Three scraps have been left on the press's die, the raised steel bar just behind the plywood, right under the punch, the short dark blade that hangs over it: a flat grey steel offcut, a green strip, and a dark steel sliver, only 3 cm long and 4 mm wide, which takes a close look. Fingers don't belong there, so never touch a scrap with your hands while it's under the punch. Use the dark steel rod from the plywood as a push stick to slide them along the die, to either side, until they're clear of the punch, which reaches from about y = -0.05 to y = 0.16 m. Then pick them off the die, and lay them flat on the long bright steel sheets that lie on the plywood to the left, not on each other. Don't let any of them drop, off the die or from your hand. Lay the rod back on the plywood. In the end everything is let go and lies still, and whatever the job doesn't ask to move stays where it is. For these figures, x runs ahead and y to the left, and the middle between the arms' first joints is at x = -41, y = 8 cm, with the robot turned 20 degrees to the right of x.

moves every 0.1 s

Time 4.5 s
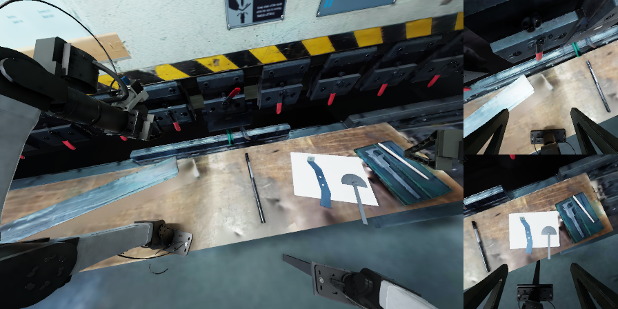C557 R603571283509587548598501479092 L432573318512589544597498476093

R494504500501500500460
R489508501501500499460
R474515502504498498481
R462518503507498498500
R447527502509498499500
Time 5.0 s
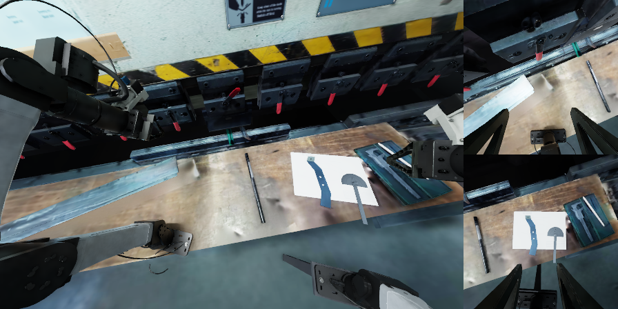C557 R593578285507586551599500487052 L432573318512589544597498476093

R438533503510498500500
R434540502510500500500
R434541502511502500500
R437543503510504500500
R439545505510505499500
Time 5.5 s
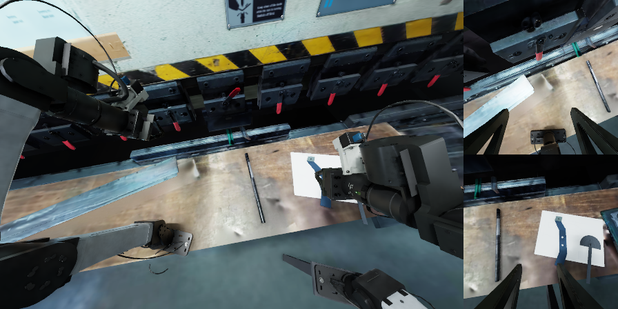C557 R559597287498578563600501502052 L432573318512589544597498476093

R440544507511505499500
R440545507511504498500
R444545508511503498500
R447545510512502498500
R457543512510501497500
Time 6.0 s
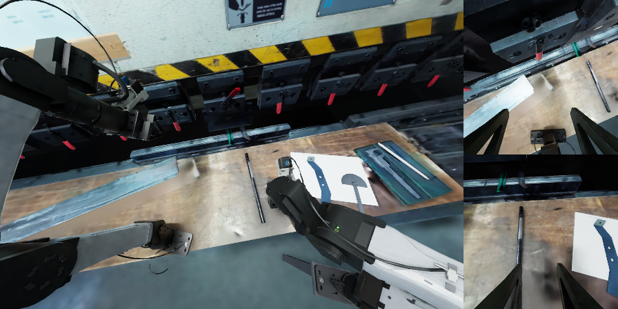C557 R532616290494569572600500508052 L432573318512589544597498476093

R464542513508499496500
R470536515507498498500
R471534515505496499500
R480523512504496499500
R487514509503497498500
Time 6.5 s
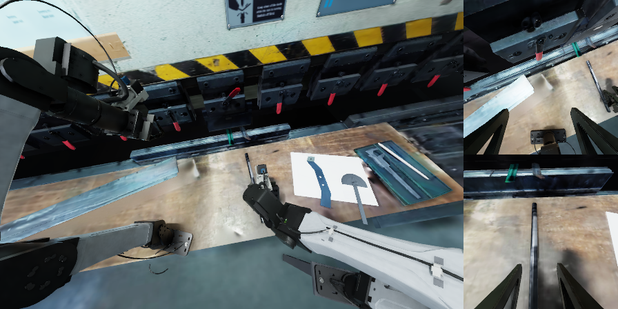C557 R518633297491562578599500511052 L432573318512589544597498476093

R492503505503498498500
R495500503
R495497502
R496496502
R496496502
R496496502
R496496502
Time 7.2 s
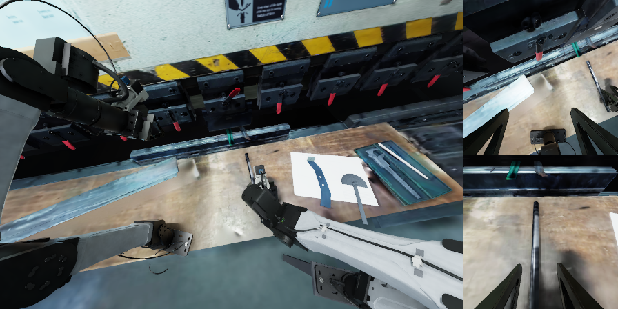C557 R517634297490562578599499513052 L432573318512589544597498476093

R496496502
R496497501
R496497501
R497496502
R497496502
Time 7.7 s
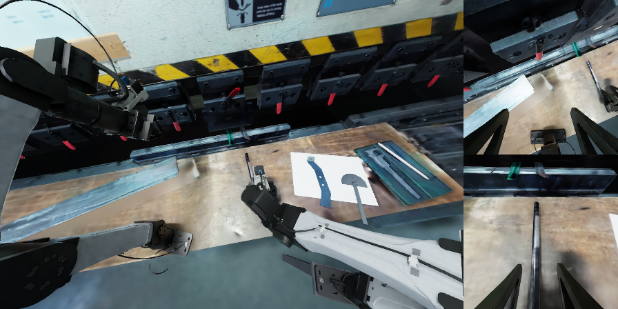C557 R517635297491561578599498513052 L432573318512589544597498476093

R497496502
R493496511502501503500
R490497520504501505500
R493512518502501503500
R500527511499500499500
R503530507498500498500
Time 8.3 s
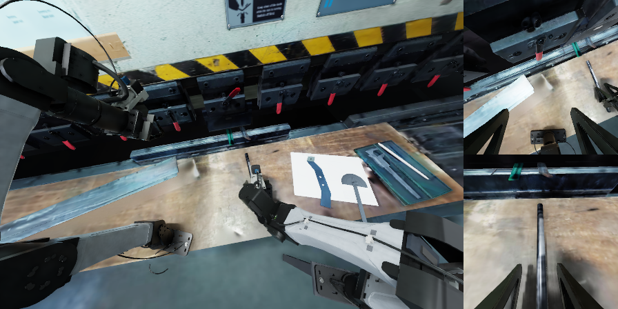C557 R514639301489558580599500513052 L432573318512589544597498476093

R504525505
R505515503498500499460
R506509501497500499460
R505505500498500500469
R504505500498500500484
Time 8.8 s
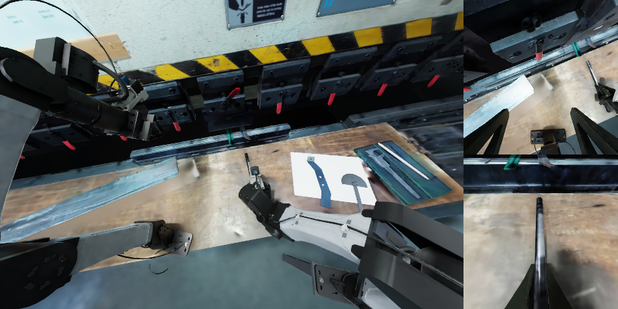C557 R514643303490559580599499513015 L432573318512589544597498476093

R504505500498500501485
R504505500498500501485
R502501496497499500490
R500498492497498500490
R500495493497498500490
R501492495
R500492496
R499492497
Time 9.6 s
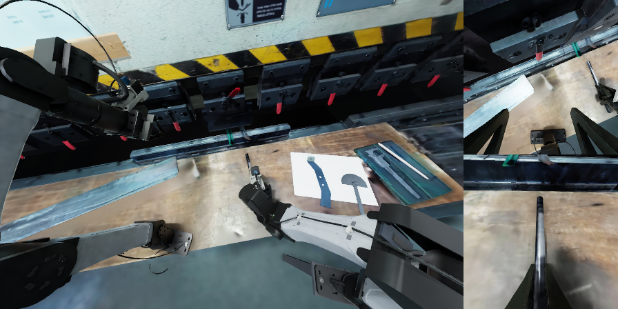C557 R514643302491560579599497514015 L432573318512589544597498476093

R499493497
R499493497
R499493497
R499493497
R498494499
R497495500
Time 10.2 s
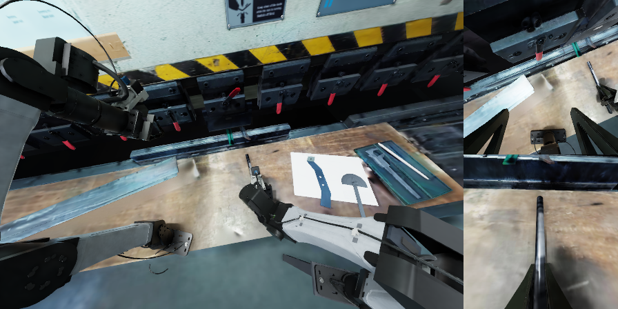C557 R515643301491561578599497514015 L432573318512589544597498476093

R497495500
R497495500
R497495500
R497495501
R497495501
R498495501
R498495501
R498495501
R498496501
R498496501
R497491503503501502490 L496505500502497500461
R496485506504501503490 L492511501504495500461
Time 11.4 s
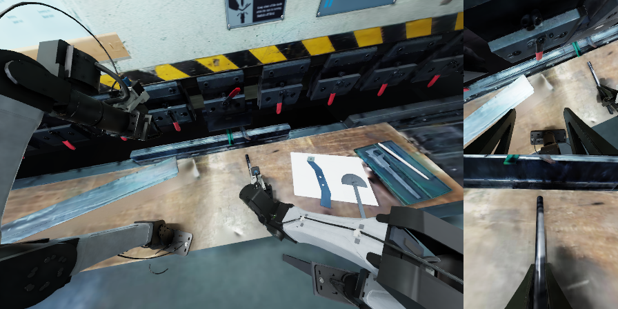C557 R515643301490562578599497515015 L432575319512589544597498477063

R496486506504501503490 L487521502508491500482
R496486505504501503490 L483527501512489500500
R497486506504502502490 L482534499514487499500
R497486506504502502490 L481538499514486499500
R497486506504502502490 L481540501514485499500
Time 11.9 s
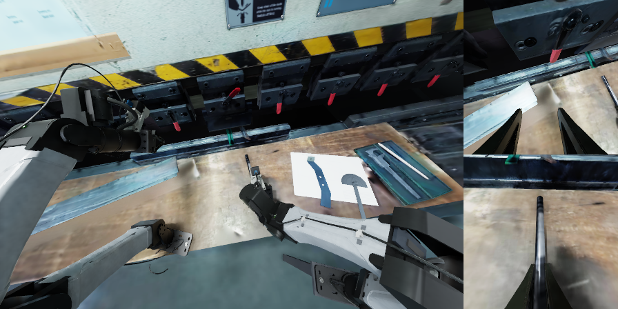C557 R514642300489562578599497516015 L427590321506578562599500490054

R497487507504502503490 L481540503514485499500
R497487507505502503490 L482538503513486500500
R497487506504502503490 L484535504512487500500
R497487506504502502490 L488532506513489500500
R497487507504502502490 L491531507513491500500
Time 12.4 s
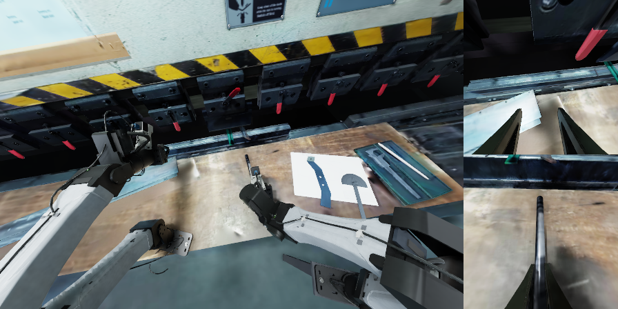C557 R514642300489562578599497516015 L422606325497562578600500504054

R497487507505502503490 L492530507512491501500
R497487507505502503490 L491529508511491501500
R497487506504502502490 L492521507509492501500
R497487506504502502490 L494517505506494501500
R497487507505502503490 L496508503503496501500
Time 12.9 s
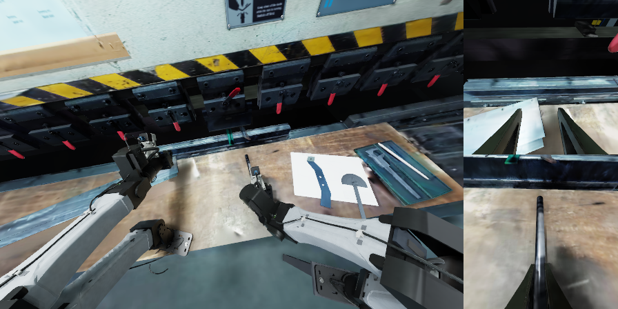C557 R514642300489562578599497516015 L419615328489550586599500513054

R497487507505502503490 L498504501
R497487506504502502490
R497487506504502502490
R497487507505502503490
R497487507505502503490
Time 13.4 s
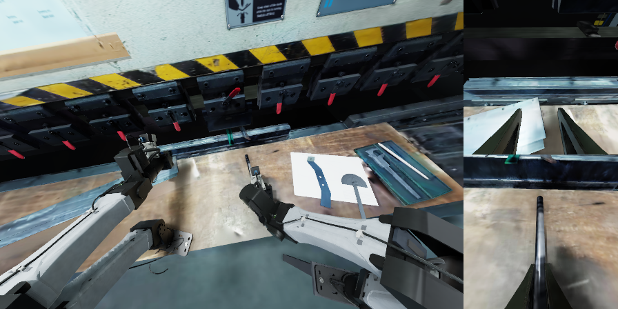C557 R514642300489562578599497516015 L419616328487549586599500515054

R497487506504502502490
R497487506504502502490
R497487507505502503490
R497487507505502503490
R497487506504502502490
R497487506504502502490
R497487507505502503490
R497487507505502503490
R497487506504502502490
R497487506504502502490
R497487507505502503490
R497487507505502503490
R497487506504502502490
R497487506504502502490
R497487507505502503490
R497487507505502503490
R497487506504502502490
R497487506504502502490
R497487507505502503490
R497487507505502503490
R497487506504502502490
R497487506504502502490
R497487507505502503490
R497487507505502503490
R497487506504502502490
R497487506504502502490
R497487507505502503490
R497487507505502503490
R497487506504502502490
R497487506504502502490
R497487507505502503490
R497487507505502503490
R497487506504502502490
R497487506504502502490
R497487507505502503490
R497487507505502503490
R497487506504502502490
R497487506504502502490
R497487507505502503490
R497487507505502503490
R497487506504502502490
R497487506504502502490
R497487507505502503490
R497487507505502503490
R497487506504502502490
R497487506504502502490
R497487507505502503490
R497487507505502503490
R497487506504502502490
R497487506504502502490
R497487507505502503490
R497487507505502503490
R497487506504502502490
R497487506504502502490
R497487507505502503490
R497481508505502503490
R497475508505502502490
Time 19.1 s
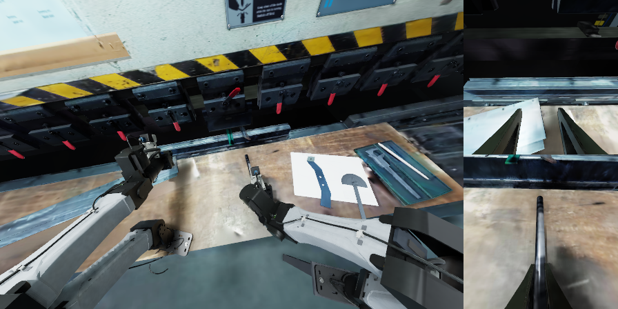C557 R515642300489563577599497516015 L419616329487549586599500515054

R495458511505502502490
R491442515506502503490
R474429521508502505490
R458418527510502507490
R446418527511503508490
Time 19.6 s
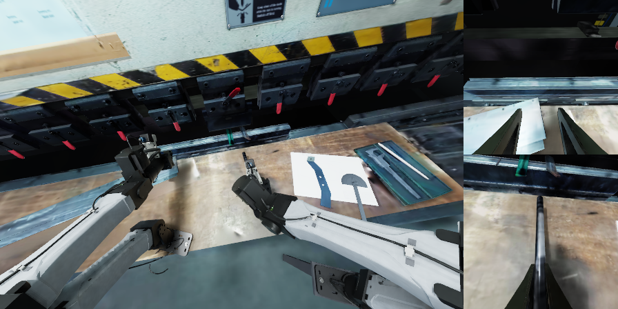C557 R509630300491568573598493519015 L419616329487549586599500515054

R443425524511503509490
R452450522510505507490
R464476521507506504490
R476504519505507502490
R481516519504507502490
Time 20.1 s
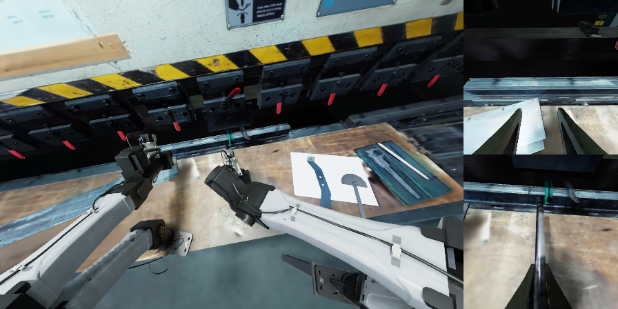C557 R494623304487567573598496521015 L419616329487549586599500515054

R484511518506507503490
R484501517507506504490
R486486517509505505490
R487478517509505506490
R489476517509505506490
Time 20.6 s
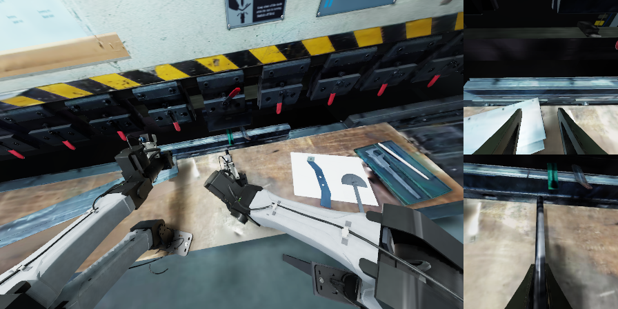C557 R492630304489569571598495520015 L419616329487549586599500515054

R490477516509505505490
R490478516509505505490
R491478516509505505490
R491478516509505505490
R491478515509505505490
R491479515509505504490
R491479515509505504490
R491479515509505504490
R491479515509505504490
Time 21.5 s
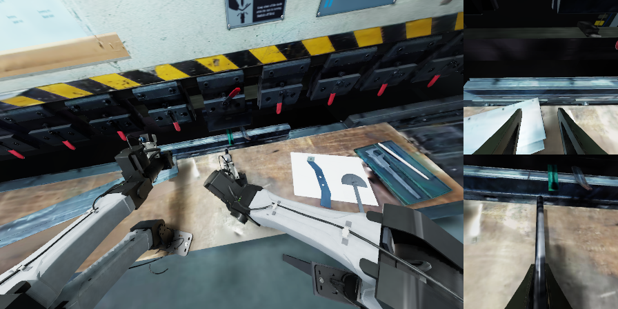C557 R491630304488568572598496520015 L419616329487549586599500515054

R491479515509505504490
R494481513508505504490
R498486509505504502490
R501494505503503500490
R502497503
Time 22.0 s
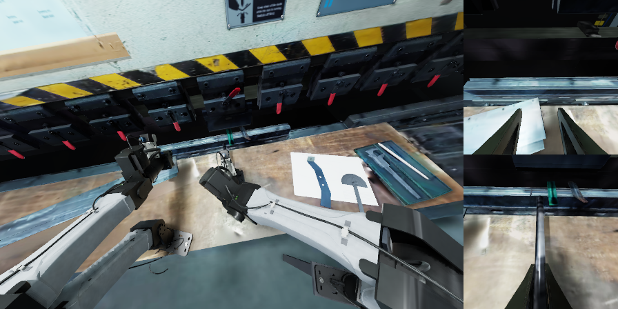C557 R489625307488563577599499517015 L419616329487549586599500515054

R502499503
R501499503
R501499502
R501499502
R501498502
R501498502
R501498502
R501498502
R501498502
R501498502
R501499502
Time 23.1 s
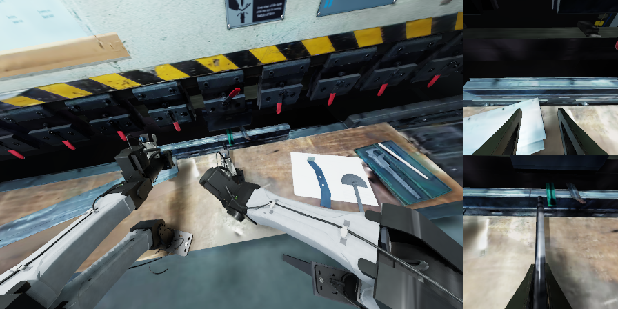C557 R489625308489563577599498516015 L419616329487549586599500515054

hold
hold
hold
R499493502501501501490
R498485503503501503490
R499486502503501503490
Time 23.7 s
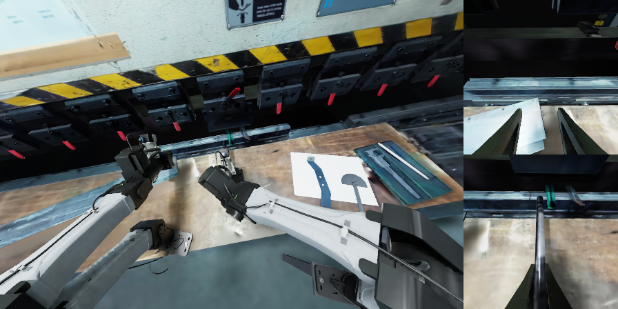C557 R489624309489562578599498515015 L419616329487549586599500515054

R500490501
R500491500
R500491500
R500491500
R500491500
R500491500
R500491500
R500492500
R500492499
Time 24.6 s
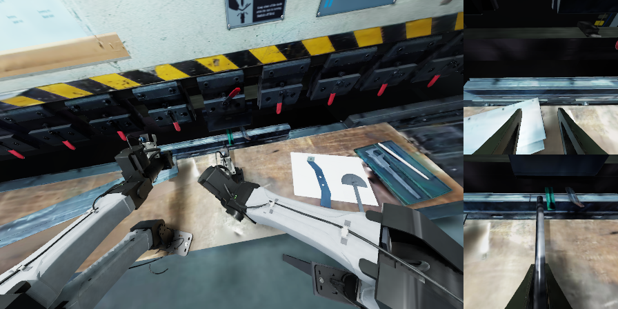C557 R489623309489561579599499515015 L419616329487549586599500515054

R501493499
R501493499
R501493499
R501493499
R501493499
R501493499
R501494499
R501496499
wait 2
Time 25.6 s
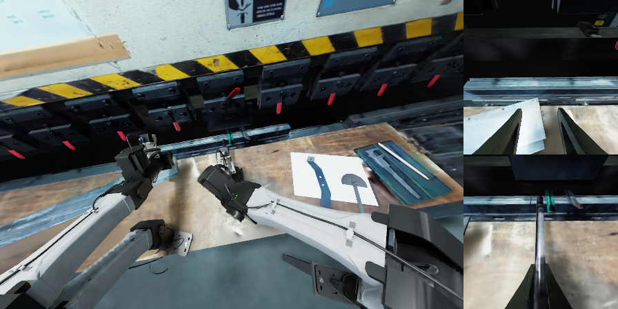C557 R488622309488560579599500515015 L419616329487549586599500515054

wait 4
R501502499
R501503499
R501503499
R504522506495499494490 L500500498500500499500
R507542513490498489490 L499500497499501498500
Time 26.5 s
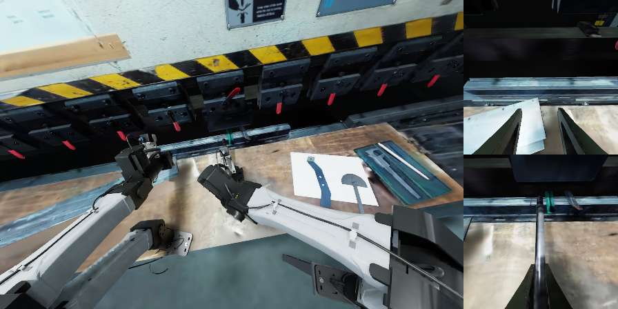C557 R489621309488560579599500515015 L419616328487549586599500515054

R504545526488497489490 L499500497
R498544539488497491490 L499499498
R495537541492497495490 L498498499
R491530537496497499490 L497498499
R490529524497496499490 L497498499
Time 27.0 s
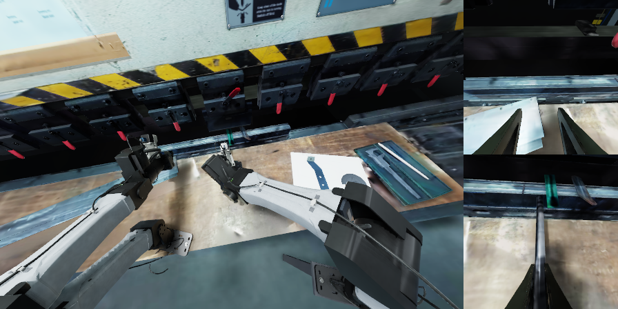C557 R489632318492568572599494516015 L420616328489550586599499513054

R491529522498497499490 L496498499
R500500500500500500490 L500500500500500500500
R500500500
R502499502
R503499503 L498500500
R509503496500502499490 L498500500
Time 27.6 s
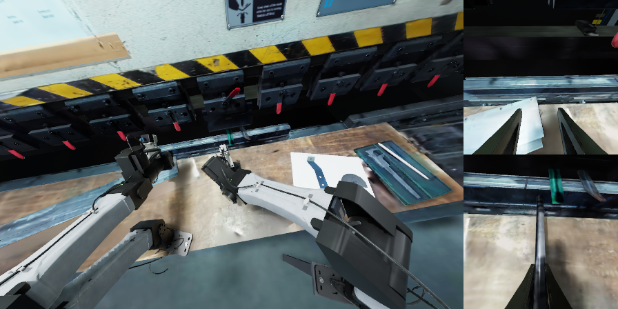C557 R488634318491569572598495517015 L420616328489550586599499513054

R514507488500503498490 L498500500
R515499481500503498490 L498500500
R511490478 L498500500
R506476477
R505469478502499500490
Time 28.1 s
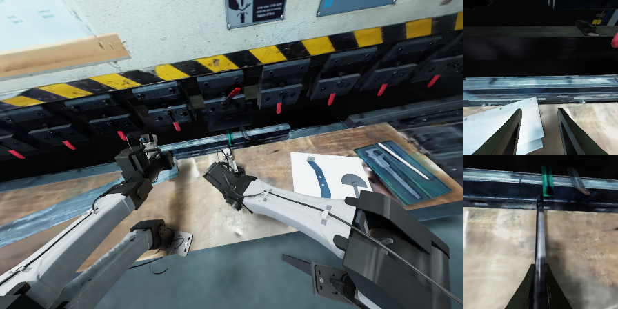C557 R492630310494569572599493515015 L420616328489550586599499513054

R505473482
R506482485
R506496490499500497490
R506506494498500496490
R497498501500500500490
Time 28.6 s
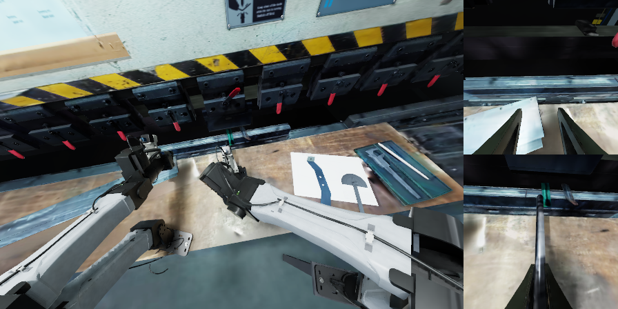C557 R492621307492566574599495516015 L420616328489550586599499513054

R489486507503500504490
R489486507503500504490
R490487506503500504490
R491490505503500503490
R493492504502500502490
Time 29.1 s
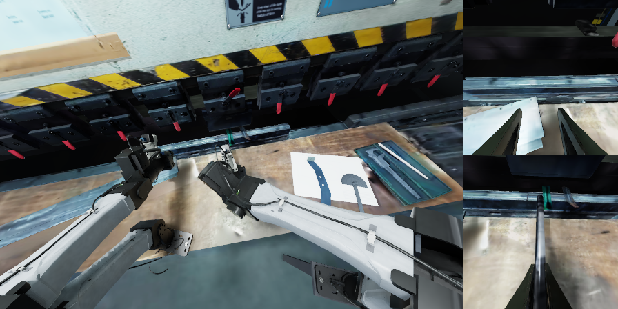C557 R491619308491565575599496516015 L420616328489550586599499513054

R493492504
R493493503
R493493504
R493493504
R493493503
R493493504
R493493504
R493493504
R493493504
R488505504500498501490
R485520505497496499490
R490527511496497497490
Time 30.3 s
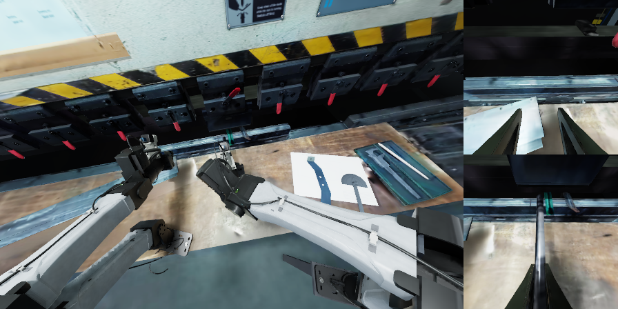C557 R489617309488563577599499516015 L420616328489550586599499513054

R496534517495498496490
R499534517495498495490
R500529517496499496490
R500522513497499497490
R499518509497499497490
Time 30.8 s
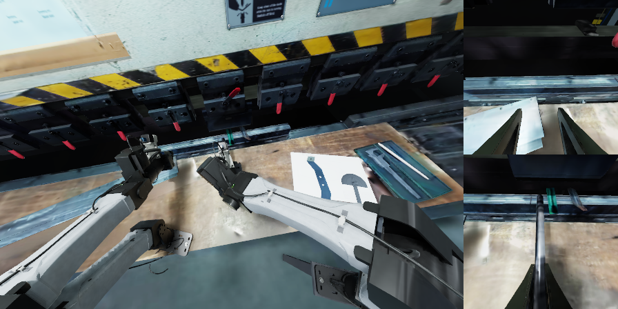C557 R487622313489565576599499516015 L420616328489550586599499513054

R500513507497498498490
R501510507498498498490
R504508506498498498490
R504503506
R504503506
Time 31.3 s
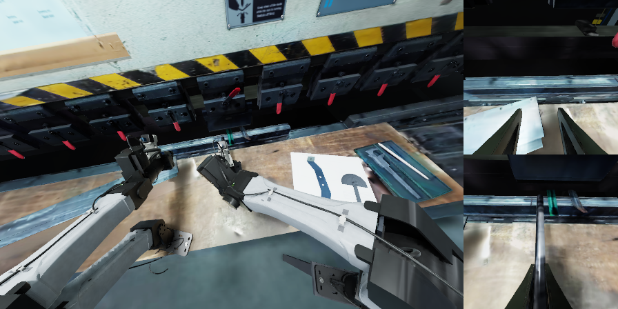C557 R487621314488564576599499516015 L420616328489550586599499513054

R503503505
R501502503499499500490
R500501501501501500490
hold
R502501502
R501502502
R501502501
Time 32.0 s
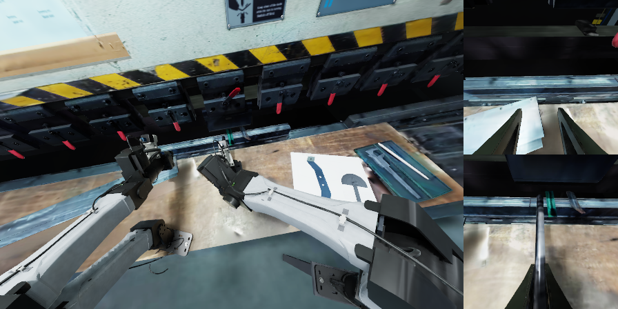C557 R488621314489564576599498515015 L420616328489550586599499513054

R500502501
R500502501
R500502501
R500502501
R500502501
R500502501
R500502501
R500502501
R500502501
R501509508498499499490
R502516515496498498490
R500517518496497498490
R501520520495497497490
R501519512496497496490
R498514505497497497490
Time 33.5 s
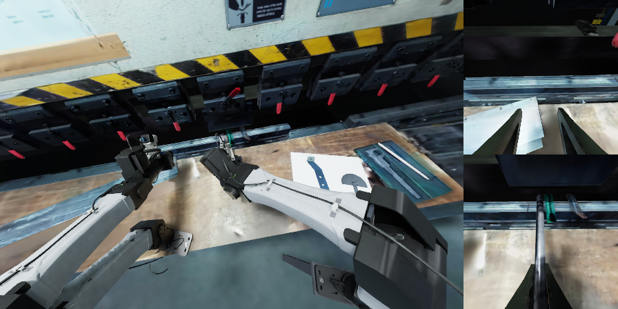C557 R488621320489564576599500515015 L420616328489550586599499513054

R497510500498498497490
R497507499499499498490
R498508500
R498509499499499497490
R498509499499499497490
R498509499499498497490
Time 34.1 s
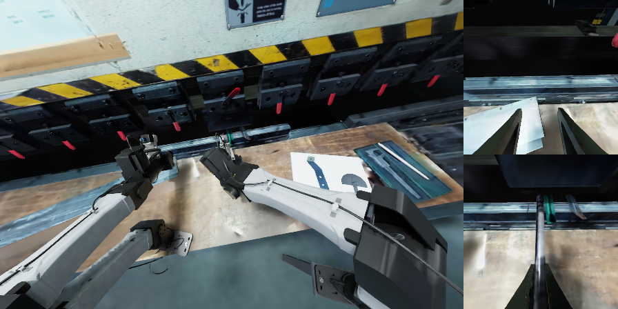C557 R488621320489564576599500515015 L420616328489550586599499513054

R498509499498498498490
R498509499498498498490
R498509499498498498490
R498509499498498498490
R498509499498498498490
R498509499498498498490
R498509499498498498490
R498509499498498498490
R498509499498498498490
R498509499
R498508499
R499507500
R499506500
R499506500
R499506500
R499506500
R499506500
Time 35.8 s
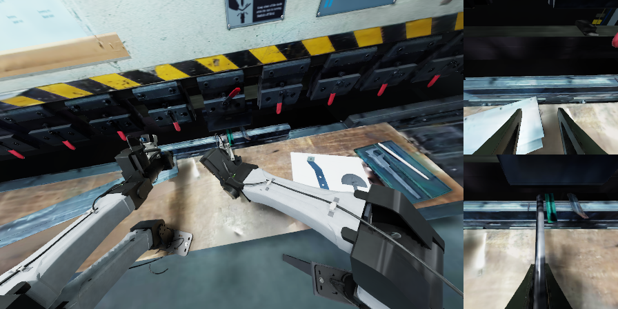C557 R488622320488565576599500516015 L420616328489550586599499513054

R499505500
R500503499
hold
hold
hold
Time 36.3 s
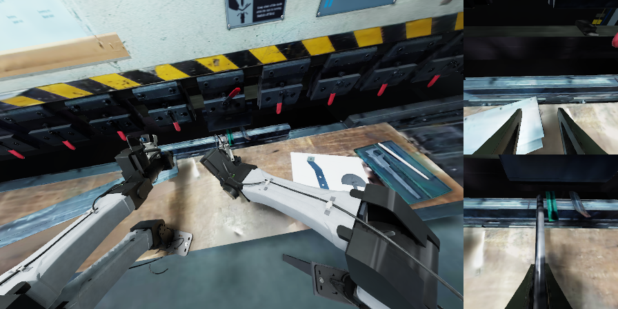C557 R488623320488565575599499516015 L420616328489550586599499513054

R502504507500501499490 L498499499500499500475
R504508514500503499490 L496498498500499500475
R503513516 L497498498501499500489
R503517515 L499498498
R503516513 L500498499
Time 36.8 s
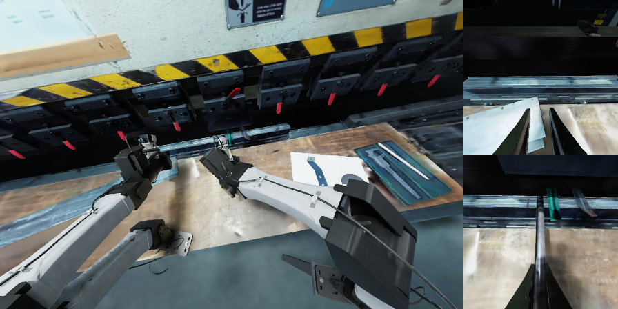C557 R487628323490566575599498515015 L419616328488550586599499514030

R501514511 L500498499
R496513503499501500490
R493515498499502498490
R490514496498502498490
R488513494498502498490
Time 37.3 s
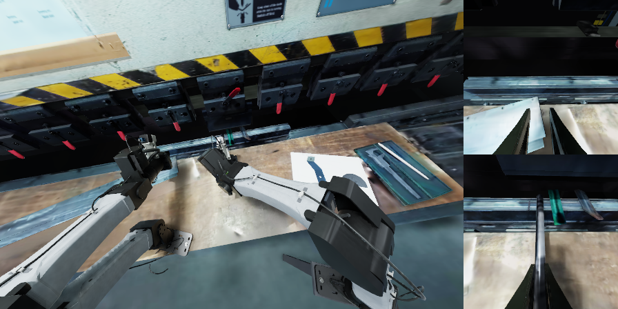C557 R484629325491564576599497514015 L419616328488550586599499514030

R484513492
R482512492
R482512491
R482512491 L500502499
R482512492 L500502499
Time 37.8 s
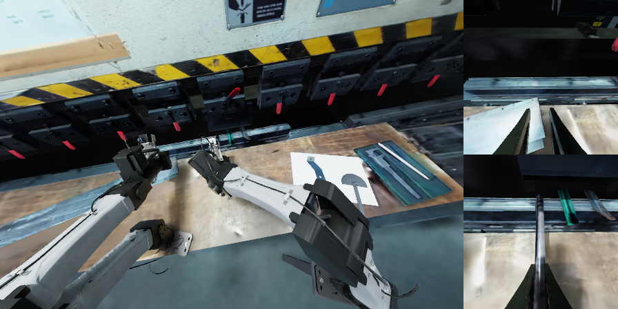C557 R477629325492564576599497513015 L419615328488549586599499514030

R482511492 L500502499
R482511492 L500502499
R483511492 L500502499
R482511492 L500502499
R483511492498501499490 L500502499
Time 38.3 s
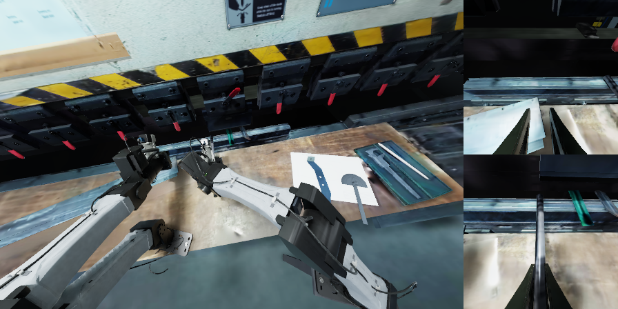C557 R470629324492564576599497514015 L419615328488549586599499514030

R482511492 L500502499
R483511492 L500502499
R484511492 L500502499
R485511492 L500502499
R491511493
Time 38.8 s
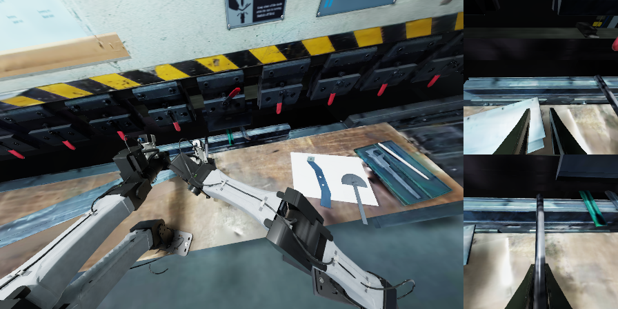C557 R463629323492564576599496514015 L419615328488549586599499514030

R496511494
R507490496500501502490
R515471498500500504490
R524467492500500503490 L507500502
R530461487 L513500505501500501500
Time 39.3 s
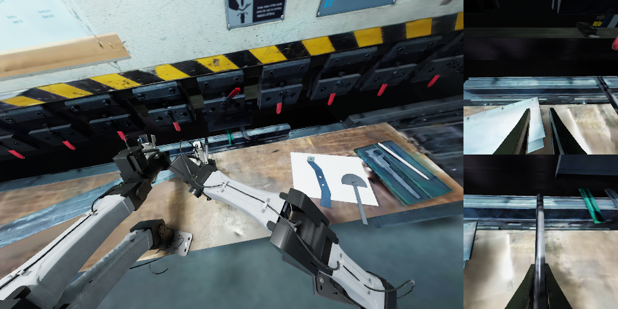C557 R465628320491566575599497515015 L419616328489549586599499513030

R541458481502501503490 L528501508
R551457476503501503490 L539503510
R567464476502501502490 L551504513501495501500
R576471480501500501490 L557501516502492500500
R584482485499499500490 L553495522504490500500
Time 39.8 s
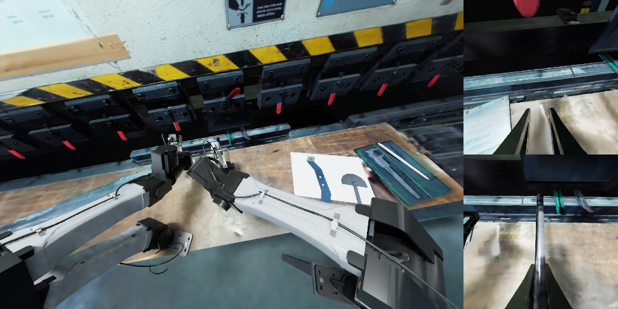C557 R485619311488565575599499516015 L443622331495554584600503504030

R587492488498498499490 L546490528507488499500
R578497488497497498490 L532493535507489499500
R568499487497495498490 L523499539505492499500
R547499489498495500490 L514498534504495500500
R532499490498495500490 L513496526504497500500
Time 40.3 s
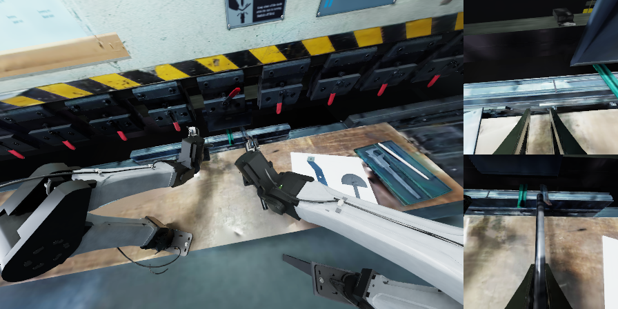C557 R513617309489568573599498516015 L454625342489552584599505510030

R517500492499497501490 L509492517504497499500
R509501493 L506491512504497499500
R498501497499497501490 L504490509505497498500
R490501500500497501490 L504490509504496496500
R491500501 L503491508504496497500
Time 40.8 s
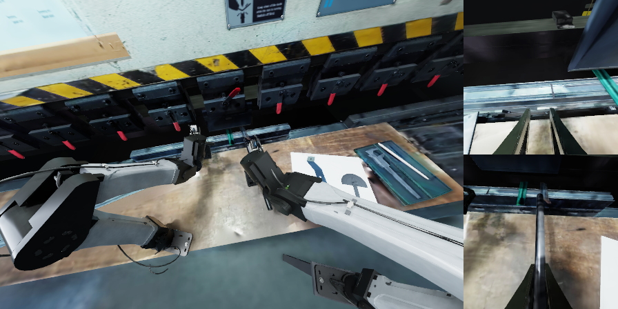C557 R515618308487569572598498520015 L455625344489551585599504510030

R493500502 L503492508504496497500
R495499501 L504492507503497498500
R495499501 L503493507503497499500
R495499500 L503492508503497499500
R495498500 L503492508503497499500
R495499500 L504492507503497499500
R495499500 L504492507503497499500
R495499500 L503492508503497499500
R495499500 L503492508503497499500
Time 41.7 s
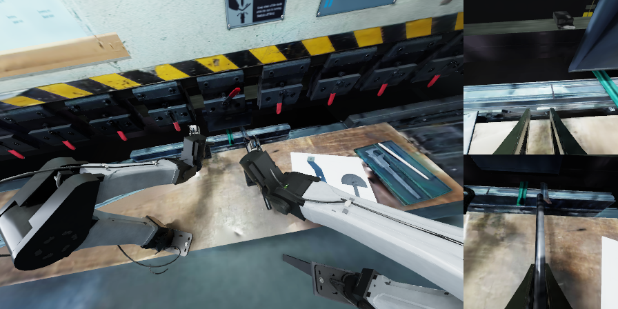C557 R514618309487569572598498520015 L455625344489551585599503511030

R495498500 L504492508503497499500
R496499500 L504492507503498499500
R496500500 L503493507503497499500
R497500500 L503493507503497499500
R497500500 L503493507503497499500
R497500500 L503493507503497499500
R497500500 L503493507503497499500
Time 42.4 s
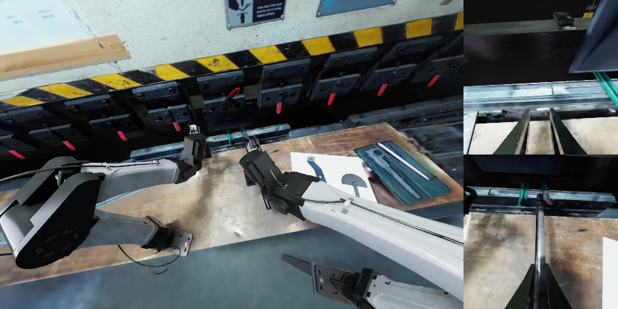C557 R514618309487568572598498520015 L455625345488551585599503512030

R497499500 L503493506503498499500
R498499500 L503494504
L503497502
L504498501
L504498501
L504498501
L504498501
L504498501
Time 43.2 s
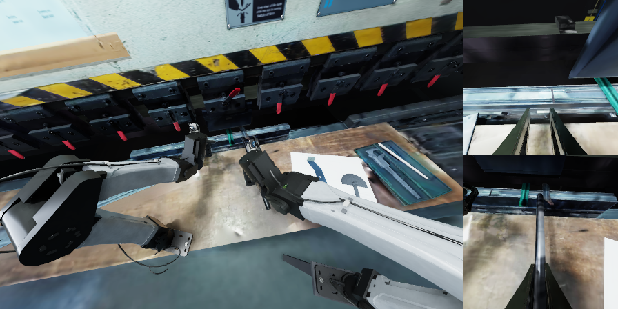C557 R513617309486568572598499521015 L455624346487549586599503514030

L503498501
L502499501
hold
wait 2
L505499503502500501505
L510499507505500503505
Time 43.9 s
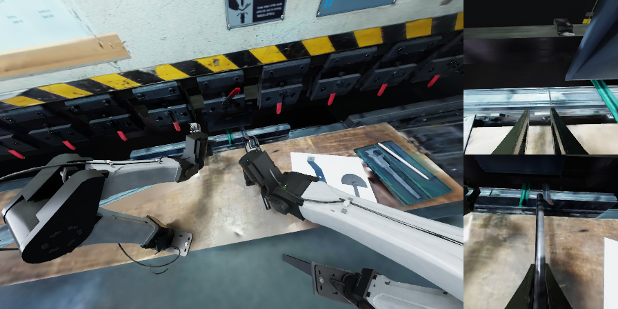C557 R513617309486568572598499521015 L457623347487547587599501514033

L505504514505498504500
L497510520504497504500
L495516517501498504500
L496519512499501503500
L491524503497501504500
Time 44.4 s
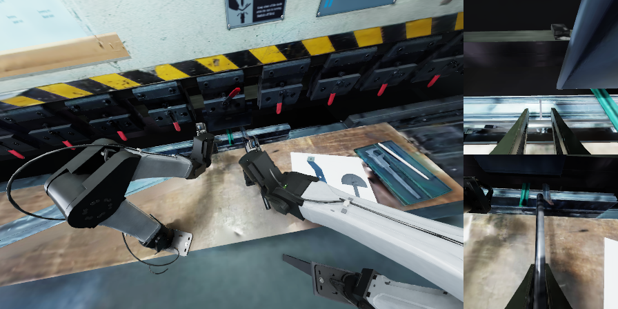C557 R513617309486568572598499521015 L460627353486542590599501515034

L488528497495501504500
L490524494494501504500
L490520492494501504500
L490517493495502504471
L490517493495502504471
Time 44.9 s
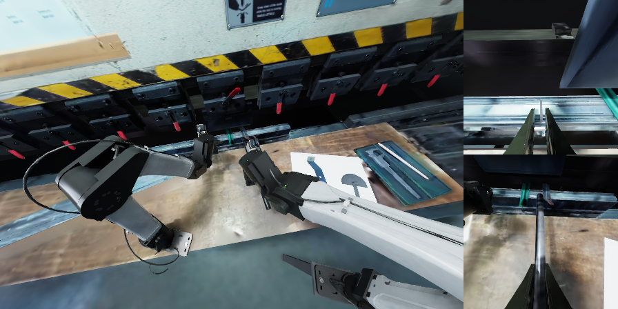C557 R513617309486568572598499521015 L460629354486541590599501515010

L490517492494501504488
L491517492494501504500
L491516492494501504500
L491517492494501504500
L491517492494501504500
L491516492494501504500
L491517492494501504500
L491516492494501504500
L495499493497501502500
L499481494500500500500
L496479485498500501500
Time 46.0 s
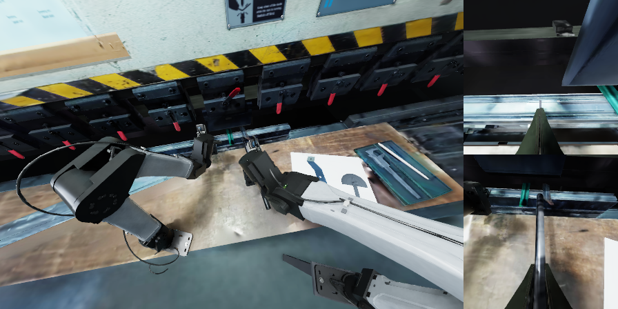C557 R513617309486568572598499521015 L459629353485543589599503515003

L492478479499500501500
L490477467500499500500
L484482454499498501500
L471491452498490500500
L461495457498483499500
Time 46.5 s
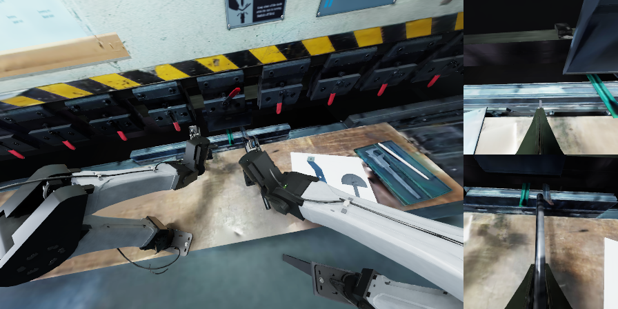C557 R513617309486568572598499521015 L455620339482545587598505518003

L439501459498471499500
L424503457498463498500
L412502461502459498500
L407501465505457497500
L404504467505456498500
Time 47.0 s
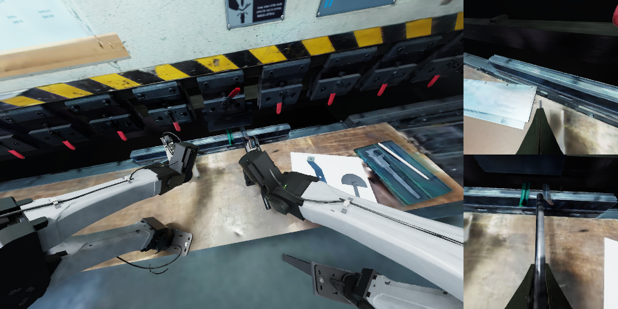C557 R513617309486568572598499521015 L426620325445549568580508559002

L406507466504458500500
L411504472505460500500
L416502476505462500500
L429506478502468501500
L442509481501474501500
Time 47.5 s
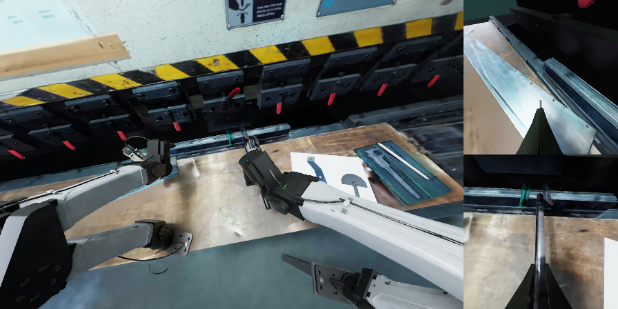C557 R513617309486568572598499521015 L393622316418547534540502592002

R500503508 L463521485499481501500
R499506516500501500490 L478533486498485501500
R497510521 L493532493498491501500
R498513522499502499490 L499523497500494501500
R503510516 L500511496501496502500
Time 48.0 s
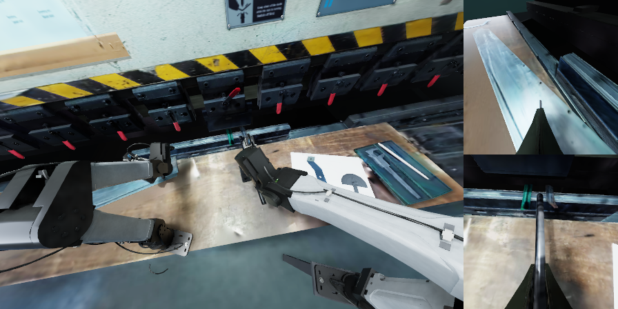C557 R510620314485568572598499521015 L387632315414547521526504597002

R504505510 L499504496501497502500
R500500503500500500490 L496503495501497500500
R496499499 L494505493500497498500
R497500499 L494505493500498498500
L496504494
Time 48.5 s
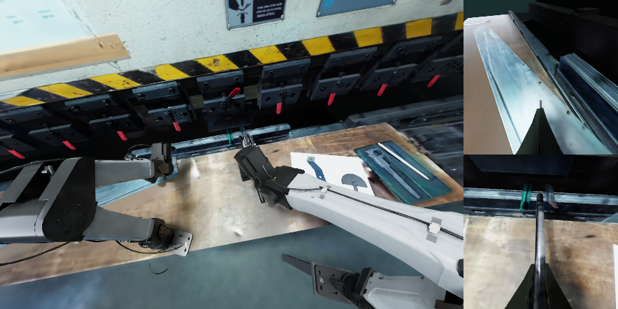C557 R510621314486568572598498521015 L387633316414546521525501597002

L496505493
L496505492498498498500
L496505492497498498500
L496505492498499499500
L496504493
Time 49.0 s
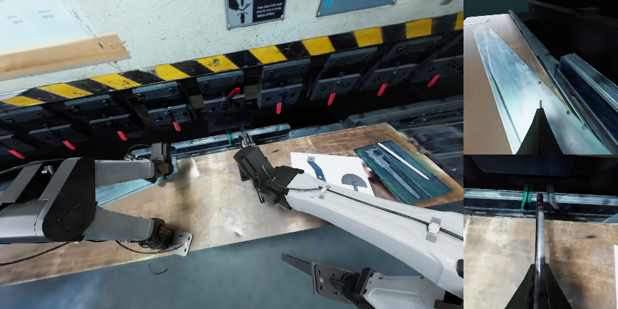C557 R509620314485568572598498521015 L387633316414547522524500597002

L496505493
L496505492497499499500
L496505492497499499500
L496505491497499499500
L496505491497499499500
L496505491497499499500
R501501509501500501490 L495506487495498498500
R501501518501500502490 L493506482494497497500
R500506528 L495504485495498498500
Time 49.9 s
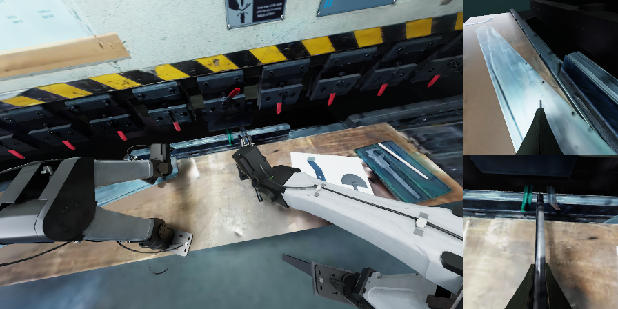C557 R508621317485568572598499520015 L385634314414548519523503597002

R500509535502499502490 L497502490
R501514535 L498501492
R501518531 L498501492
R499518520500497499490 L498501492
R498515513500497499490 L498501492
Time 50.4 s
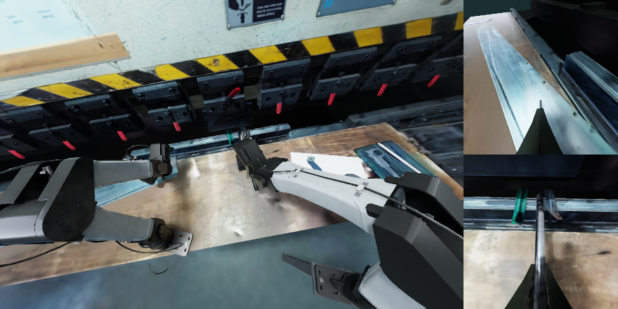C557 R507628328486566574598500519015 L385634314414548518523503597002

R494511506 L498501492
R490510504501498500490 L498501492
R487511500499499499490 L499502492
R484512495497499498490 L500503494
R480510492497498498490 L500502497
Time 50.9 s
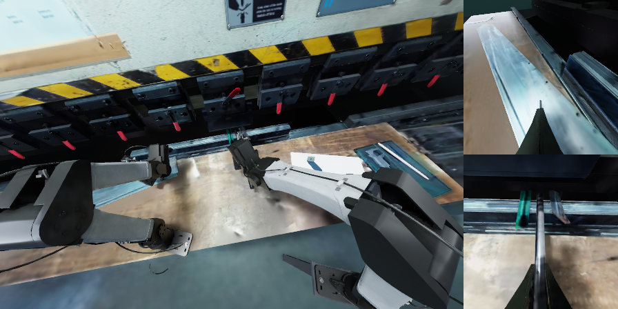C557 R504629331487564575598499518015 L385634312415549518522503598002

R478510491497498499490 L500501498
R478510491497498499490 L500501498
R479510492497499499490 L500501498
R480509492497499499490 L500501498
R480509493497499499490 L500501498
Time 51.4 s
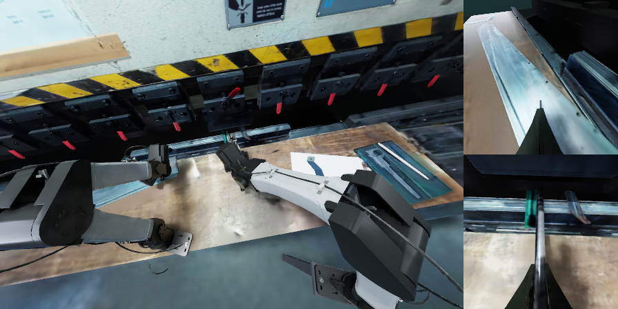C557 R493630329486565575598499519015 L385634312415549518522503597002

R480509493497499499490 L500501498
R479509493497499499490
R479510492497499499490 L498509500
R478510492497499499490 L496517502498501500500
R479509493497499499490 L496524502497501500500
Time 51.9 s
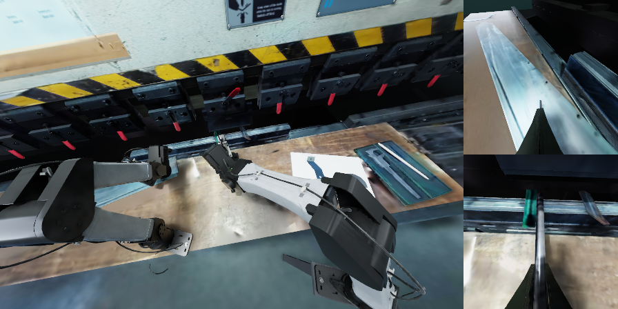C557 R484630328487565575598498519015 L384636313414548518522501598002

R479508493497500499490 L497528500494502500500
R480508493 L498525499495501500500
R480509494 L499521499496501500500
R480509494 L500514499497501500514
R480508494 L501510499496501500514
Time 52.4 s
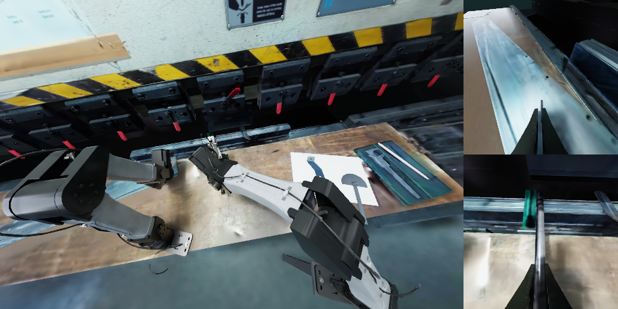C557 R474630326487566574598499519015 L383642313414548518522502598011

R481508494 L501509498496501499508
R480508493 L501508499497501499500
R480508493 L503494504499501500500
R479507493 L505481508502501501500
R482507494 L510467509504503501500
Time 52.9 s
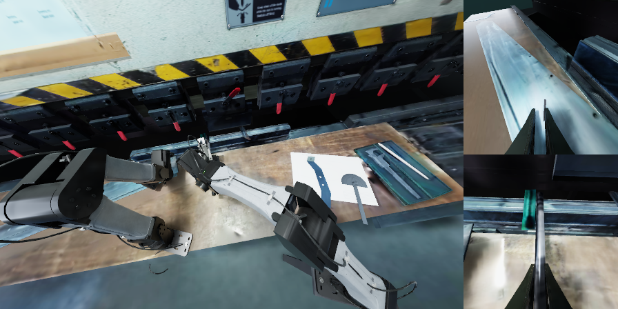C557 R465630325487566574598499519015 L384641311414549516522508597015

R484507494 L512457512507504501500
R491508495 L522459508505510500500
R497507496 L529466503502515499500
R509488498499499500490 L535471505501519499500
R518467500500498502490 L537475507500522499500
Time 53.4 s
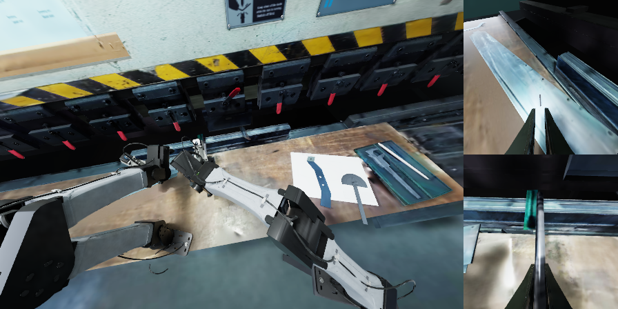C557 R462630324486566574598499519015 L391627310418549528534504594015

R528463493 L541480516500526500500
R536460486 L545482524500530500500
R548457479 L550488526498535501538
R558457474502500501490 L555492526497538501538
R573465478 L565499526495542503518
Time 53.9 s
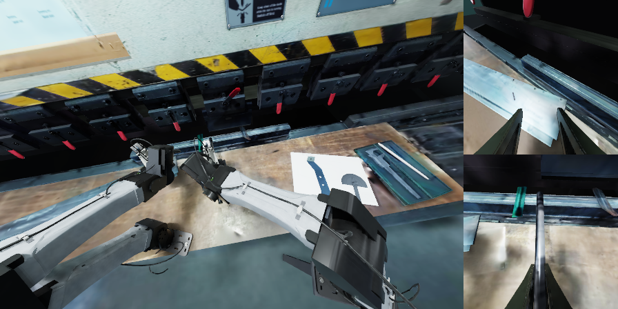C557 R473624316485568572598500521015 L408618318435547559567498574052

R582474485501501500490 L574504527493545504500
R591486492498501498490 L583500532495543503500
R596495495497501497490 L588494536498541503500
R592499494496499498490 L582496537498535502500
R588500490496497498490 L574494537500529501500
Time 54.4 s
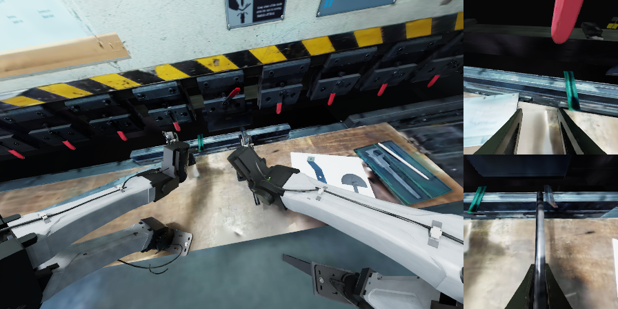C557 R512619313490569571599500514015 L440618332474548584596501529053

R577499489497497499490 L554503538499520501500
R569499488497496499490 L540509540499513502500
R550501489497496499490 L528510533499509502500
R536503489498496498490 L522507526500507501500
R519504490498495499490 L517500517502505500500
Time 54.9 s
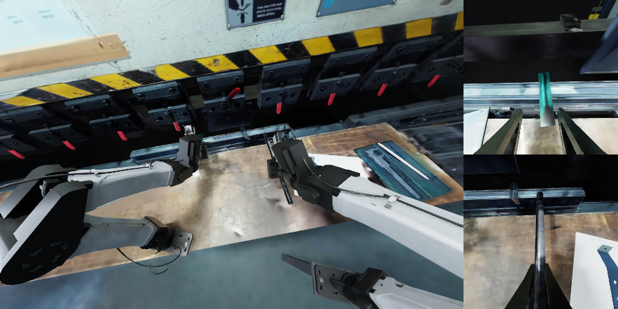C557 R535617312493571570599499511015 L451623343485550585599504515053

R509505489498495499490 L513495513502503500500
R496503494498494500490 L510494510502502498500
R489502499499493500490 L510493510502501497500
R491502499499494500490 L509494509502501497500
R492502499499495500490 L509494509502501497500
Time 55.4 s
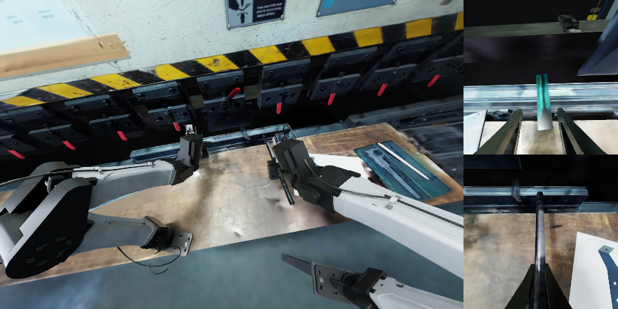C557 R535618312491572569599498514015 L451623344485550585599504515053

R493501499499495501490 L509495508502501497500
R494500499499496501490 L509495508502501497500
R495500500500496501490 L509495508502501497500
R495500500500496500490 L509495508502501497500
R496501499499496500490 L509495508502501497500
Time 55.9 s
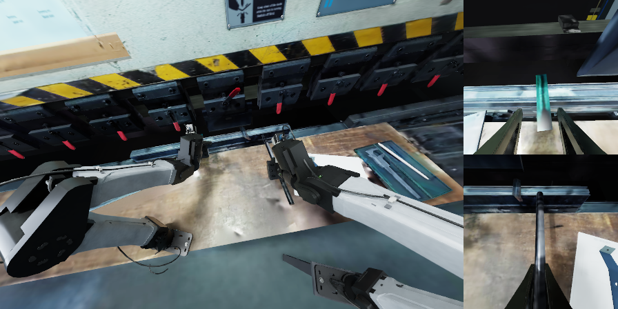C557 R534618312491572569599499514015 L452623345486550586599503515053

R496501499499496500490 L508496507502501498500
R496501499500496501490 L506497504
R496501499500496501490 L503499502
R496501499499496500490 L502499502
R496501498499496500490 L502499502
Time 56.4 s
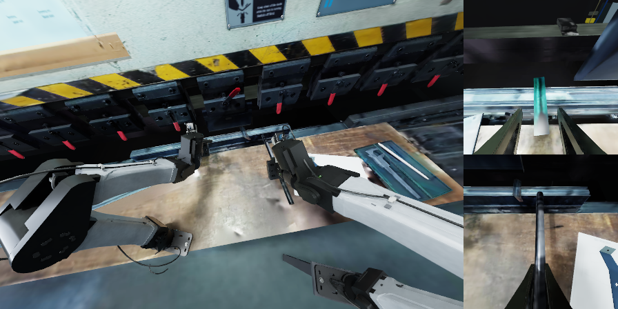C557 R534618312491572569599499514015 L453622346486549586599502515053

R496501499499496500490 L502499501
R496501499499496500490 L502499501
R496501499499496500490 L502499501
R496501499499496500490 L502499501
R496501499499496500490 L502499501
R497501499499497500490 L501499501
R498501499
hold
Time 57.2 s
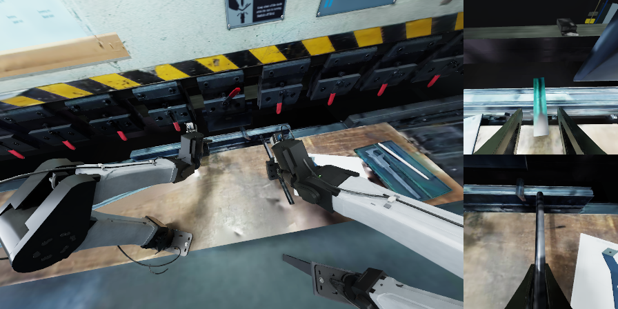C557 R533618312489572569598499517015 L453622346486549586599502515053

hold
hold
L499504508
L497509515499501501500
L496516518
L492520519498501502500
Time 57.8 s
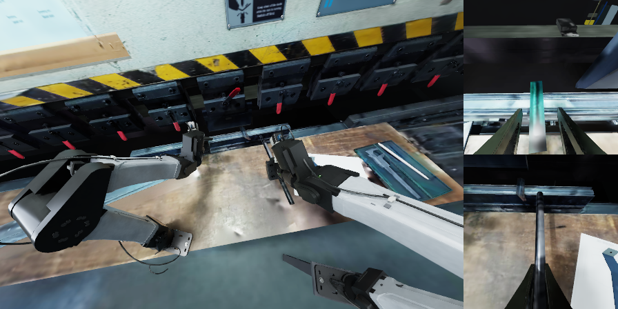C557 R533618312488572568598499518015 L453625351487548587599500514053

L492525509497501504500
L491530498495502505500
L493522494495502504500
L491518491495501504500
L491516491495501504461
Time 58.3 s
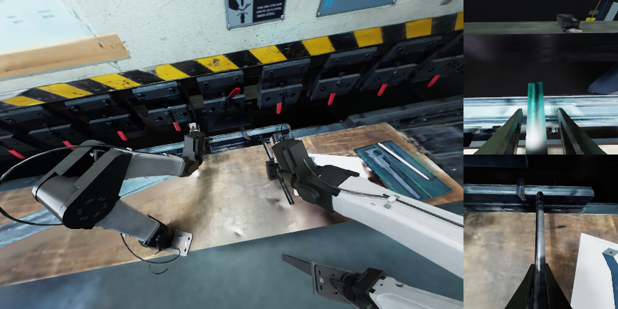C557 R533618312488572568598499518015 L453629354488548587599500514053

L491516491495500504461
L492516490495501504482
L492516490495501504491
L492516490495501504490
L492516490495500504490
L492516490495500504490
L492516490495500504490
L496499491498500503490
L500481493500499501490
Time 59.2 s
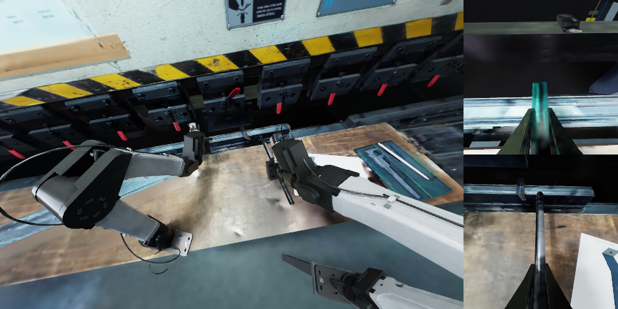C557 R533618312488572568598499518015 L453629354488548587599500513025

L497480482499499502490
L493480475499499502490
L490477464501497501490
L486480453501496501490
L474484455503488501490
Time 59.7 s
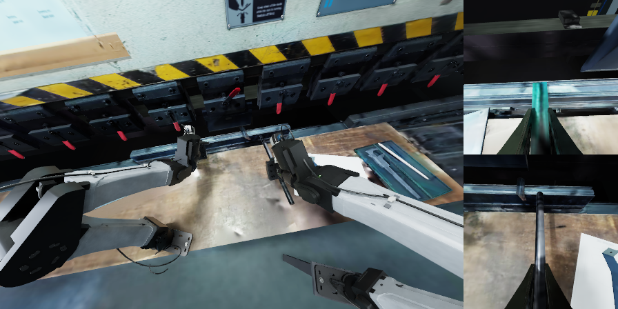C557 R533618312488572568598499518015 L449623341486552584599504514025

L462488460503480501490
L440495460503470502490
L425496457504462501490
L415496459506459501490
L410496462507458501490
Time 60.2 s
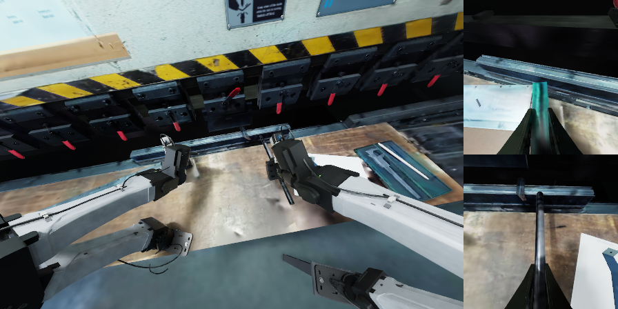C557 R533618312488572568598499518015 L426622325455552573587507549025

L411498465506462501490
L414501467505465501490
L416505466502467501490
L418508465499467501490
L421502469499469502490
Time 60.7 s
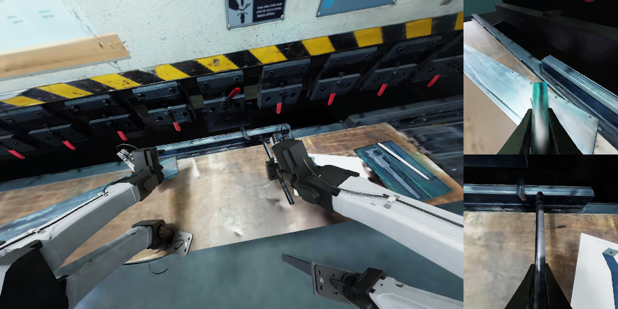C557 R533618312488572568598499518015 L390622312424549543550502586025

L424498476500472502490
L437499481500478501490
L448501486499482501490
R496502506501500501490 L469516487498486501490
R493504512502500501490 L483530488497487502490
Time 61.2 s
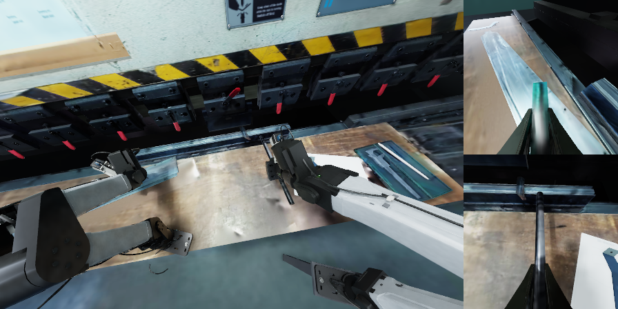C557 R533619312489572568598499518015 L367627306415549519522502598025

R498505520503502500490 L495527494498491502490
R504503525504505499490 L501522495499493503490
R506497520505504499490 L503509495500495503490
R507494514504504499490 L503504493499496502490
R499492506503501501490 L500502491499497501490
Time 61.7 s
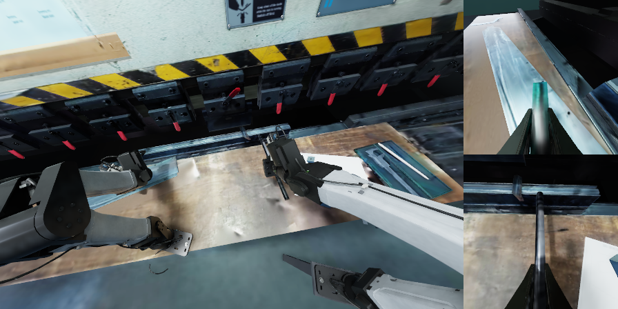C557 R532623317490572569599498517015 L366633306413548514517501599025

R490493502502498502490 L498504490499497500490
R491494501502498502490 L499504490
R493494502502498502490 L500504491
R494494502502499502490 L500504492
R494494502 L500504492
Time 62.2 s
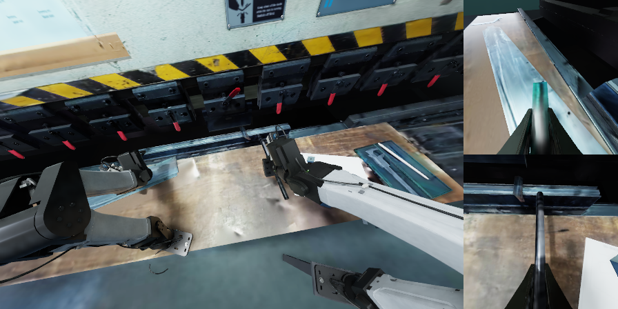C557 R532622317490572569599498517015 L366633306413548514517501599025

R494494502 L500504492
R494494502 L500503492
R494494502 L500503492
R494494502 L500502493
R494494502 L500502493
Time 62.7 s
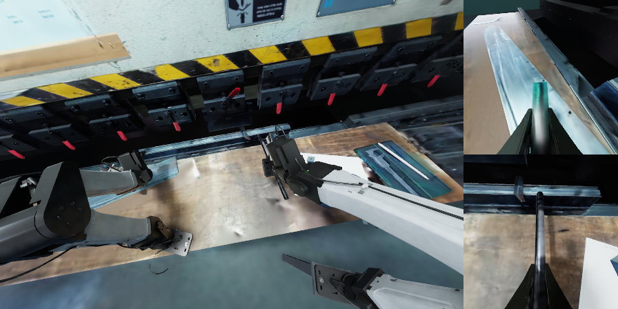C557 R531622317489572569598498517015 L366634306413548514516501599025

R495494502 L499502493
R497495502 L499502493
R499497502 L500502493
R500498501 L500502493
L500502493
L500501494
L500501494
L500501494
L500501494
L500501494
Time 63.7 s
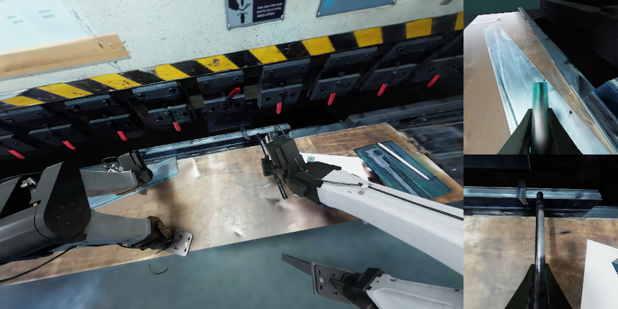C557 R530621317488571570598499518015 L366634305414548513516502599025

L499501494
L499500496
L499499497
L499498498
L499498498
L499498498
L499498498
L499498498
L499498498
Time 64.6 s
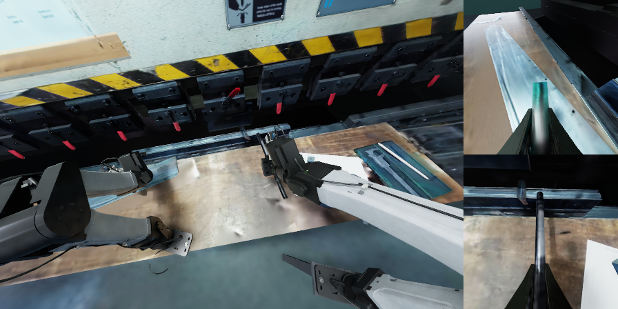C557 R530621317488571570598499518015 L366635305413549512515502599025

L499498498
L499498499
hold
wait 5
R501500509 L500495501503500500490
R502501517502501501490 L500492502504500501490
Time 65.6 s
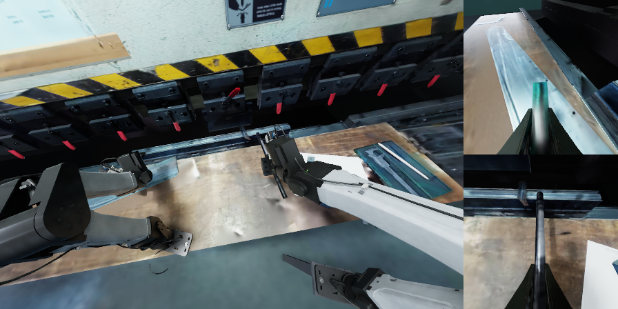C557 R529620318487570571598500518015 L366633304413548512515501599025

R499506527 L500493502503500500490
R500517532501500499490 L500498501
R501527531498500497490
R501531528497499496490
R498528518498498496490 L501500502
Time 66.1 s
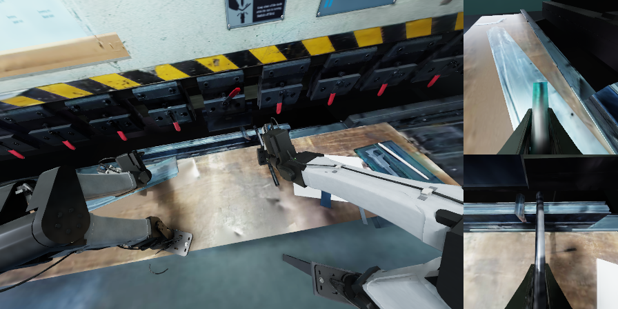C557 R527624331487567573599502516015 L366632304413547513514500599025

R495524511499498495490 L501500502
R494522505498499496490 L500500503
R495521504498500498490 L500500503
R489520499498501497490 L500500503
R484518494496501496490 L500500503
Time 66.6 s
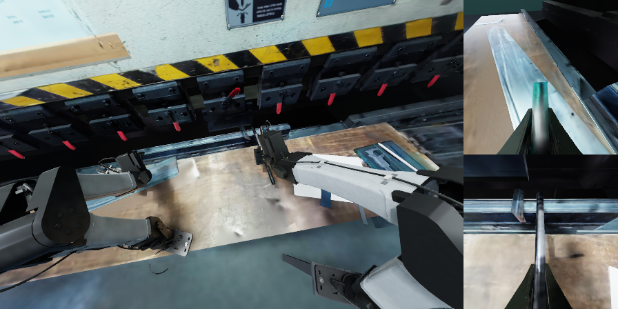C557 R525629334488567573599500516015 L366632304413547512514500599025

R478513492497500497490 L500500503
R477512491497500497490 L500500503
R479513492497501497490 L500500503
R481514493497503496490 L500500503
R481514492497503496490 L500500503
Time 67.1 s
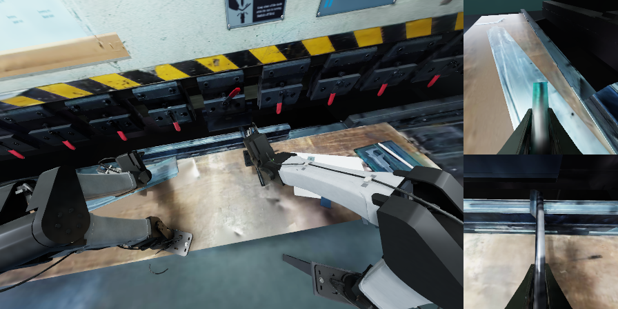C557 R514628332486567573598500518015 L366632304413547513514500599025

R481514492497503496490 L500500502
R481514492497502496490 L500500502
R482515493497502496490 L500500502
R482515493497503496490 L500499502
R482514493498503496490
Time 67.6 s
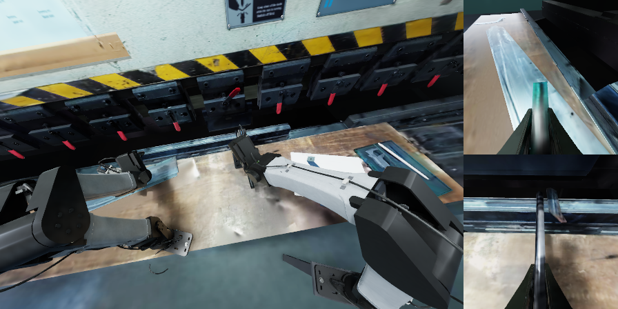C557 R503629330487568572598500518015 L366633304413548513514500599025

R482512493498503496490 L500499502
R482512493498503496490
R483512494499503496490 L500499502
R483513494499503495490 L500499502
R483513494499503495490 L499509501498501500490
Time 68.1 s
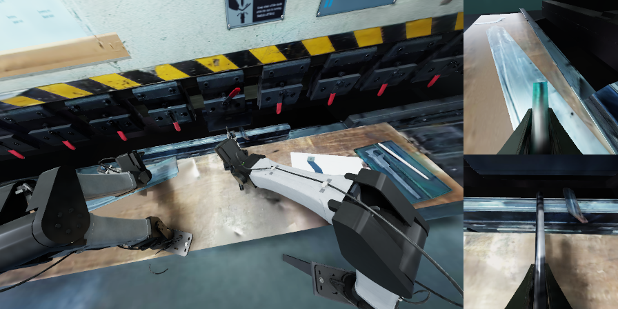C557 R493629329487568572598500518015 L366633304413547513514499599025

R483512494499503495490 L497519501496501500490
R483512494499503495490 L496526500496501499490
R483512494499503495490 L497529496494501499490
R483512494499503495490 L500526495494502499490
R483512494499503495490 L503525492493502498490
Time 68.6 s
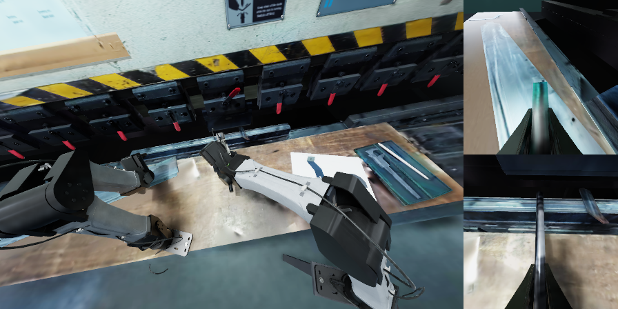C557 R483628327487569571598500518015 L364639307413547514514498599025

R484512494500503495490 L504519491494502498515
R483513494500503495490 L503512492495501499515
R484512494500503495490 L503509492495501499510
R484512494500504495490 L503509492495501499500
R484512494500504495490 L503495496497500501500
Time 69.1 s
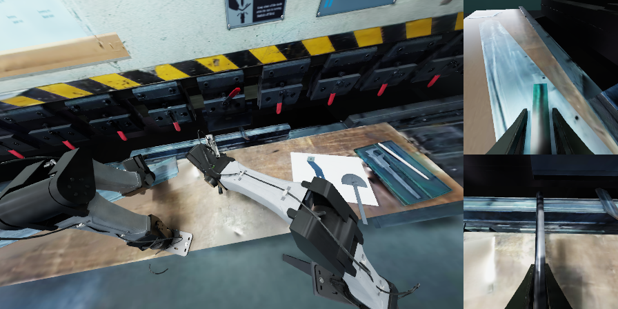C557 R473628326487569571598500518015 L364641306413547513515499599038

R484512494500503495490 L504481501500500502500
R484512495500503495490 L509468503500503502500
R484512495500503495490 L512456506503506502500
R486512495501503495490 L523459501501511502500
R488513495501503494490 L531467495499515501500
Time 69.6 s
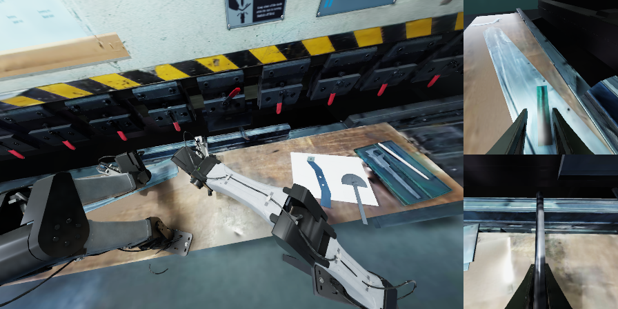C557 R463628324487569571598500518015 L369629305414548518520500598038

R496513496501503494490 L537468501500517502500
R502512498501503494490 L539468507501516502500
R516492500502503496490 L544476517501518502500
R524472502503502499490 L548481523502518502500
R537468496503503498490 L550485526502517502500
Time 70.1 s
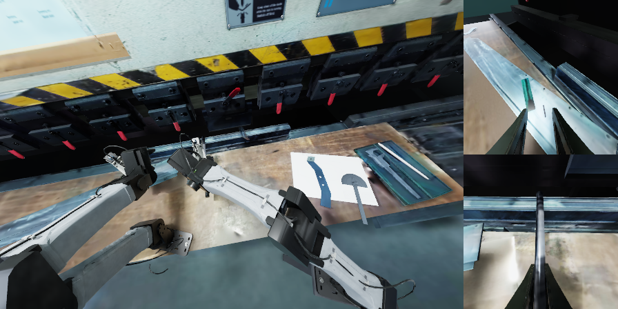C557 R461628323486569571598501518015 L385620309421548538543501590038

R545462490504504497490 L549488525502516502500
R556462483505504497490 L548487524502516502500
R563468476506504496490 L548487523502516502500
R567485476504503495490 L551493520501521501515
R565500480502502495490 L553499517500525501515
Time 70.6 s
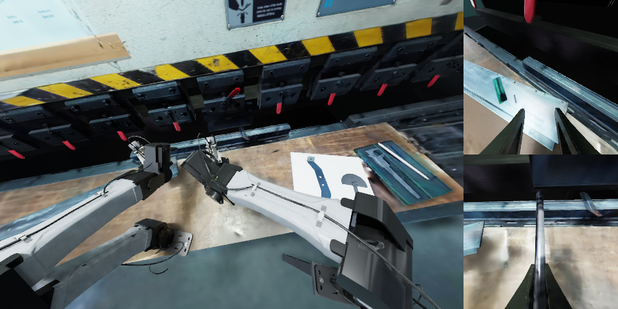C557 R478617314485566574598504517015 L409616320436547561569499573049

R565514486500503493490 L561502519498532501508
R567523487499503492490 L570505520496539503500
R565525488500503493490 L579502525497540504500
R564523486500502493490 L584499529497540504500
R561521486500501494490 L577504529496534505500
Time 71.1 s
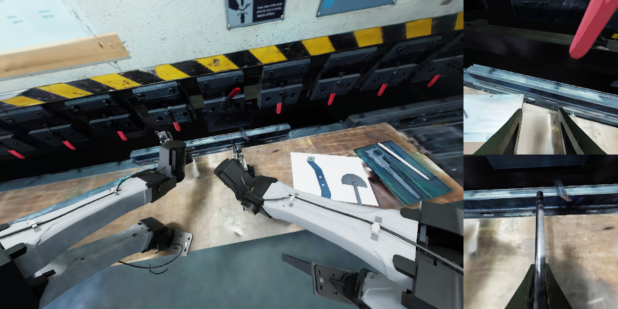C557 R500625310488566574599503513015 L437615332470546584594497535053

R558522486500501494490 L571501530498530504500
R550530485498501492490 L550512531497520505500
R543539484495501491490 L533521533496513505500
R535544483494500491490 L519523526496508505500
R530543484494500491490 L513519518496506505500
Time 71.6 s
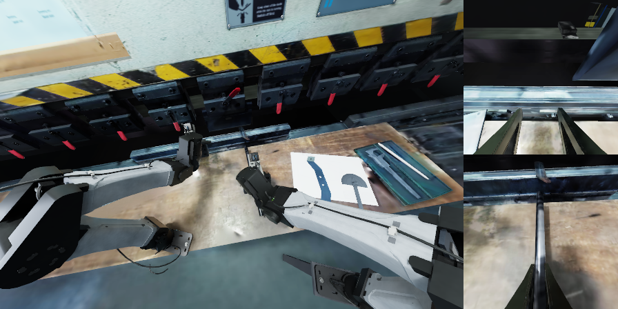C557 R513634307490567574599502512015 L452621344486548586599500516053

R524533487495500492490 L506509510498504504500
R521526490495500492490 L504502507500503502500
R509514494498499494490 L503499505501502500500
R498504498500498496490 L503499504501500499500
R499504498500499496490 L502500503
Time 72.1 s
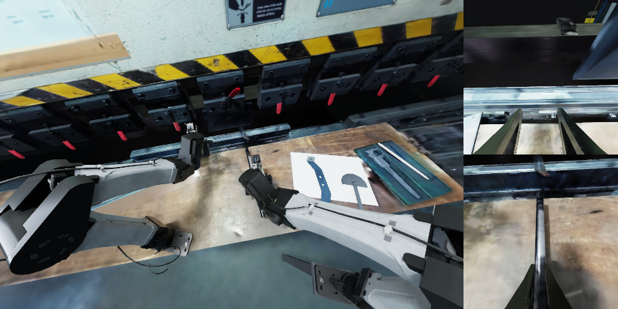C557 R514635306489567574599503513015 L453622345487549586599501514053

R501505499500499495490 L502500503
R502507498500499495490 L502500503
R504510496499499494490 L502500503
R504510496499499494490 L502500503
R504510496499499494490 L502499502
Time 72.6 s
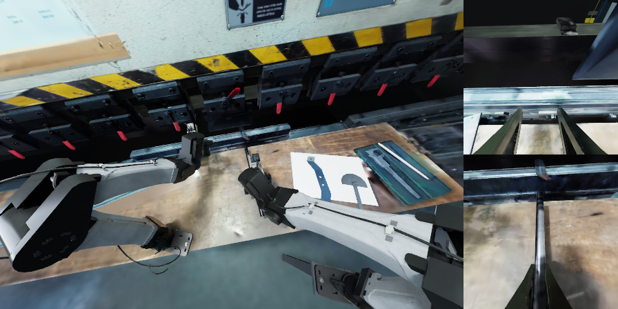C557 R513634307488566574599503513015 L453623346487549586599501514053

R504510496499499494490 L501498502
R504510496499499495490 L501499501
R504510496499499495490
R504510496499500495490
R505510496499500495490
R505510497499500495490
R505510497499500495490
R505510497499500495490
R515509494498500494490 L495500491498501502500
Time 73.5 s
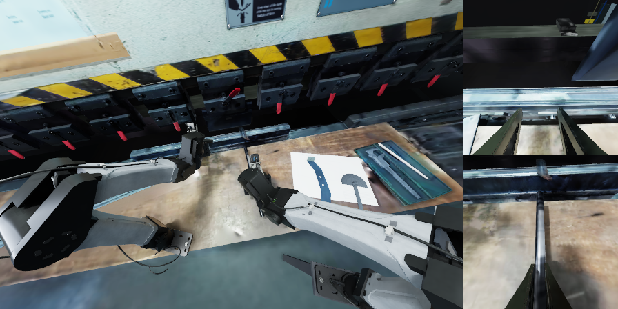C557 R513635307488566574599502514015 L454623346487549586599501514053

R525508490496500492490 L489501482497502504500
R530490498497499494490 L482494470497502503500
R532470506499498497490 L476489461498502503500
R537457512 L467490462498501502500
R538454512501498499490 L461494467
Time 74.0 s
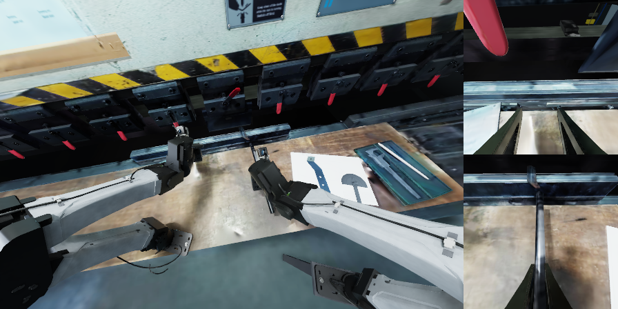C557 R522627308489569572599500515015 L445617336486549586599501515053

R533460511500496499490 L451504473497502502500
R527465511499495500490 L447511476496504502500
R516484515499496499490 L451512481496506503500
R507502520499497499490 L460509485497509503500
R502510518500498499490 L476506491498510503500
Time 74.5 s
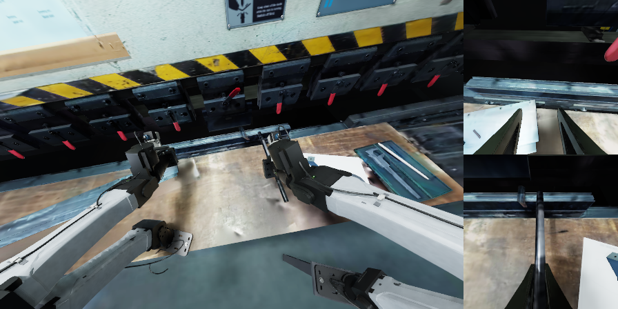C557 R530617315488568572599501516015 L420614330480547586597500522053

R501516516 L488505494498511503500
R503515507498499498490 L501508495497511502500
R503508505 L505508495497508502500
R500504502 L506508494498506500500
R497504500499498499490 L504508494498503498500
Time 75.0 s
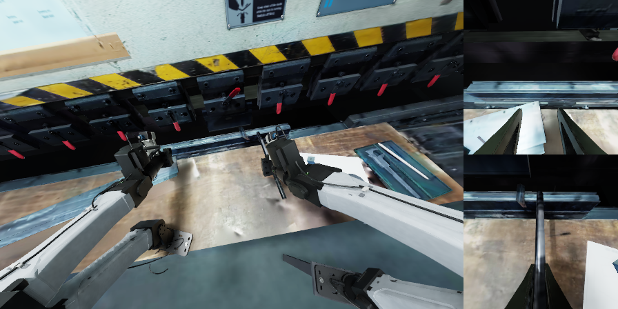C557 R530620317488569572599500517015 L418614330485548587599501516053

R498504500 L503508494
R500504501 L503508494
R500504501 L502508494
R500504501 L502507494
R500504501 L502508494
R500504501 L502507494
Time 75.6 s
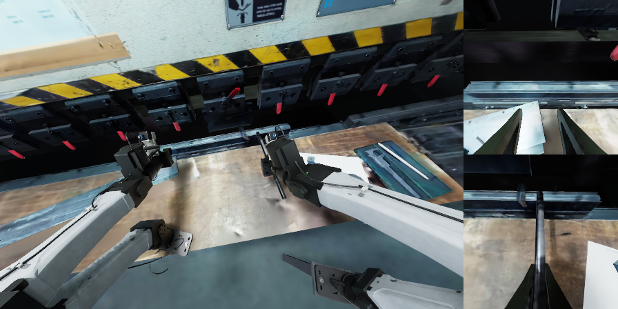C557 R529621317487569571598500518015 L419614330486548587599500515053

R501503501 L502507494
L502507494
L502507494
L502507494
L501507495
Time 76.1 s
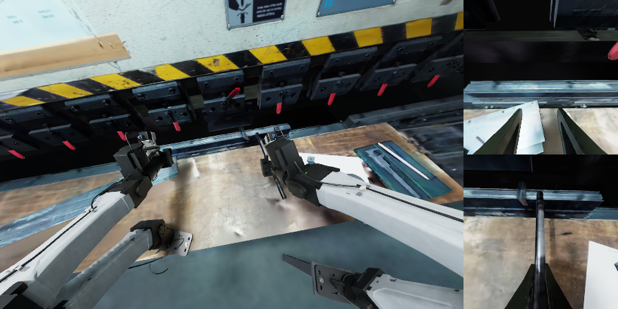C557 R529621317487569571598499519015 L419614330487548587599500515053

L500508495
L500506497
L500505497
L500504498
L500504498
L500504498
L500504498
L500504498
L500504498
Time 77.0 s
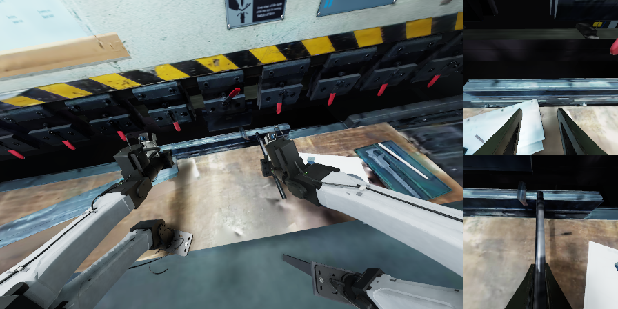C557 R529621317487569571598499519015 L419615329488549586599500514053

L500503498
hold
hold
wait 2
R501502508 L500499501502500502500
R502504515 L501497502503500504500
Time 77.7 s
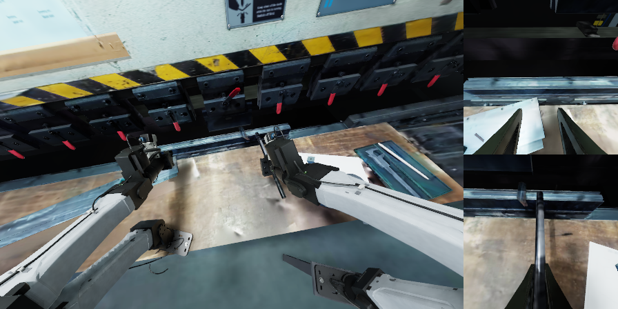C557 R529622319487569571598500518015 L419616328488549586599500514053

R502507526 L501496502503500504500
R501510531 L500495502502500504500
R499513531 L500496502501500504500
R497516528499499499490 L501496502501500503500
R493516516 L501496502501501503500
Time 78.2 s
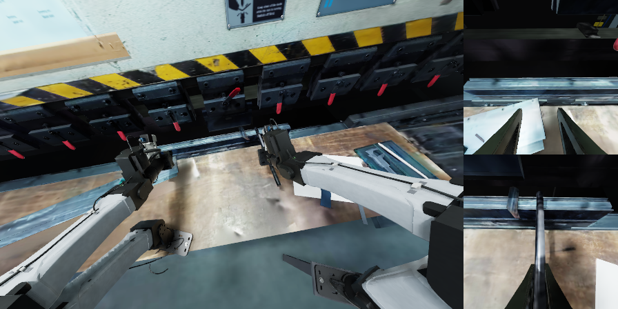C557 R529627331488569571599499517015 L419616328487548587599500515053

R490515507499500500490 L501496502501501503500
R490513501 L501496502501501503500
R492515500 L501496502501501503500
R488517494497500498490 L502496502501501503500
R483517489495500497490 L502496502501501503500
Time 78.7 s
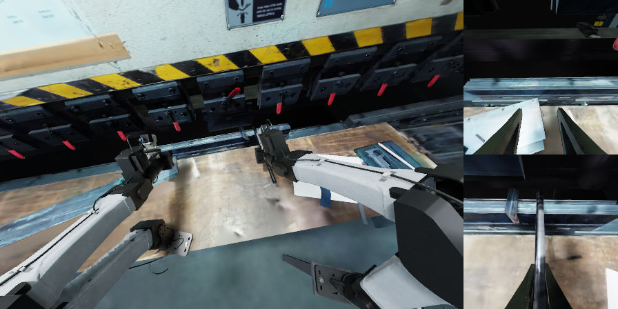C557 R526629335489568573599499516015 L419616328487548587599501515053

R477516486495500498490 L501496502501500503500
R474515485495500499490 L501496502
R474515484495500499490 L501496502
R475515485495501498490 L501496502
R476515485495501498490 L501496502
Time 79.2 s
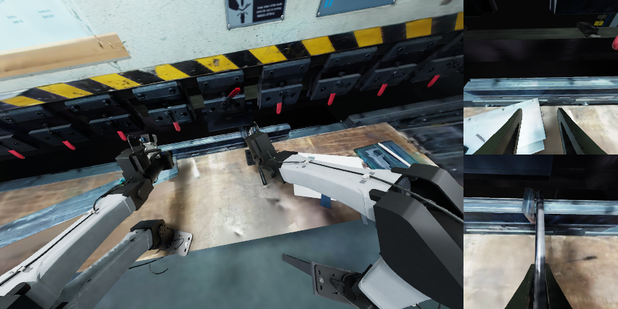C557 R516629334489568573599498517015 L419616328486548587599501515053

R477514486496501498490 L501496502
R477514485496501498490 L500496502
R477514485496501498490 L499496502
R476513485495501498490 L500496502
R476513485496500498490 L500496502
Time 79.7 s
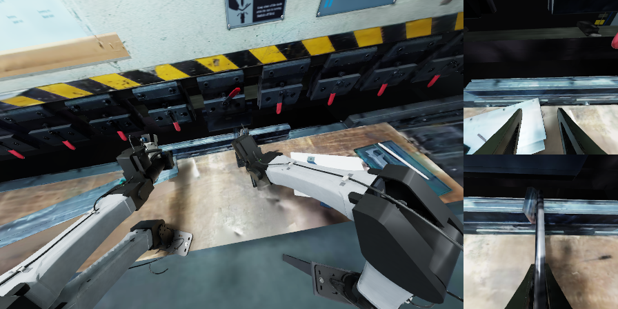C557 R508630332490568572599497516015 L419616328486548586599503515053

R476513485496500499490 L500496502
R477513486496501498490 L500496502
R477512486496501498490 L500496502
R477512486497501498490 L500496502
R477512485497501498490 L500496502
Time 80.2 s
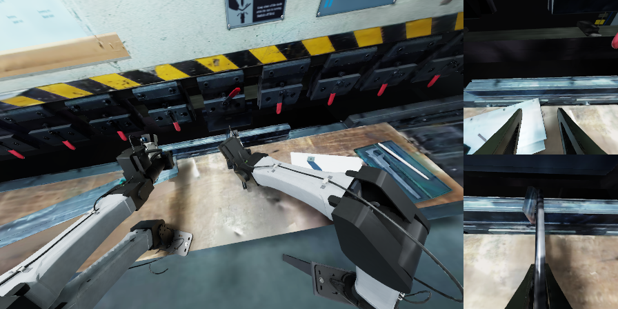C557 R497630331490569572599498516015 L419616328486548586599503515053

R478512486497501498490 L500497502
R478512486497501498490 L500497502
R478511486497501497490 L500497502
R478511486497501497490 L500498501
R478511486497501497490 L500498501
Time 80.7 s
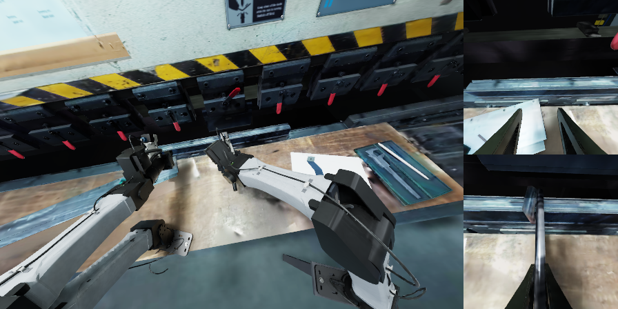C557 R487630329490569572599497516015 L419615329486548587599503515053

R478511486497501498490 L500498501
R478511487497501498490 L500498501
R478511487498501497490 L500498501
R478511486498501497490 L500498501
R478511486498501497490 L500498501
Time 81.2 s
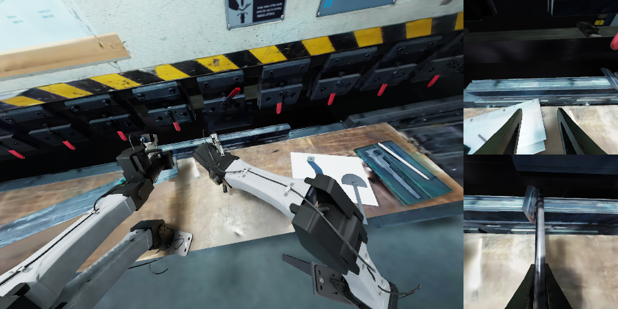C557 R478630328490569571599497516015 L419615329486548587599503515053

R478510486498501497490 L500498501
R478510486498501497490 L500498501
R478510486498501497490 L500498501
R478510487499501497490 L500498501
R478510487499501498490 L500498501
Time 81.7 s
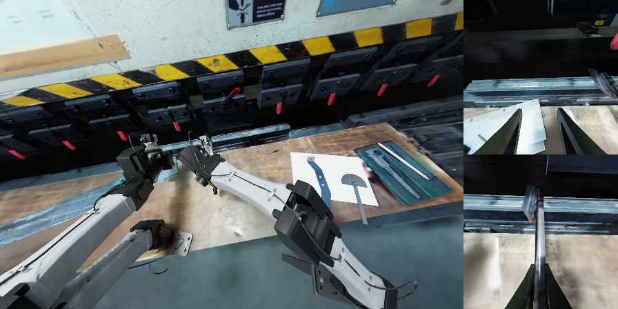C557 R467630326490570571599497517015 L419615329486548587599503515053

R481510487499501497490 L500498501
R484510487498502497490 L500498501
R491510488499502497490
R496510490499502497490
R508489492500501499490
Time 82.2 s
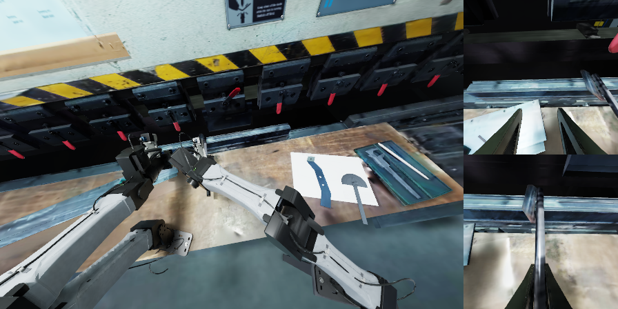C557 R462630325490570571599497516015 L419615329486547587599503515053

R517468494501500502490
R530463488502501501490 L508495506502500498500
R540457482503502499490 L516488511504500497500
R553457475505503499490 L538493514503499497500
R564460470506503499490 L553501513501497496500
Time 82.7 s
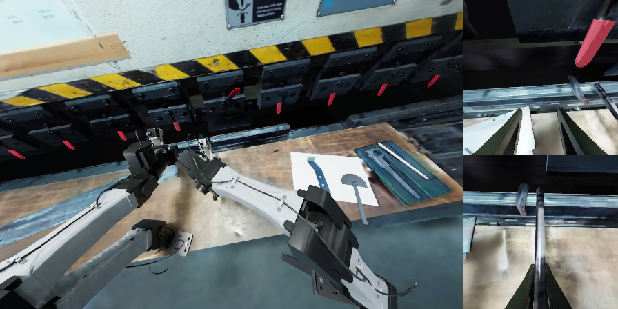C557 R471625318488570571598499518015 L430612333491544589600502508053

R577478470505503499490 L563511514499494496500
R584496475504503498490 L562513515499491497500
R591514479502504496490 L544518522499489498500
R594526479500504494490 L525521528499489499500
R581536477498503494490 L505522524498490500500
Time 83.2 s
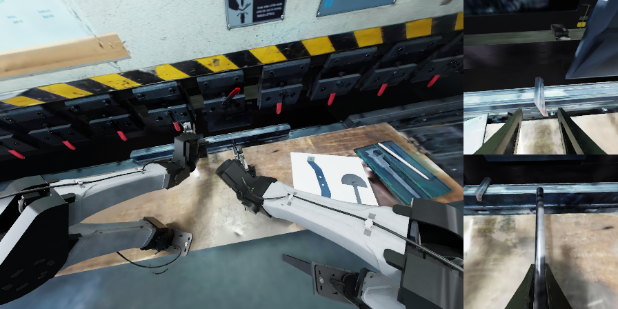C557 R503628310490567574599500513015 L454618343491547588600502509053

R566540476497501494490 L499521517497494502500
R545537478496500495490 L497512508498497501500
R533534479495499494490 L496507503
R520519484497499496490 L496504500500497499500
R514509489499500497490 L496504500500496497500
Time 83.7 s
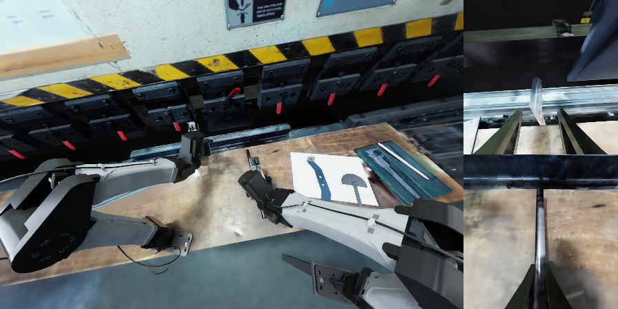C557 R515640305492570571599498514015 L455621346489548587599503511053

R503496496501500499490 L496504500499496497500
R494486500503499501490 L496505500499496498500
R494486500503500501490 L496505499499497499500
R497487501503500501490 L495507498498497500500
R500491498 L495507498498497500500
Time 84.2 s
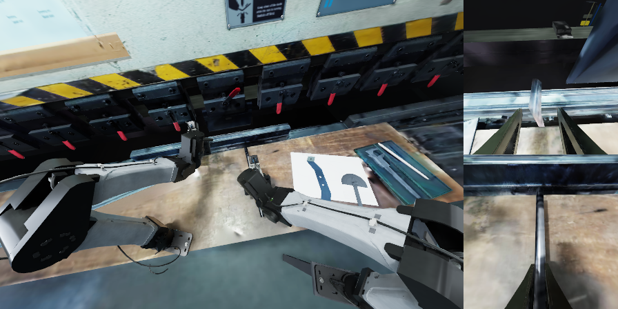C557 R513638307490569572599500514015 L455621347489548587599501511053

R502494496 L495507498498497500500
R502495496 L495507498499497500500
R502494496 L495507498499497500500
R502494496 L495507498
R502494496 L496506498
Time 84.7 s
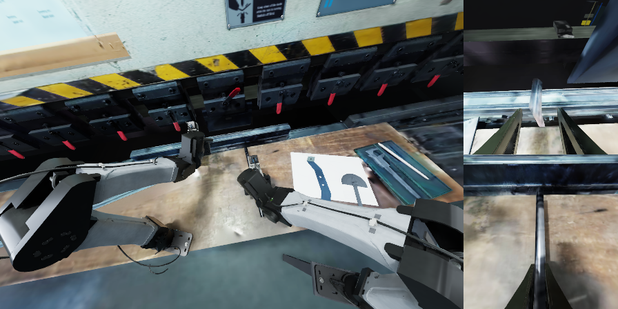C557 R513638307490569572599500514015 L455621347489548587599501512053

R502494496 L496506498
R503494496 L496506498
R502495496 L496506498
R502495496 L496505498
R503495496 L496505498
R503495497 L496505498
R503495497 L496505498
R503495497 L496505498
R503495497 L496505498
R503495497 L497505498
R503496497 L497505498
R504498497 L498504498
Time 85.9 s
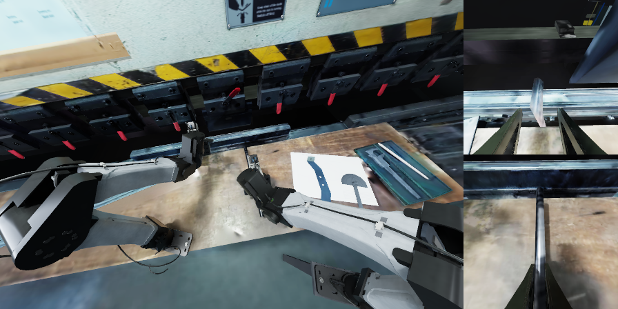C557 R513636307489567573599500514015 L454622347487548587599501514053

R504502497 L498504498
R504504497 L498504498
R504505497 L498504498
R503505497 L498504498
R503505497 L498504498
R503505497 L498504498
R503505497 L498503498
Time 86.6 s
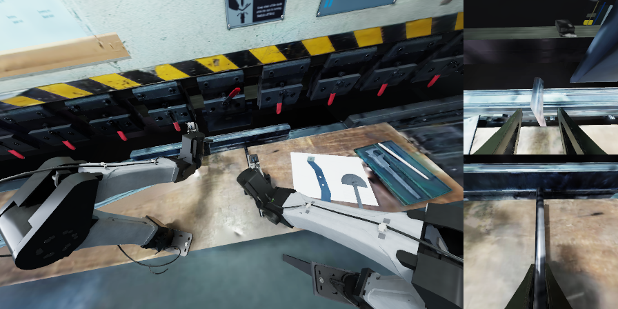C557 R513636307490567574599500514015 L454622346487548587599501514053

R503505497 L499502499
R503505497
R503504497
R502503498
R501502499
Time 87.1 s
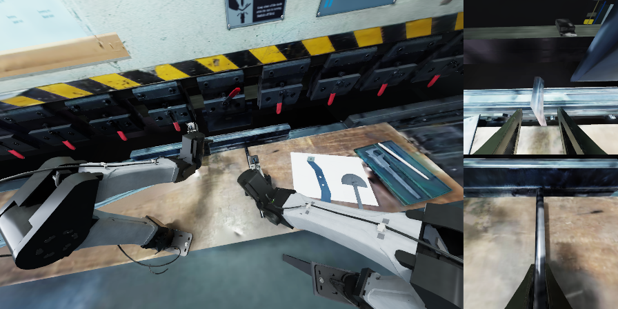C557 R514637306490568573599499514015 L454622346487548587599501514053

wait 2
L497503503499502501500
L495506507499503501500
L493511514498506501500
L495516519498509502500
L497523511496510503500
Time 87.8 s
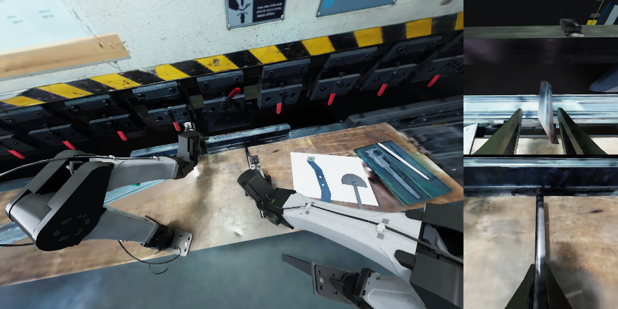C557 R514637306491568573599499514015 L449626351487548587599501514053

L500529501494510503500
L504524497495508502500
L505521498495506502500
L504520496494506503500
L504519495494506503500
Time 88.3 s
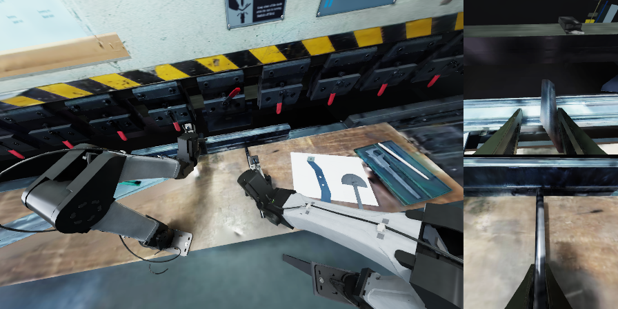C557 R514637306491568573599499514015 L448629353489547588599500512053

L503519494493505503465
L503520493493505503465
L501519493493504504483
L501520492493504504500
L501519492493504504500
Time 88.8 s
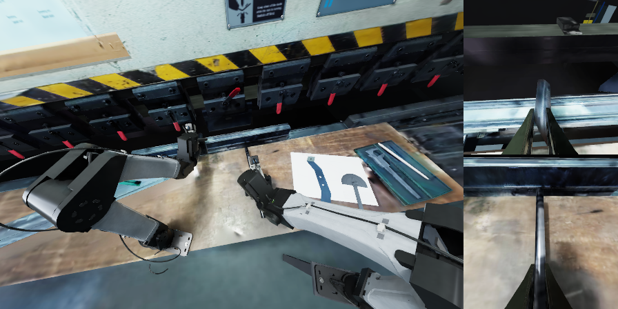C557 R514637306491568573599499514015 L449629353491546588599500511019

L502520492493504504500
L502519492493504504500
L502520492493504503500
L505502494495504502500
L509485495498503501500
R502509497499500499490 L507483485497503501500
R503517493497501499490 L502484476497502501500
R506524495496502499490 L499480465500501500500
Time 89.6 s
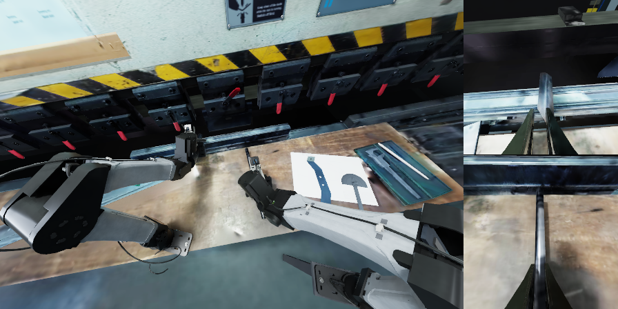C557 R514638305491568573599499514015 L447628347489553584599504510019

R509529499495503499490 L495475458502498500500
R508530501495503499490 L483478460504489499500
R508532500494502498490 L472482466505481499500
R507526499494502498490 L456489466505470500500
R506520499495502499490 L445490464505461500500
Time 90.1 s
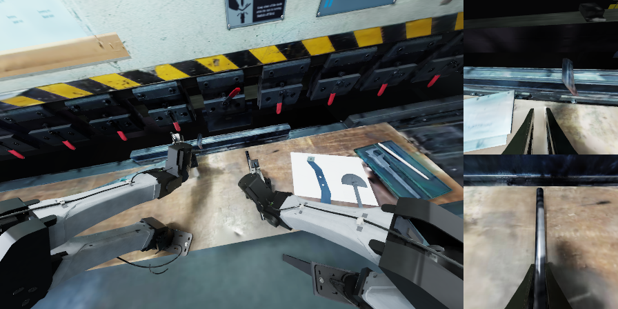C557 R515643305491569572599498514015 L437625330471554579595509529019

R501513501496501500533 L439486473508453500500
R496509503497499500533 L437480483512448499500
R496510502497499499523 L440478492515447499500
R498513500496499499500 L442479494517446500500
R502510498495499498500 L451486495517452500500
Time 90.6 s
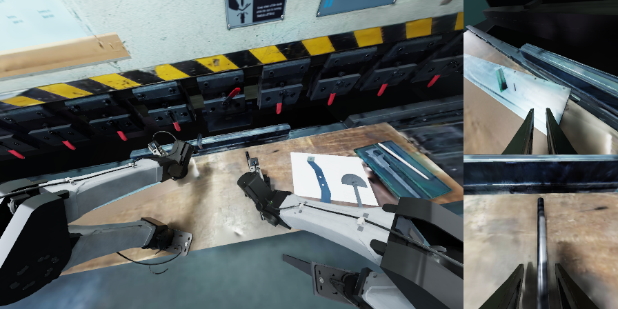C557 R514641306491566574599499513047 L414625319429553546563519576019

R502505497494499498500 L460491498519459500500
R504488495494499498500 L477504504519470500500
R504472494495499499500 L489517507517478501500
R514459491496499501500 L501518510514487501500
R524455488496499501500 L507513512512493500500
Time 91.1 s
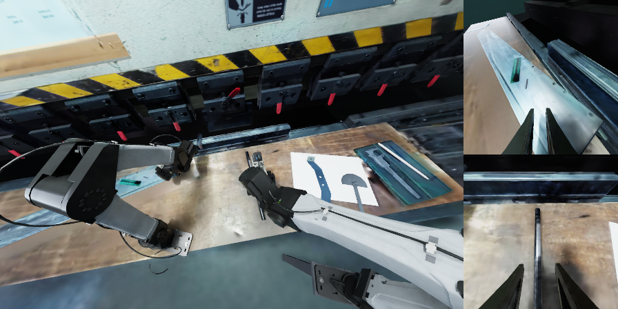C557 R517627304492567574599499512047 L404633317414547519527510596019

R530461485495498500500 L508501513511497500500
R532469486495498499500 L506495511508499500500
R523487488493497498500 L503494509506499499500
R515500490492496498500 L501496508504498498500
R506513493491496497500 L501496508504499498500
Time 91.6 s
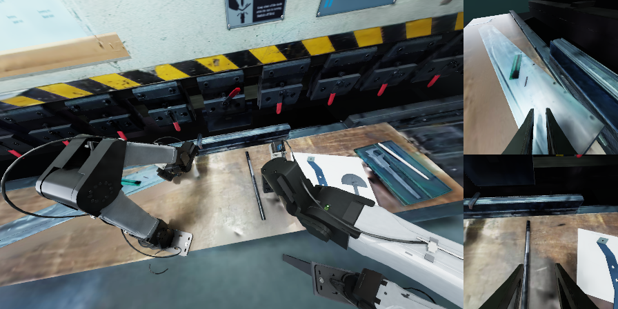C557 R528609300492564576599500511047 L404635318414547518523505597019

R502518495491496497500 L503496508503500498500
R500520496491496497500 L503497507503500499500
R500520496491496498500 L503496507
R500520496491497498500 L503497507
R500520496491497498500 L503496507
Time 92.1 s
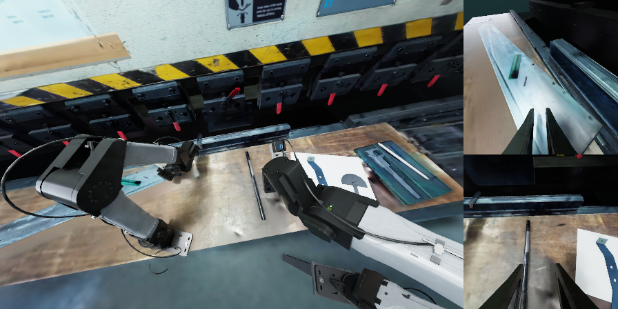C557 R528609300491564576599500512047 L404635318414547518523504597019

R500519496491497498500 L503496507
R500519496491497498500 L503496507
R500519496491497498500 L503496507
R500519496492497498500 L503496507
R500518496492497498500 L503497506
R500519496492497498500 L502498503
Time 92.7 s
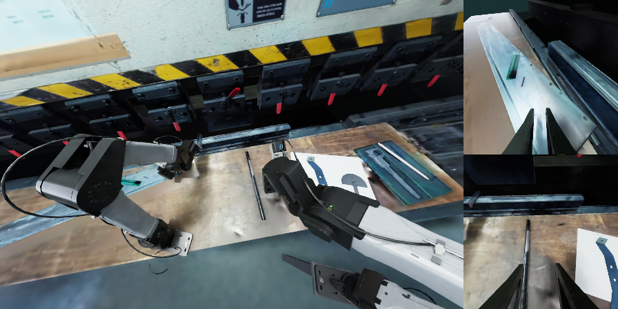C557 R528609300491565576599500512047 L404634320414547519523502597019

R500519496492497498500 L501500502
R500520497492497498500
R500520497492497498500
R500520496491497498500 L505495499499505499535
R500520496491498498500 L508490497498510499535
R500519497492498498500 L511481495497520500516
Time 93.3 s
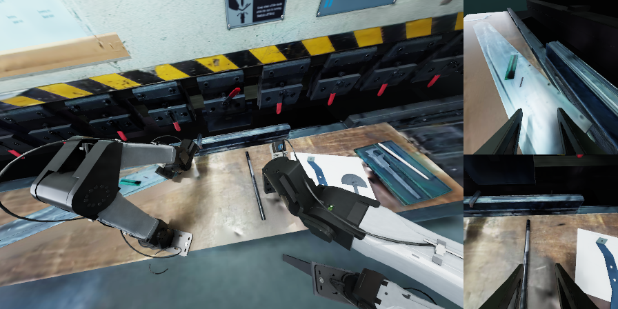C557 R528609300491565576599500512047 L404633320415547521524500597053

R500519497492498498500 L513473493496529501500
R500519497492498498500 L522470495492539503500
R500519497492498498500 L529473497488546506500
R500519497492498498500 L545482504486552509500
R499518498493498498500 L556491510486555510500
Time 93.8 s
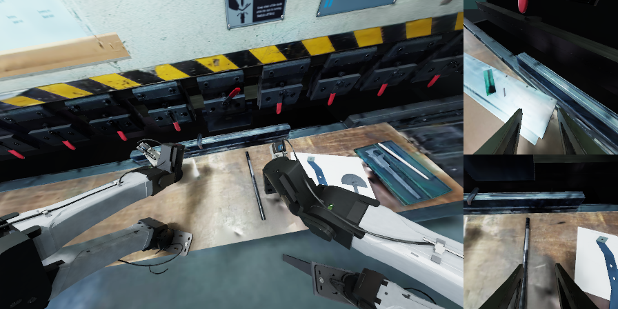C557 R528610299491567574599499513047 L416618323438545564568491573053

R498514498494498499500 L572496520488555510500
R498510499496499499500 L582497528491553509500
R499506500 L581504529492547508500
R499505500 L576508528494540507500
R499505500 L557510533496528506500
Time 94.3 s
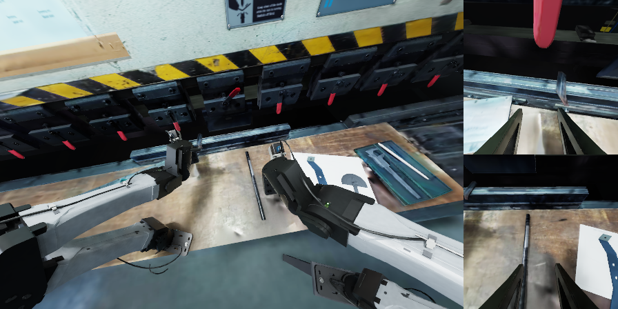C557 R528612299491569572599499514047 L443618335477547585597499526053

R499505500 L541513538497518505500
R499505500 L526513532497511504500
R499505500 L517510524498508503500
R499504501 L510502514500506501500
L505497508500504501500
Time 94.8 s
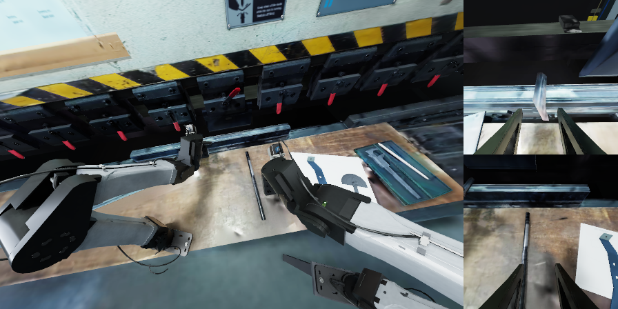C557 R528613299491570571599499514047 L451624345485549586599503515053

L504495504501502499500
L503494504501501497500
L503496503
L503496503
L502497502
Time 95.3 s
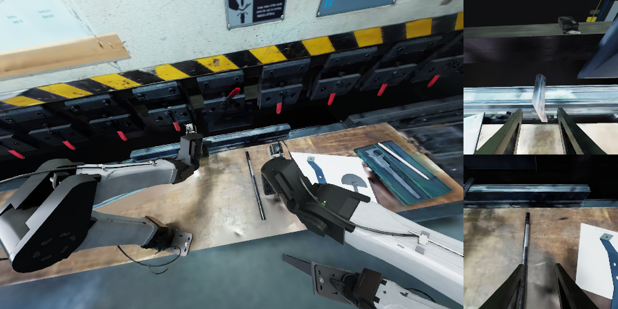C557 R528613299491570571599499514047 L452623345486549586599503515053

L502497502
L502497502
L502497502
L502497502
L502497502
L502497502
L501498501
L501498500
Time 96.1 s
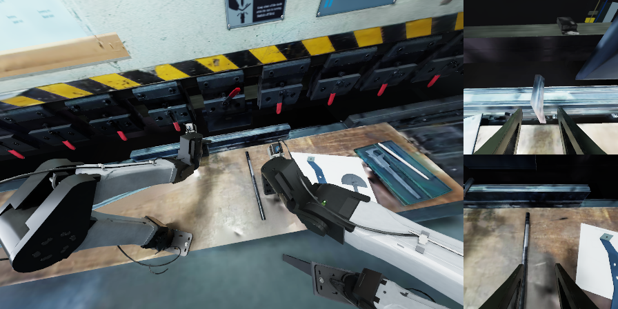C557 R528613299491570571599499514047 L452623346487549586599501514053

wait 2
L500498500
L500498500
L500498500
L500498500
L500498500
L500498500
L500498500
L495506502500502502500
L491514503499504503500
L490514514500507503500
L492519520499510504500
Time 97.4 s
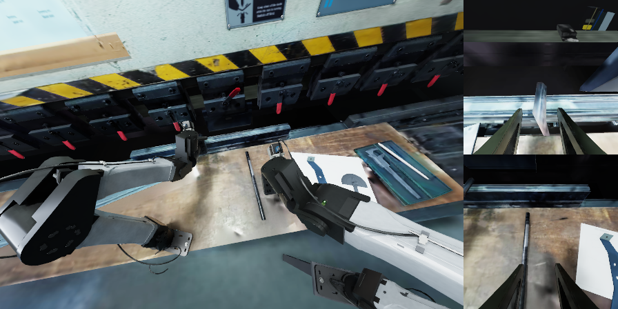C557 R528613299491570571599499514047 L450623350490546588599499512053

L494530511496509505500
L495533502496507505500
L497529498497505504500
L496531495495503504500
L497527492494503504500
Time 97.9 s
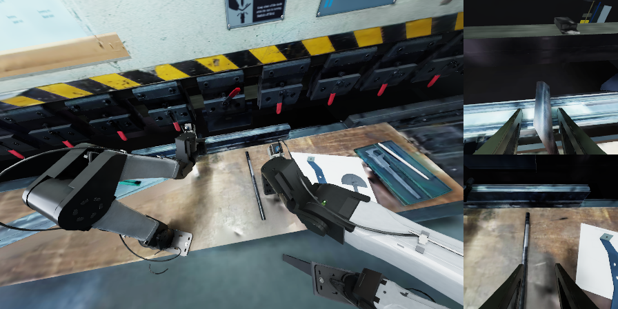C557 R528613299491570571599499514047 L448629354494546589600500507053

L498521491495503504500
L497519491496502504500
L497519491495502504500
L497519490495502504464
L497519490495501504464
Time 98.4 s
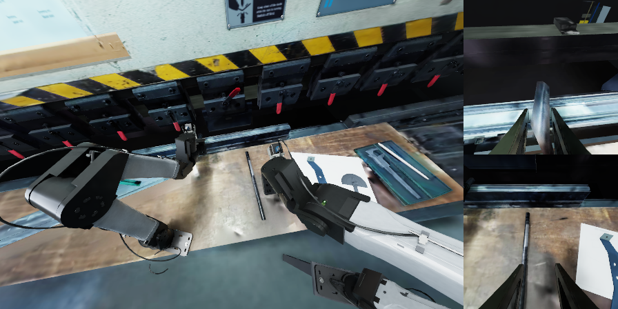C557 R528613299491570571599499514047 L449629354494545589600500507035

L497519490495501504483
L497519490495501504488
L498519490495502504488
L498519490495502504488
L498519490495502503490
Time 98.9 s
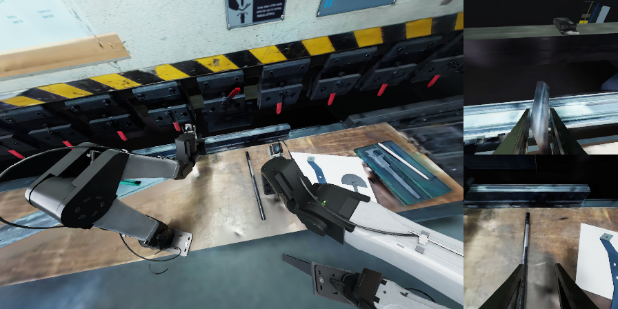C557 R528613299491570571599499514047 L448629354494545589600500506030

L498519491495501503490
L498519491494501503490
L497519491494501503490
L501503494497501503490
L504489496500501503490
L504485495500500501490
L502484496500500500490
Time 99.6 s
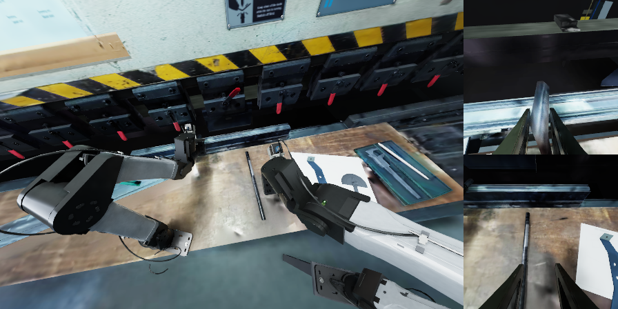C557 R528613299491570571599499514047 L448629353494548588600502506030

L503484495501500499490
L503484495
L504484497503500498490
L504488498502500498490
L504491499
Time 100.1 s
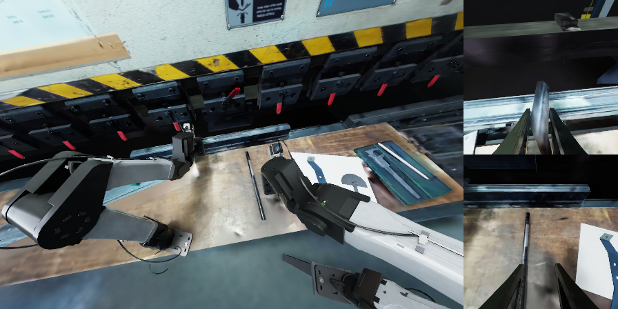C557 R528613299491570571599499514047 L447627351493550586600503506030

L505490500503500498490
L505489500503500498490
L505489500503500498490
L505489500503501498490
L505489501503501499490
L505490501503501499490
L505490500503501499490
L505490500503500498490
L505490500503500498490
L505490500503501499490
L507482496505501498490
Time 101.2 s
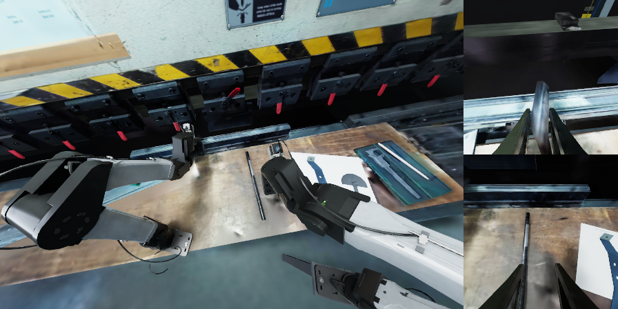C557 R528613299491570571599499514047 L447627351493550586600502507030

L509475491506501498490
L506472477505500498490
L500476465503499499490
L487483464502492499490
L478490468502485499490
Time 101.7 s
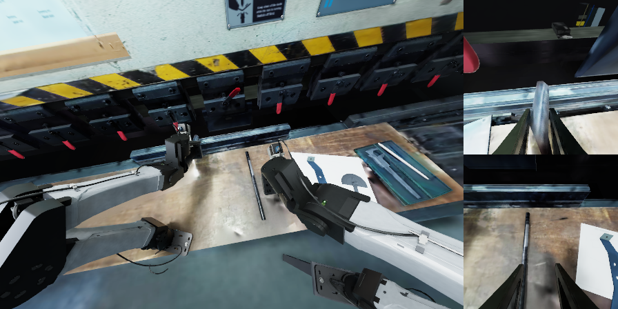C557 R528613299491570571599499514047 L448618341493548588600500507030

L463497468501475499490
L452500466501467499490
L442495471504458499490
L437491477507452498490
L438492482509448498490
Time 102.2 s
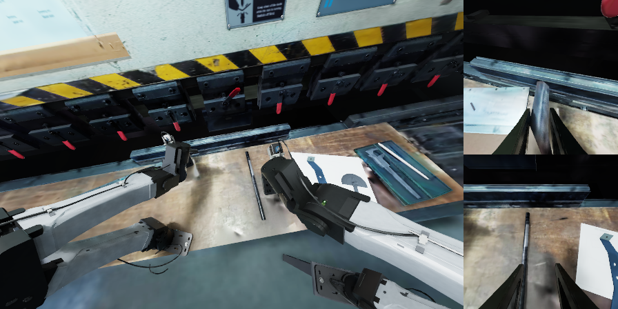C557 R528613299491570571599499514047 L431622329462553576591506542030

L441490488512447499490
L443494490513447500490
L446495490514448500490
L456496494516456501490
L466499499519463502490
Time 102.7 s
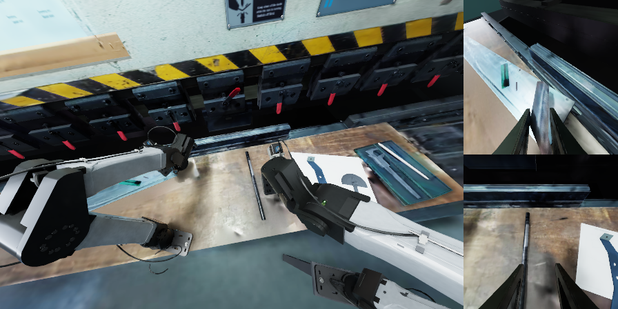C557 R528613299491570571599499514047 L410625322423553535548511587030

L480512503517473502490
L490524507516480502490
L493532502511487503490
L491533497506492504490
L491525495503496505490
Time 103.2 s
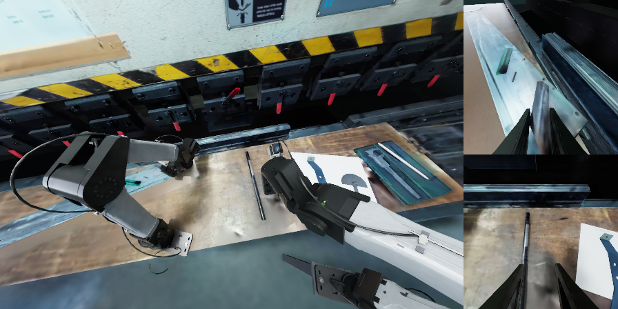C557 R528613299491570571599499514047 L406638323417551521524499597030

L491520491499498506490
L492514493498499506490
L493511494499500506490
L495510493498500504490
L496509491496500502490
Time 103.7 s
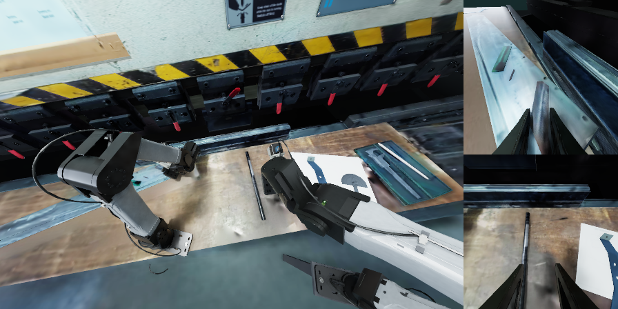C557 R528613299491570571599499514047 L404642323414547522523498597030

L497509491496500501515
L497509491496500501515
L497508491496500501511
L497508491496500501500
L497508491496500501500
L497508491496500501500
L497508491496500501500
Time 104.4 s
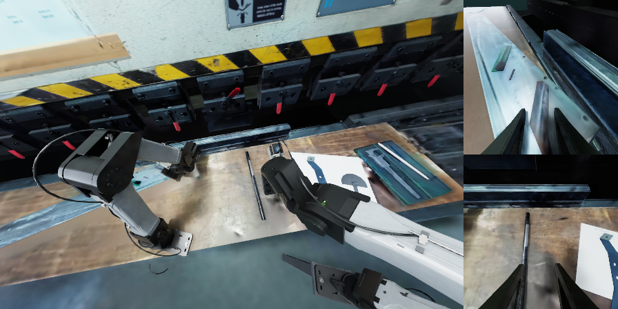C557 R528613299491570571599499514047 L404642323414547522523498597044

L497508491496500501500
L502494496498500500500
L508479503502501498500
L514464503504502495500
L519450506507503492500
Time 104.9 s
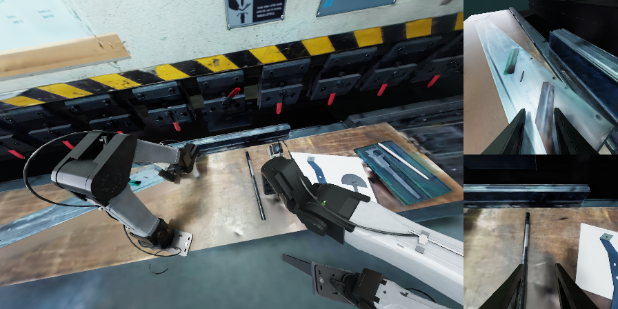C557 R528613299491570571599499514047 L404640319414548517523506597044

L523435506509504491500
L525430504509505491500
L521442504509505492500
L516456506510503493500
L511473506508502496500
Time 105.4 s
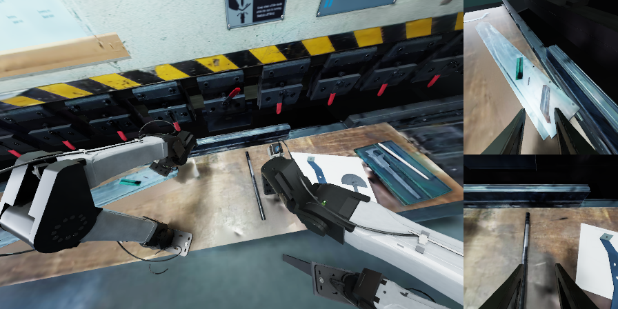C557 R528613299491570571599499514047 L410620316420556521527504596044

L509481508507502498500
L504486504505502501500
L500488499504502503500
L500488499504502503500
L501488499504501503500
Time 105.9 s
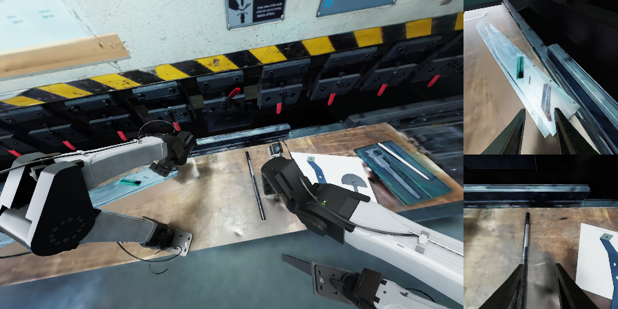C557 R528613299491570571599499514047 L410620315420557520528505596044

L501487502505502503500
L502486503505502503500
L502486503505502503500
L502486504506502503500
L502486504506502503500
L502486503506502503500
L502486503506502503500
L502486503506502503500
L502486504506502503500
L502486504506501503500
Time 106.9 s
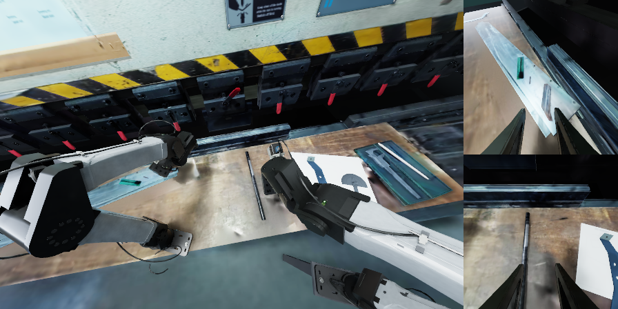C557 R528613299491570571599499514047 L410620315420556521528505596044

L501488503505501502500
L501489503504501502500
L501490503504501502500
L501490503504501502500
L501489503504501502500
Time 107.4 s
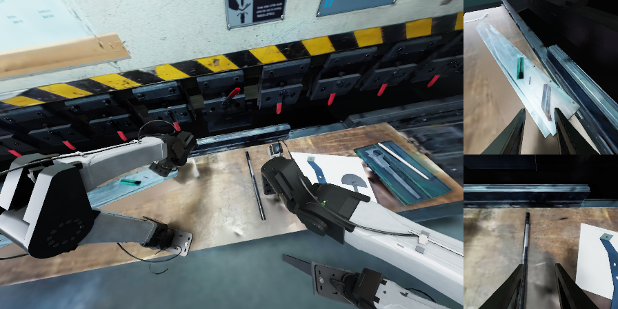C557 R528613299491570571599499514047 L410620315420556521528504596044

L501489503504501502500
L501490503504501502500
L501490503504501502500
L501489503504501502500
L501489503504501502500
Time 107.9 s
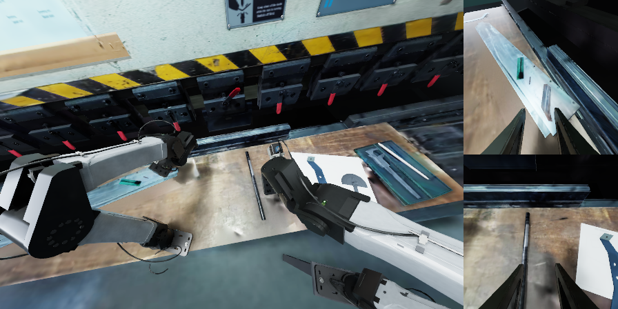C557 R528613299491570571599499514047 L410620315420556521528504596044

L501490503504501502500
L501489503504501502500
L501489503504501502500
L501490503504501502500
L501490503504501502500
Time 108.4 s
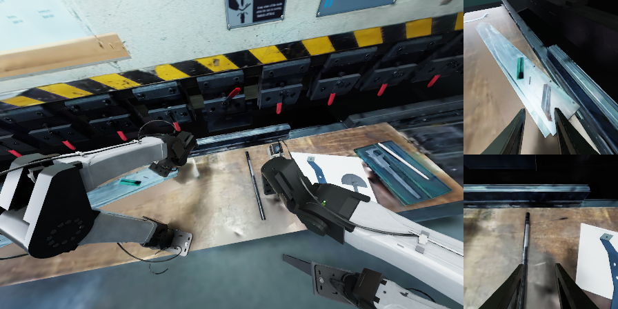C557 R528613299491570571599499514047 L410620315420556521528504596044

L501489503504501502500
L501489503504501502500
L501490503504501502500
L501490503504501502500
L501489503504501502500
L501490503504501502500
done
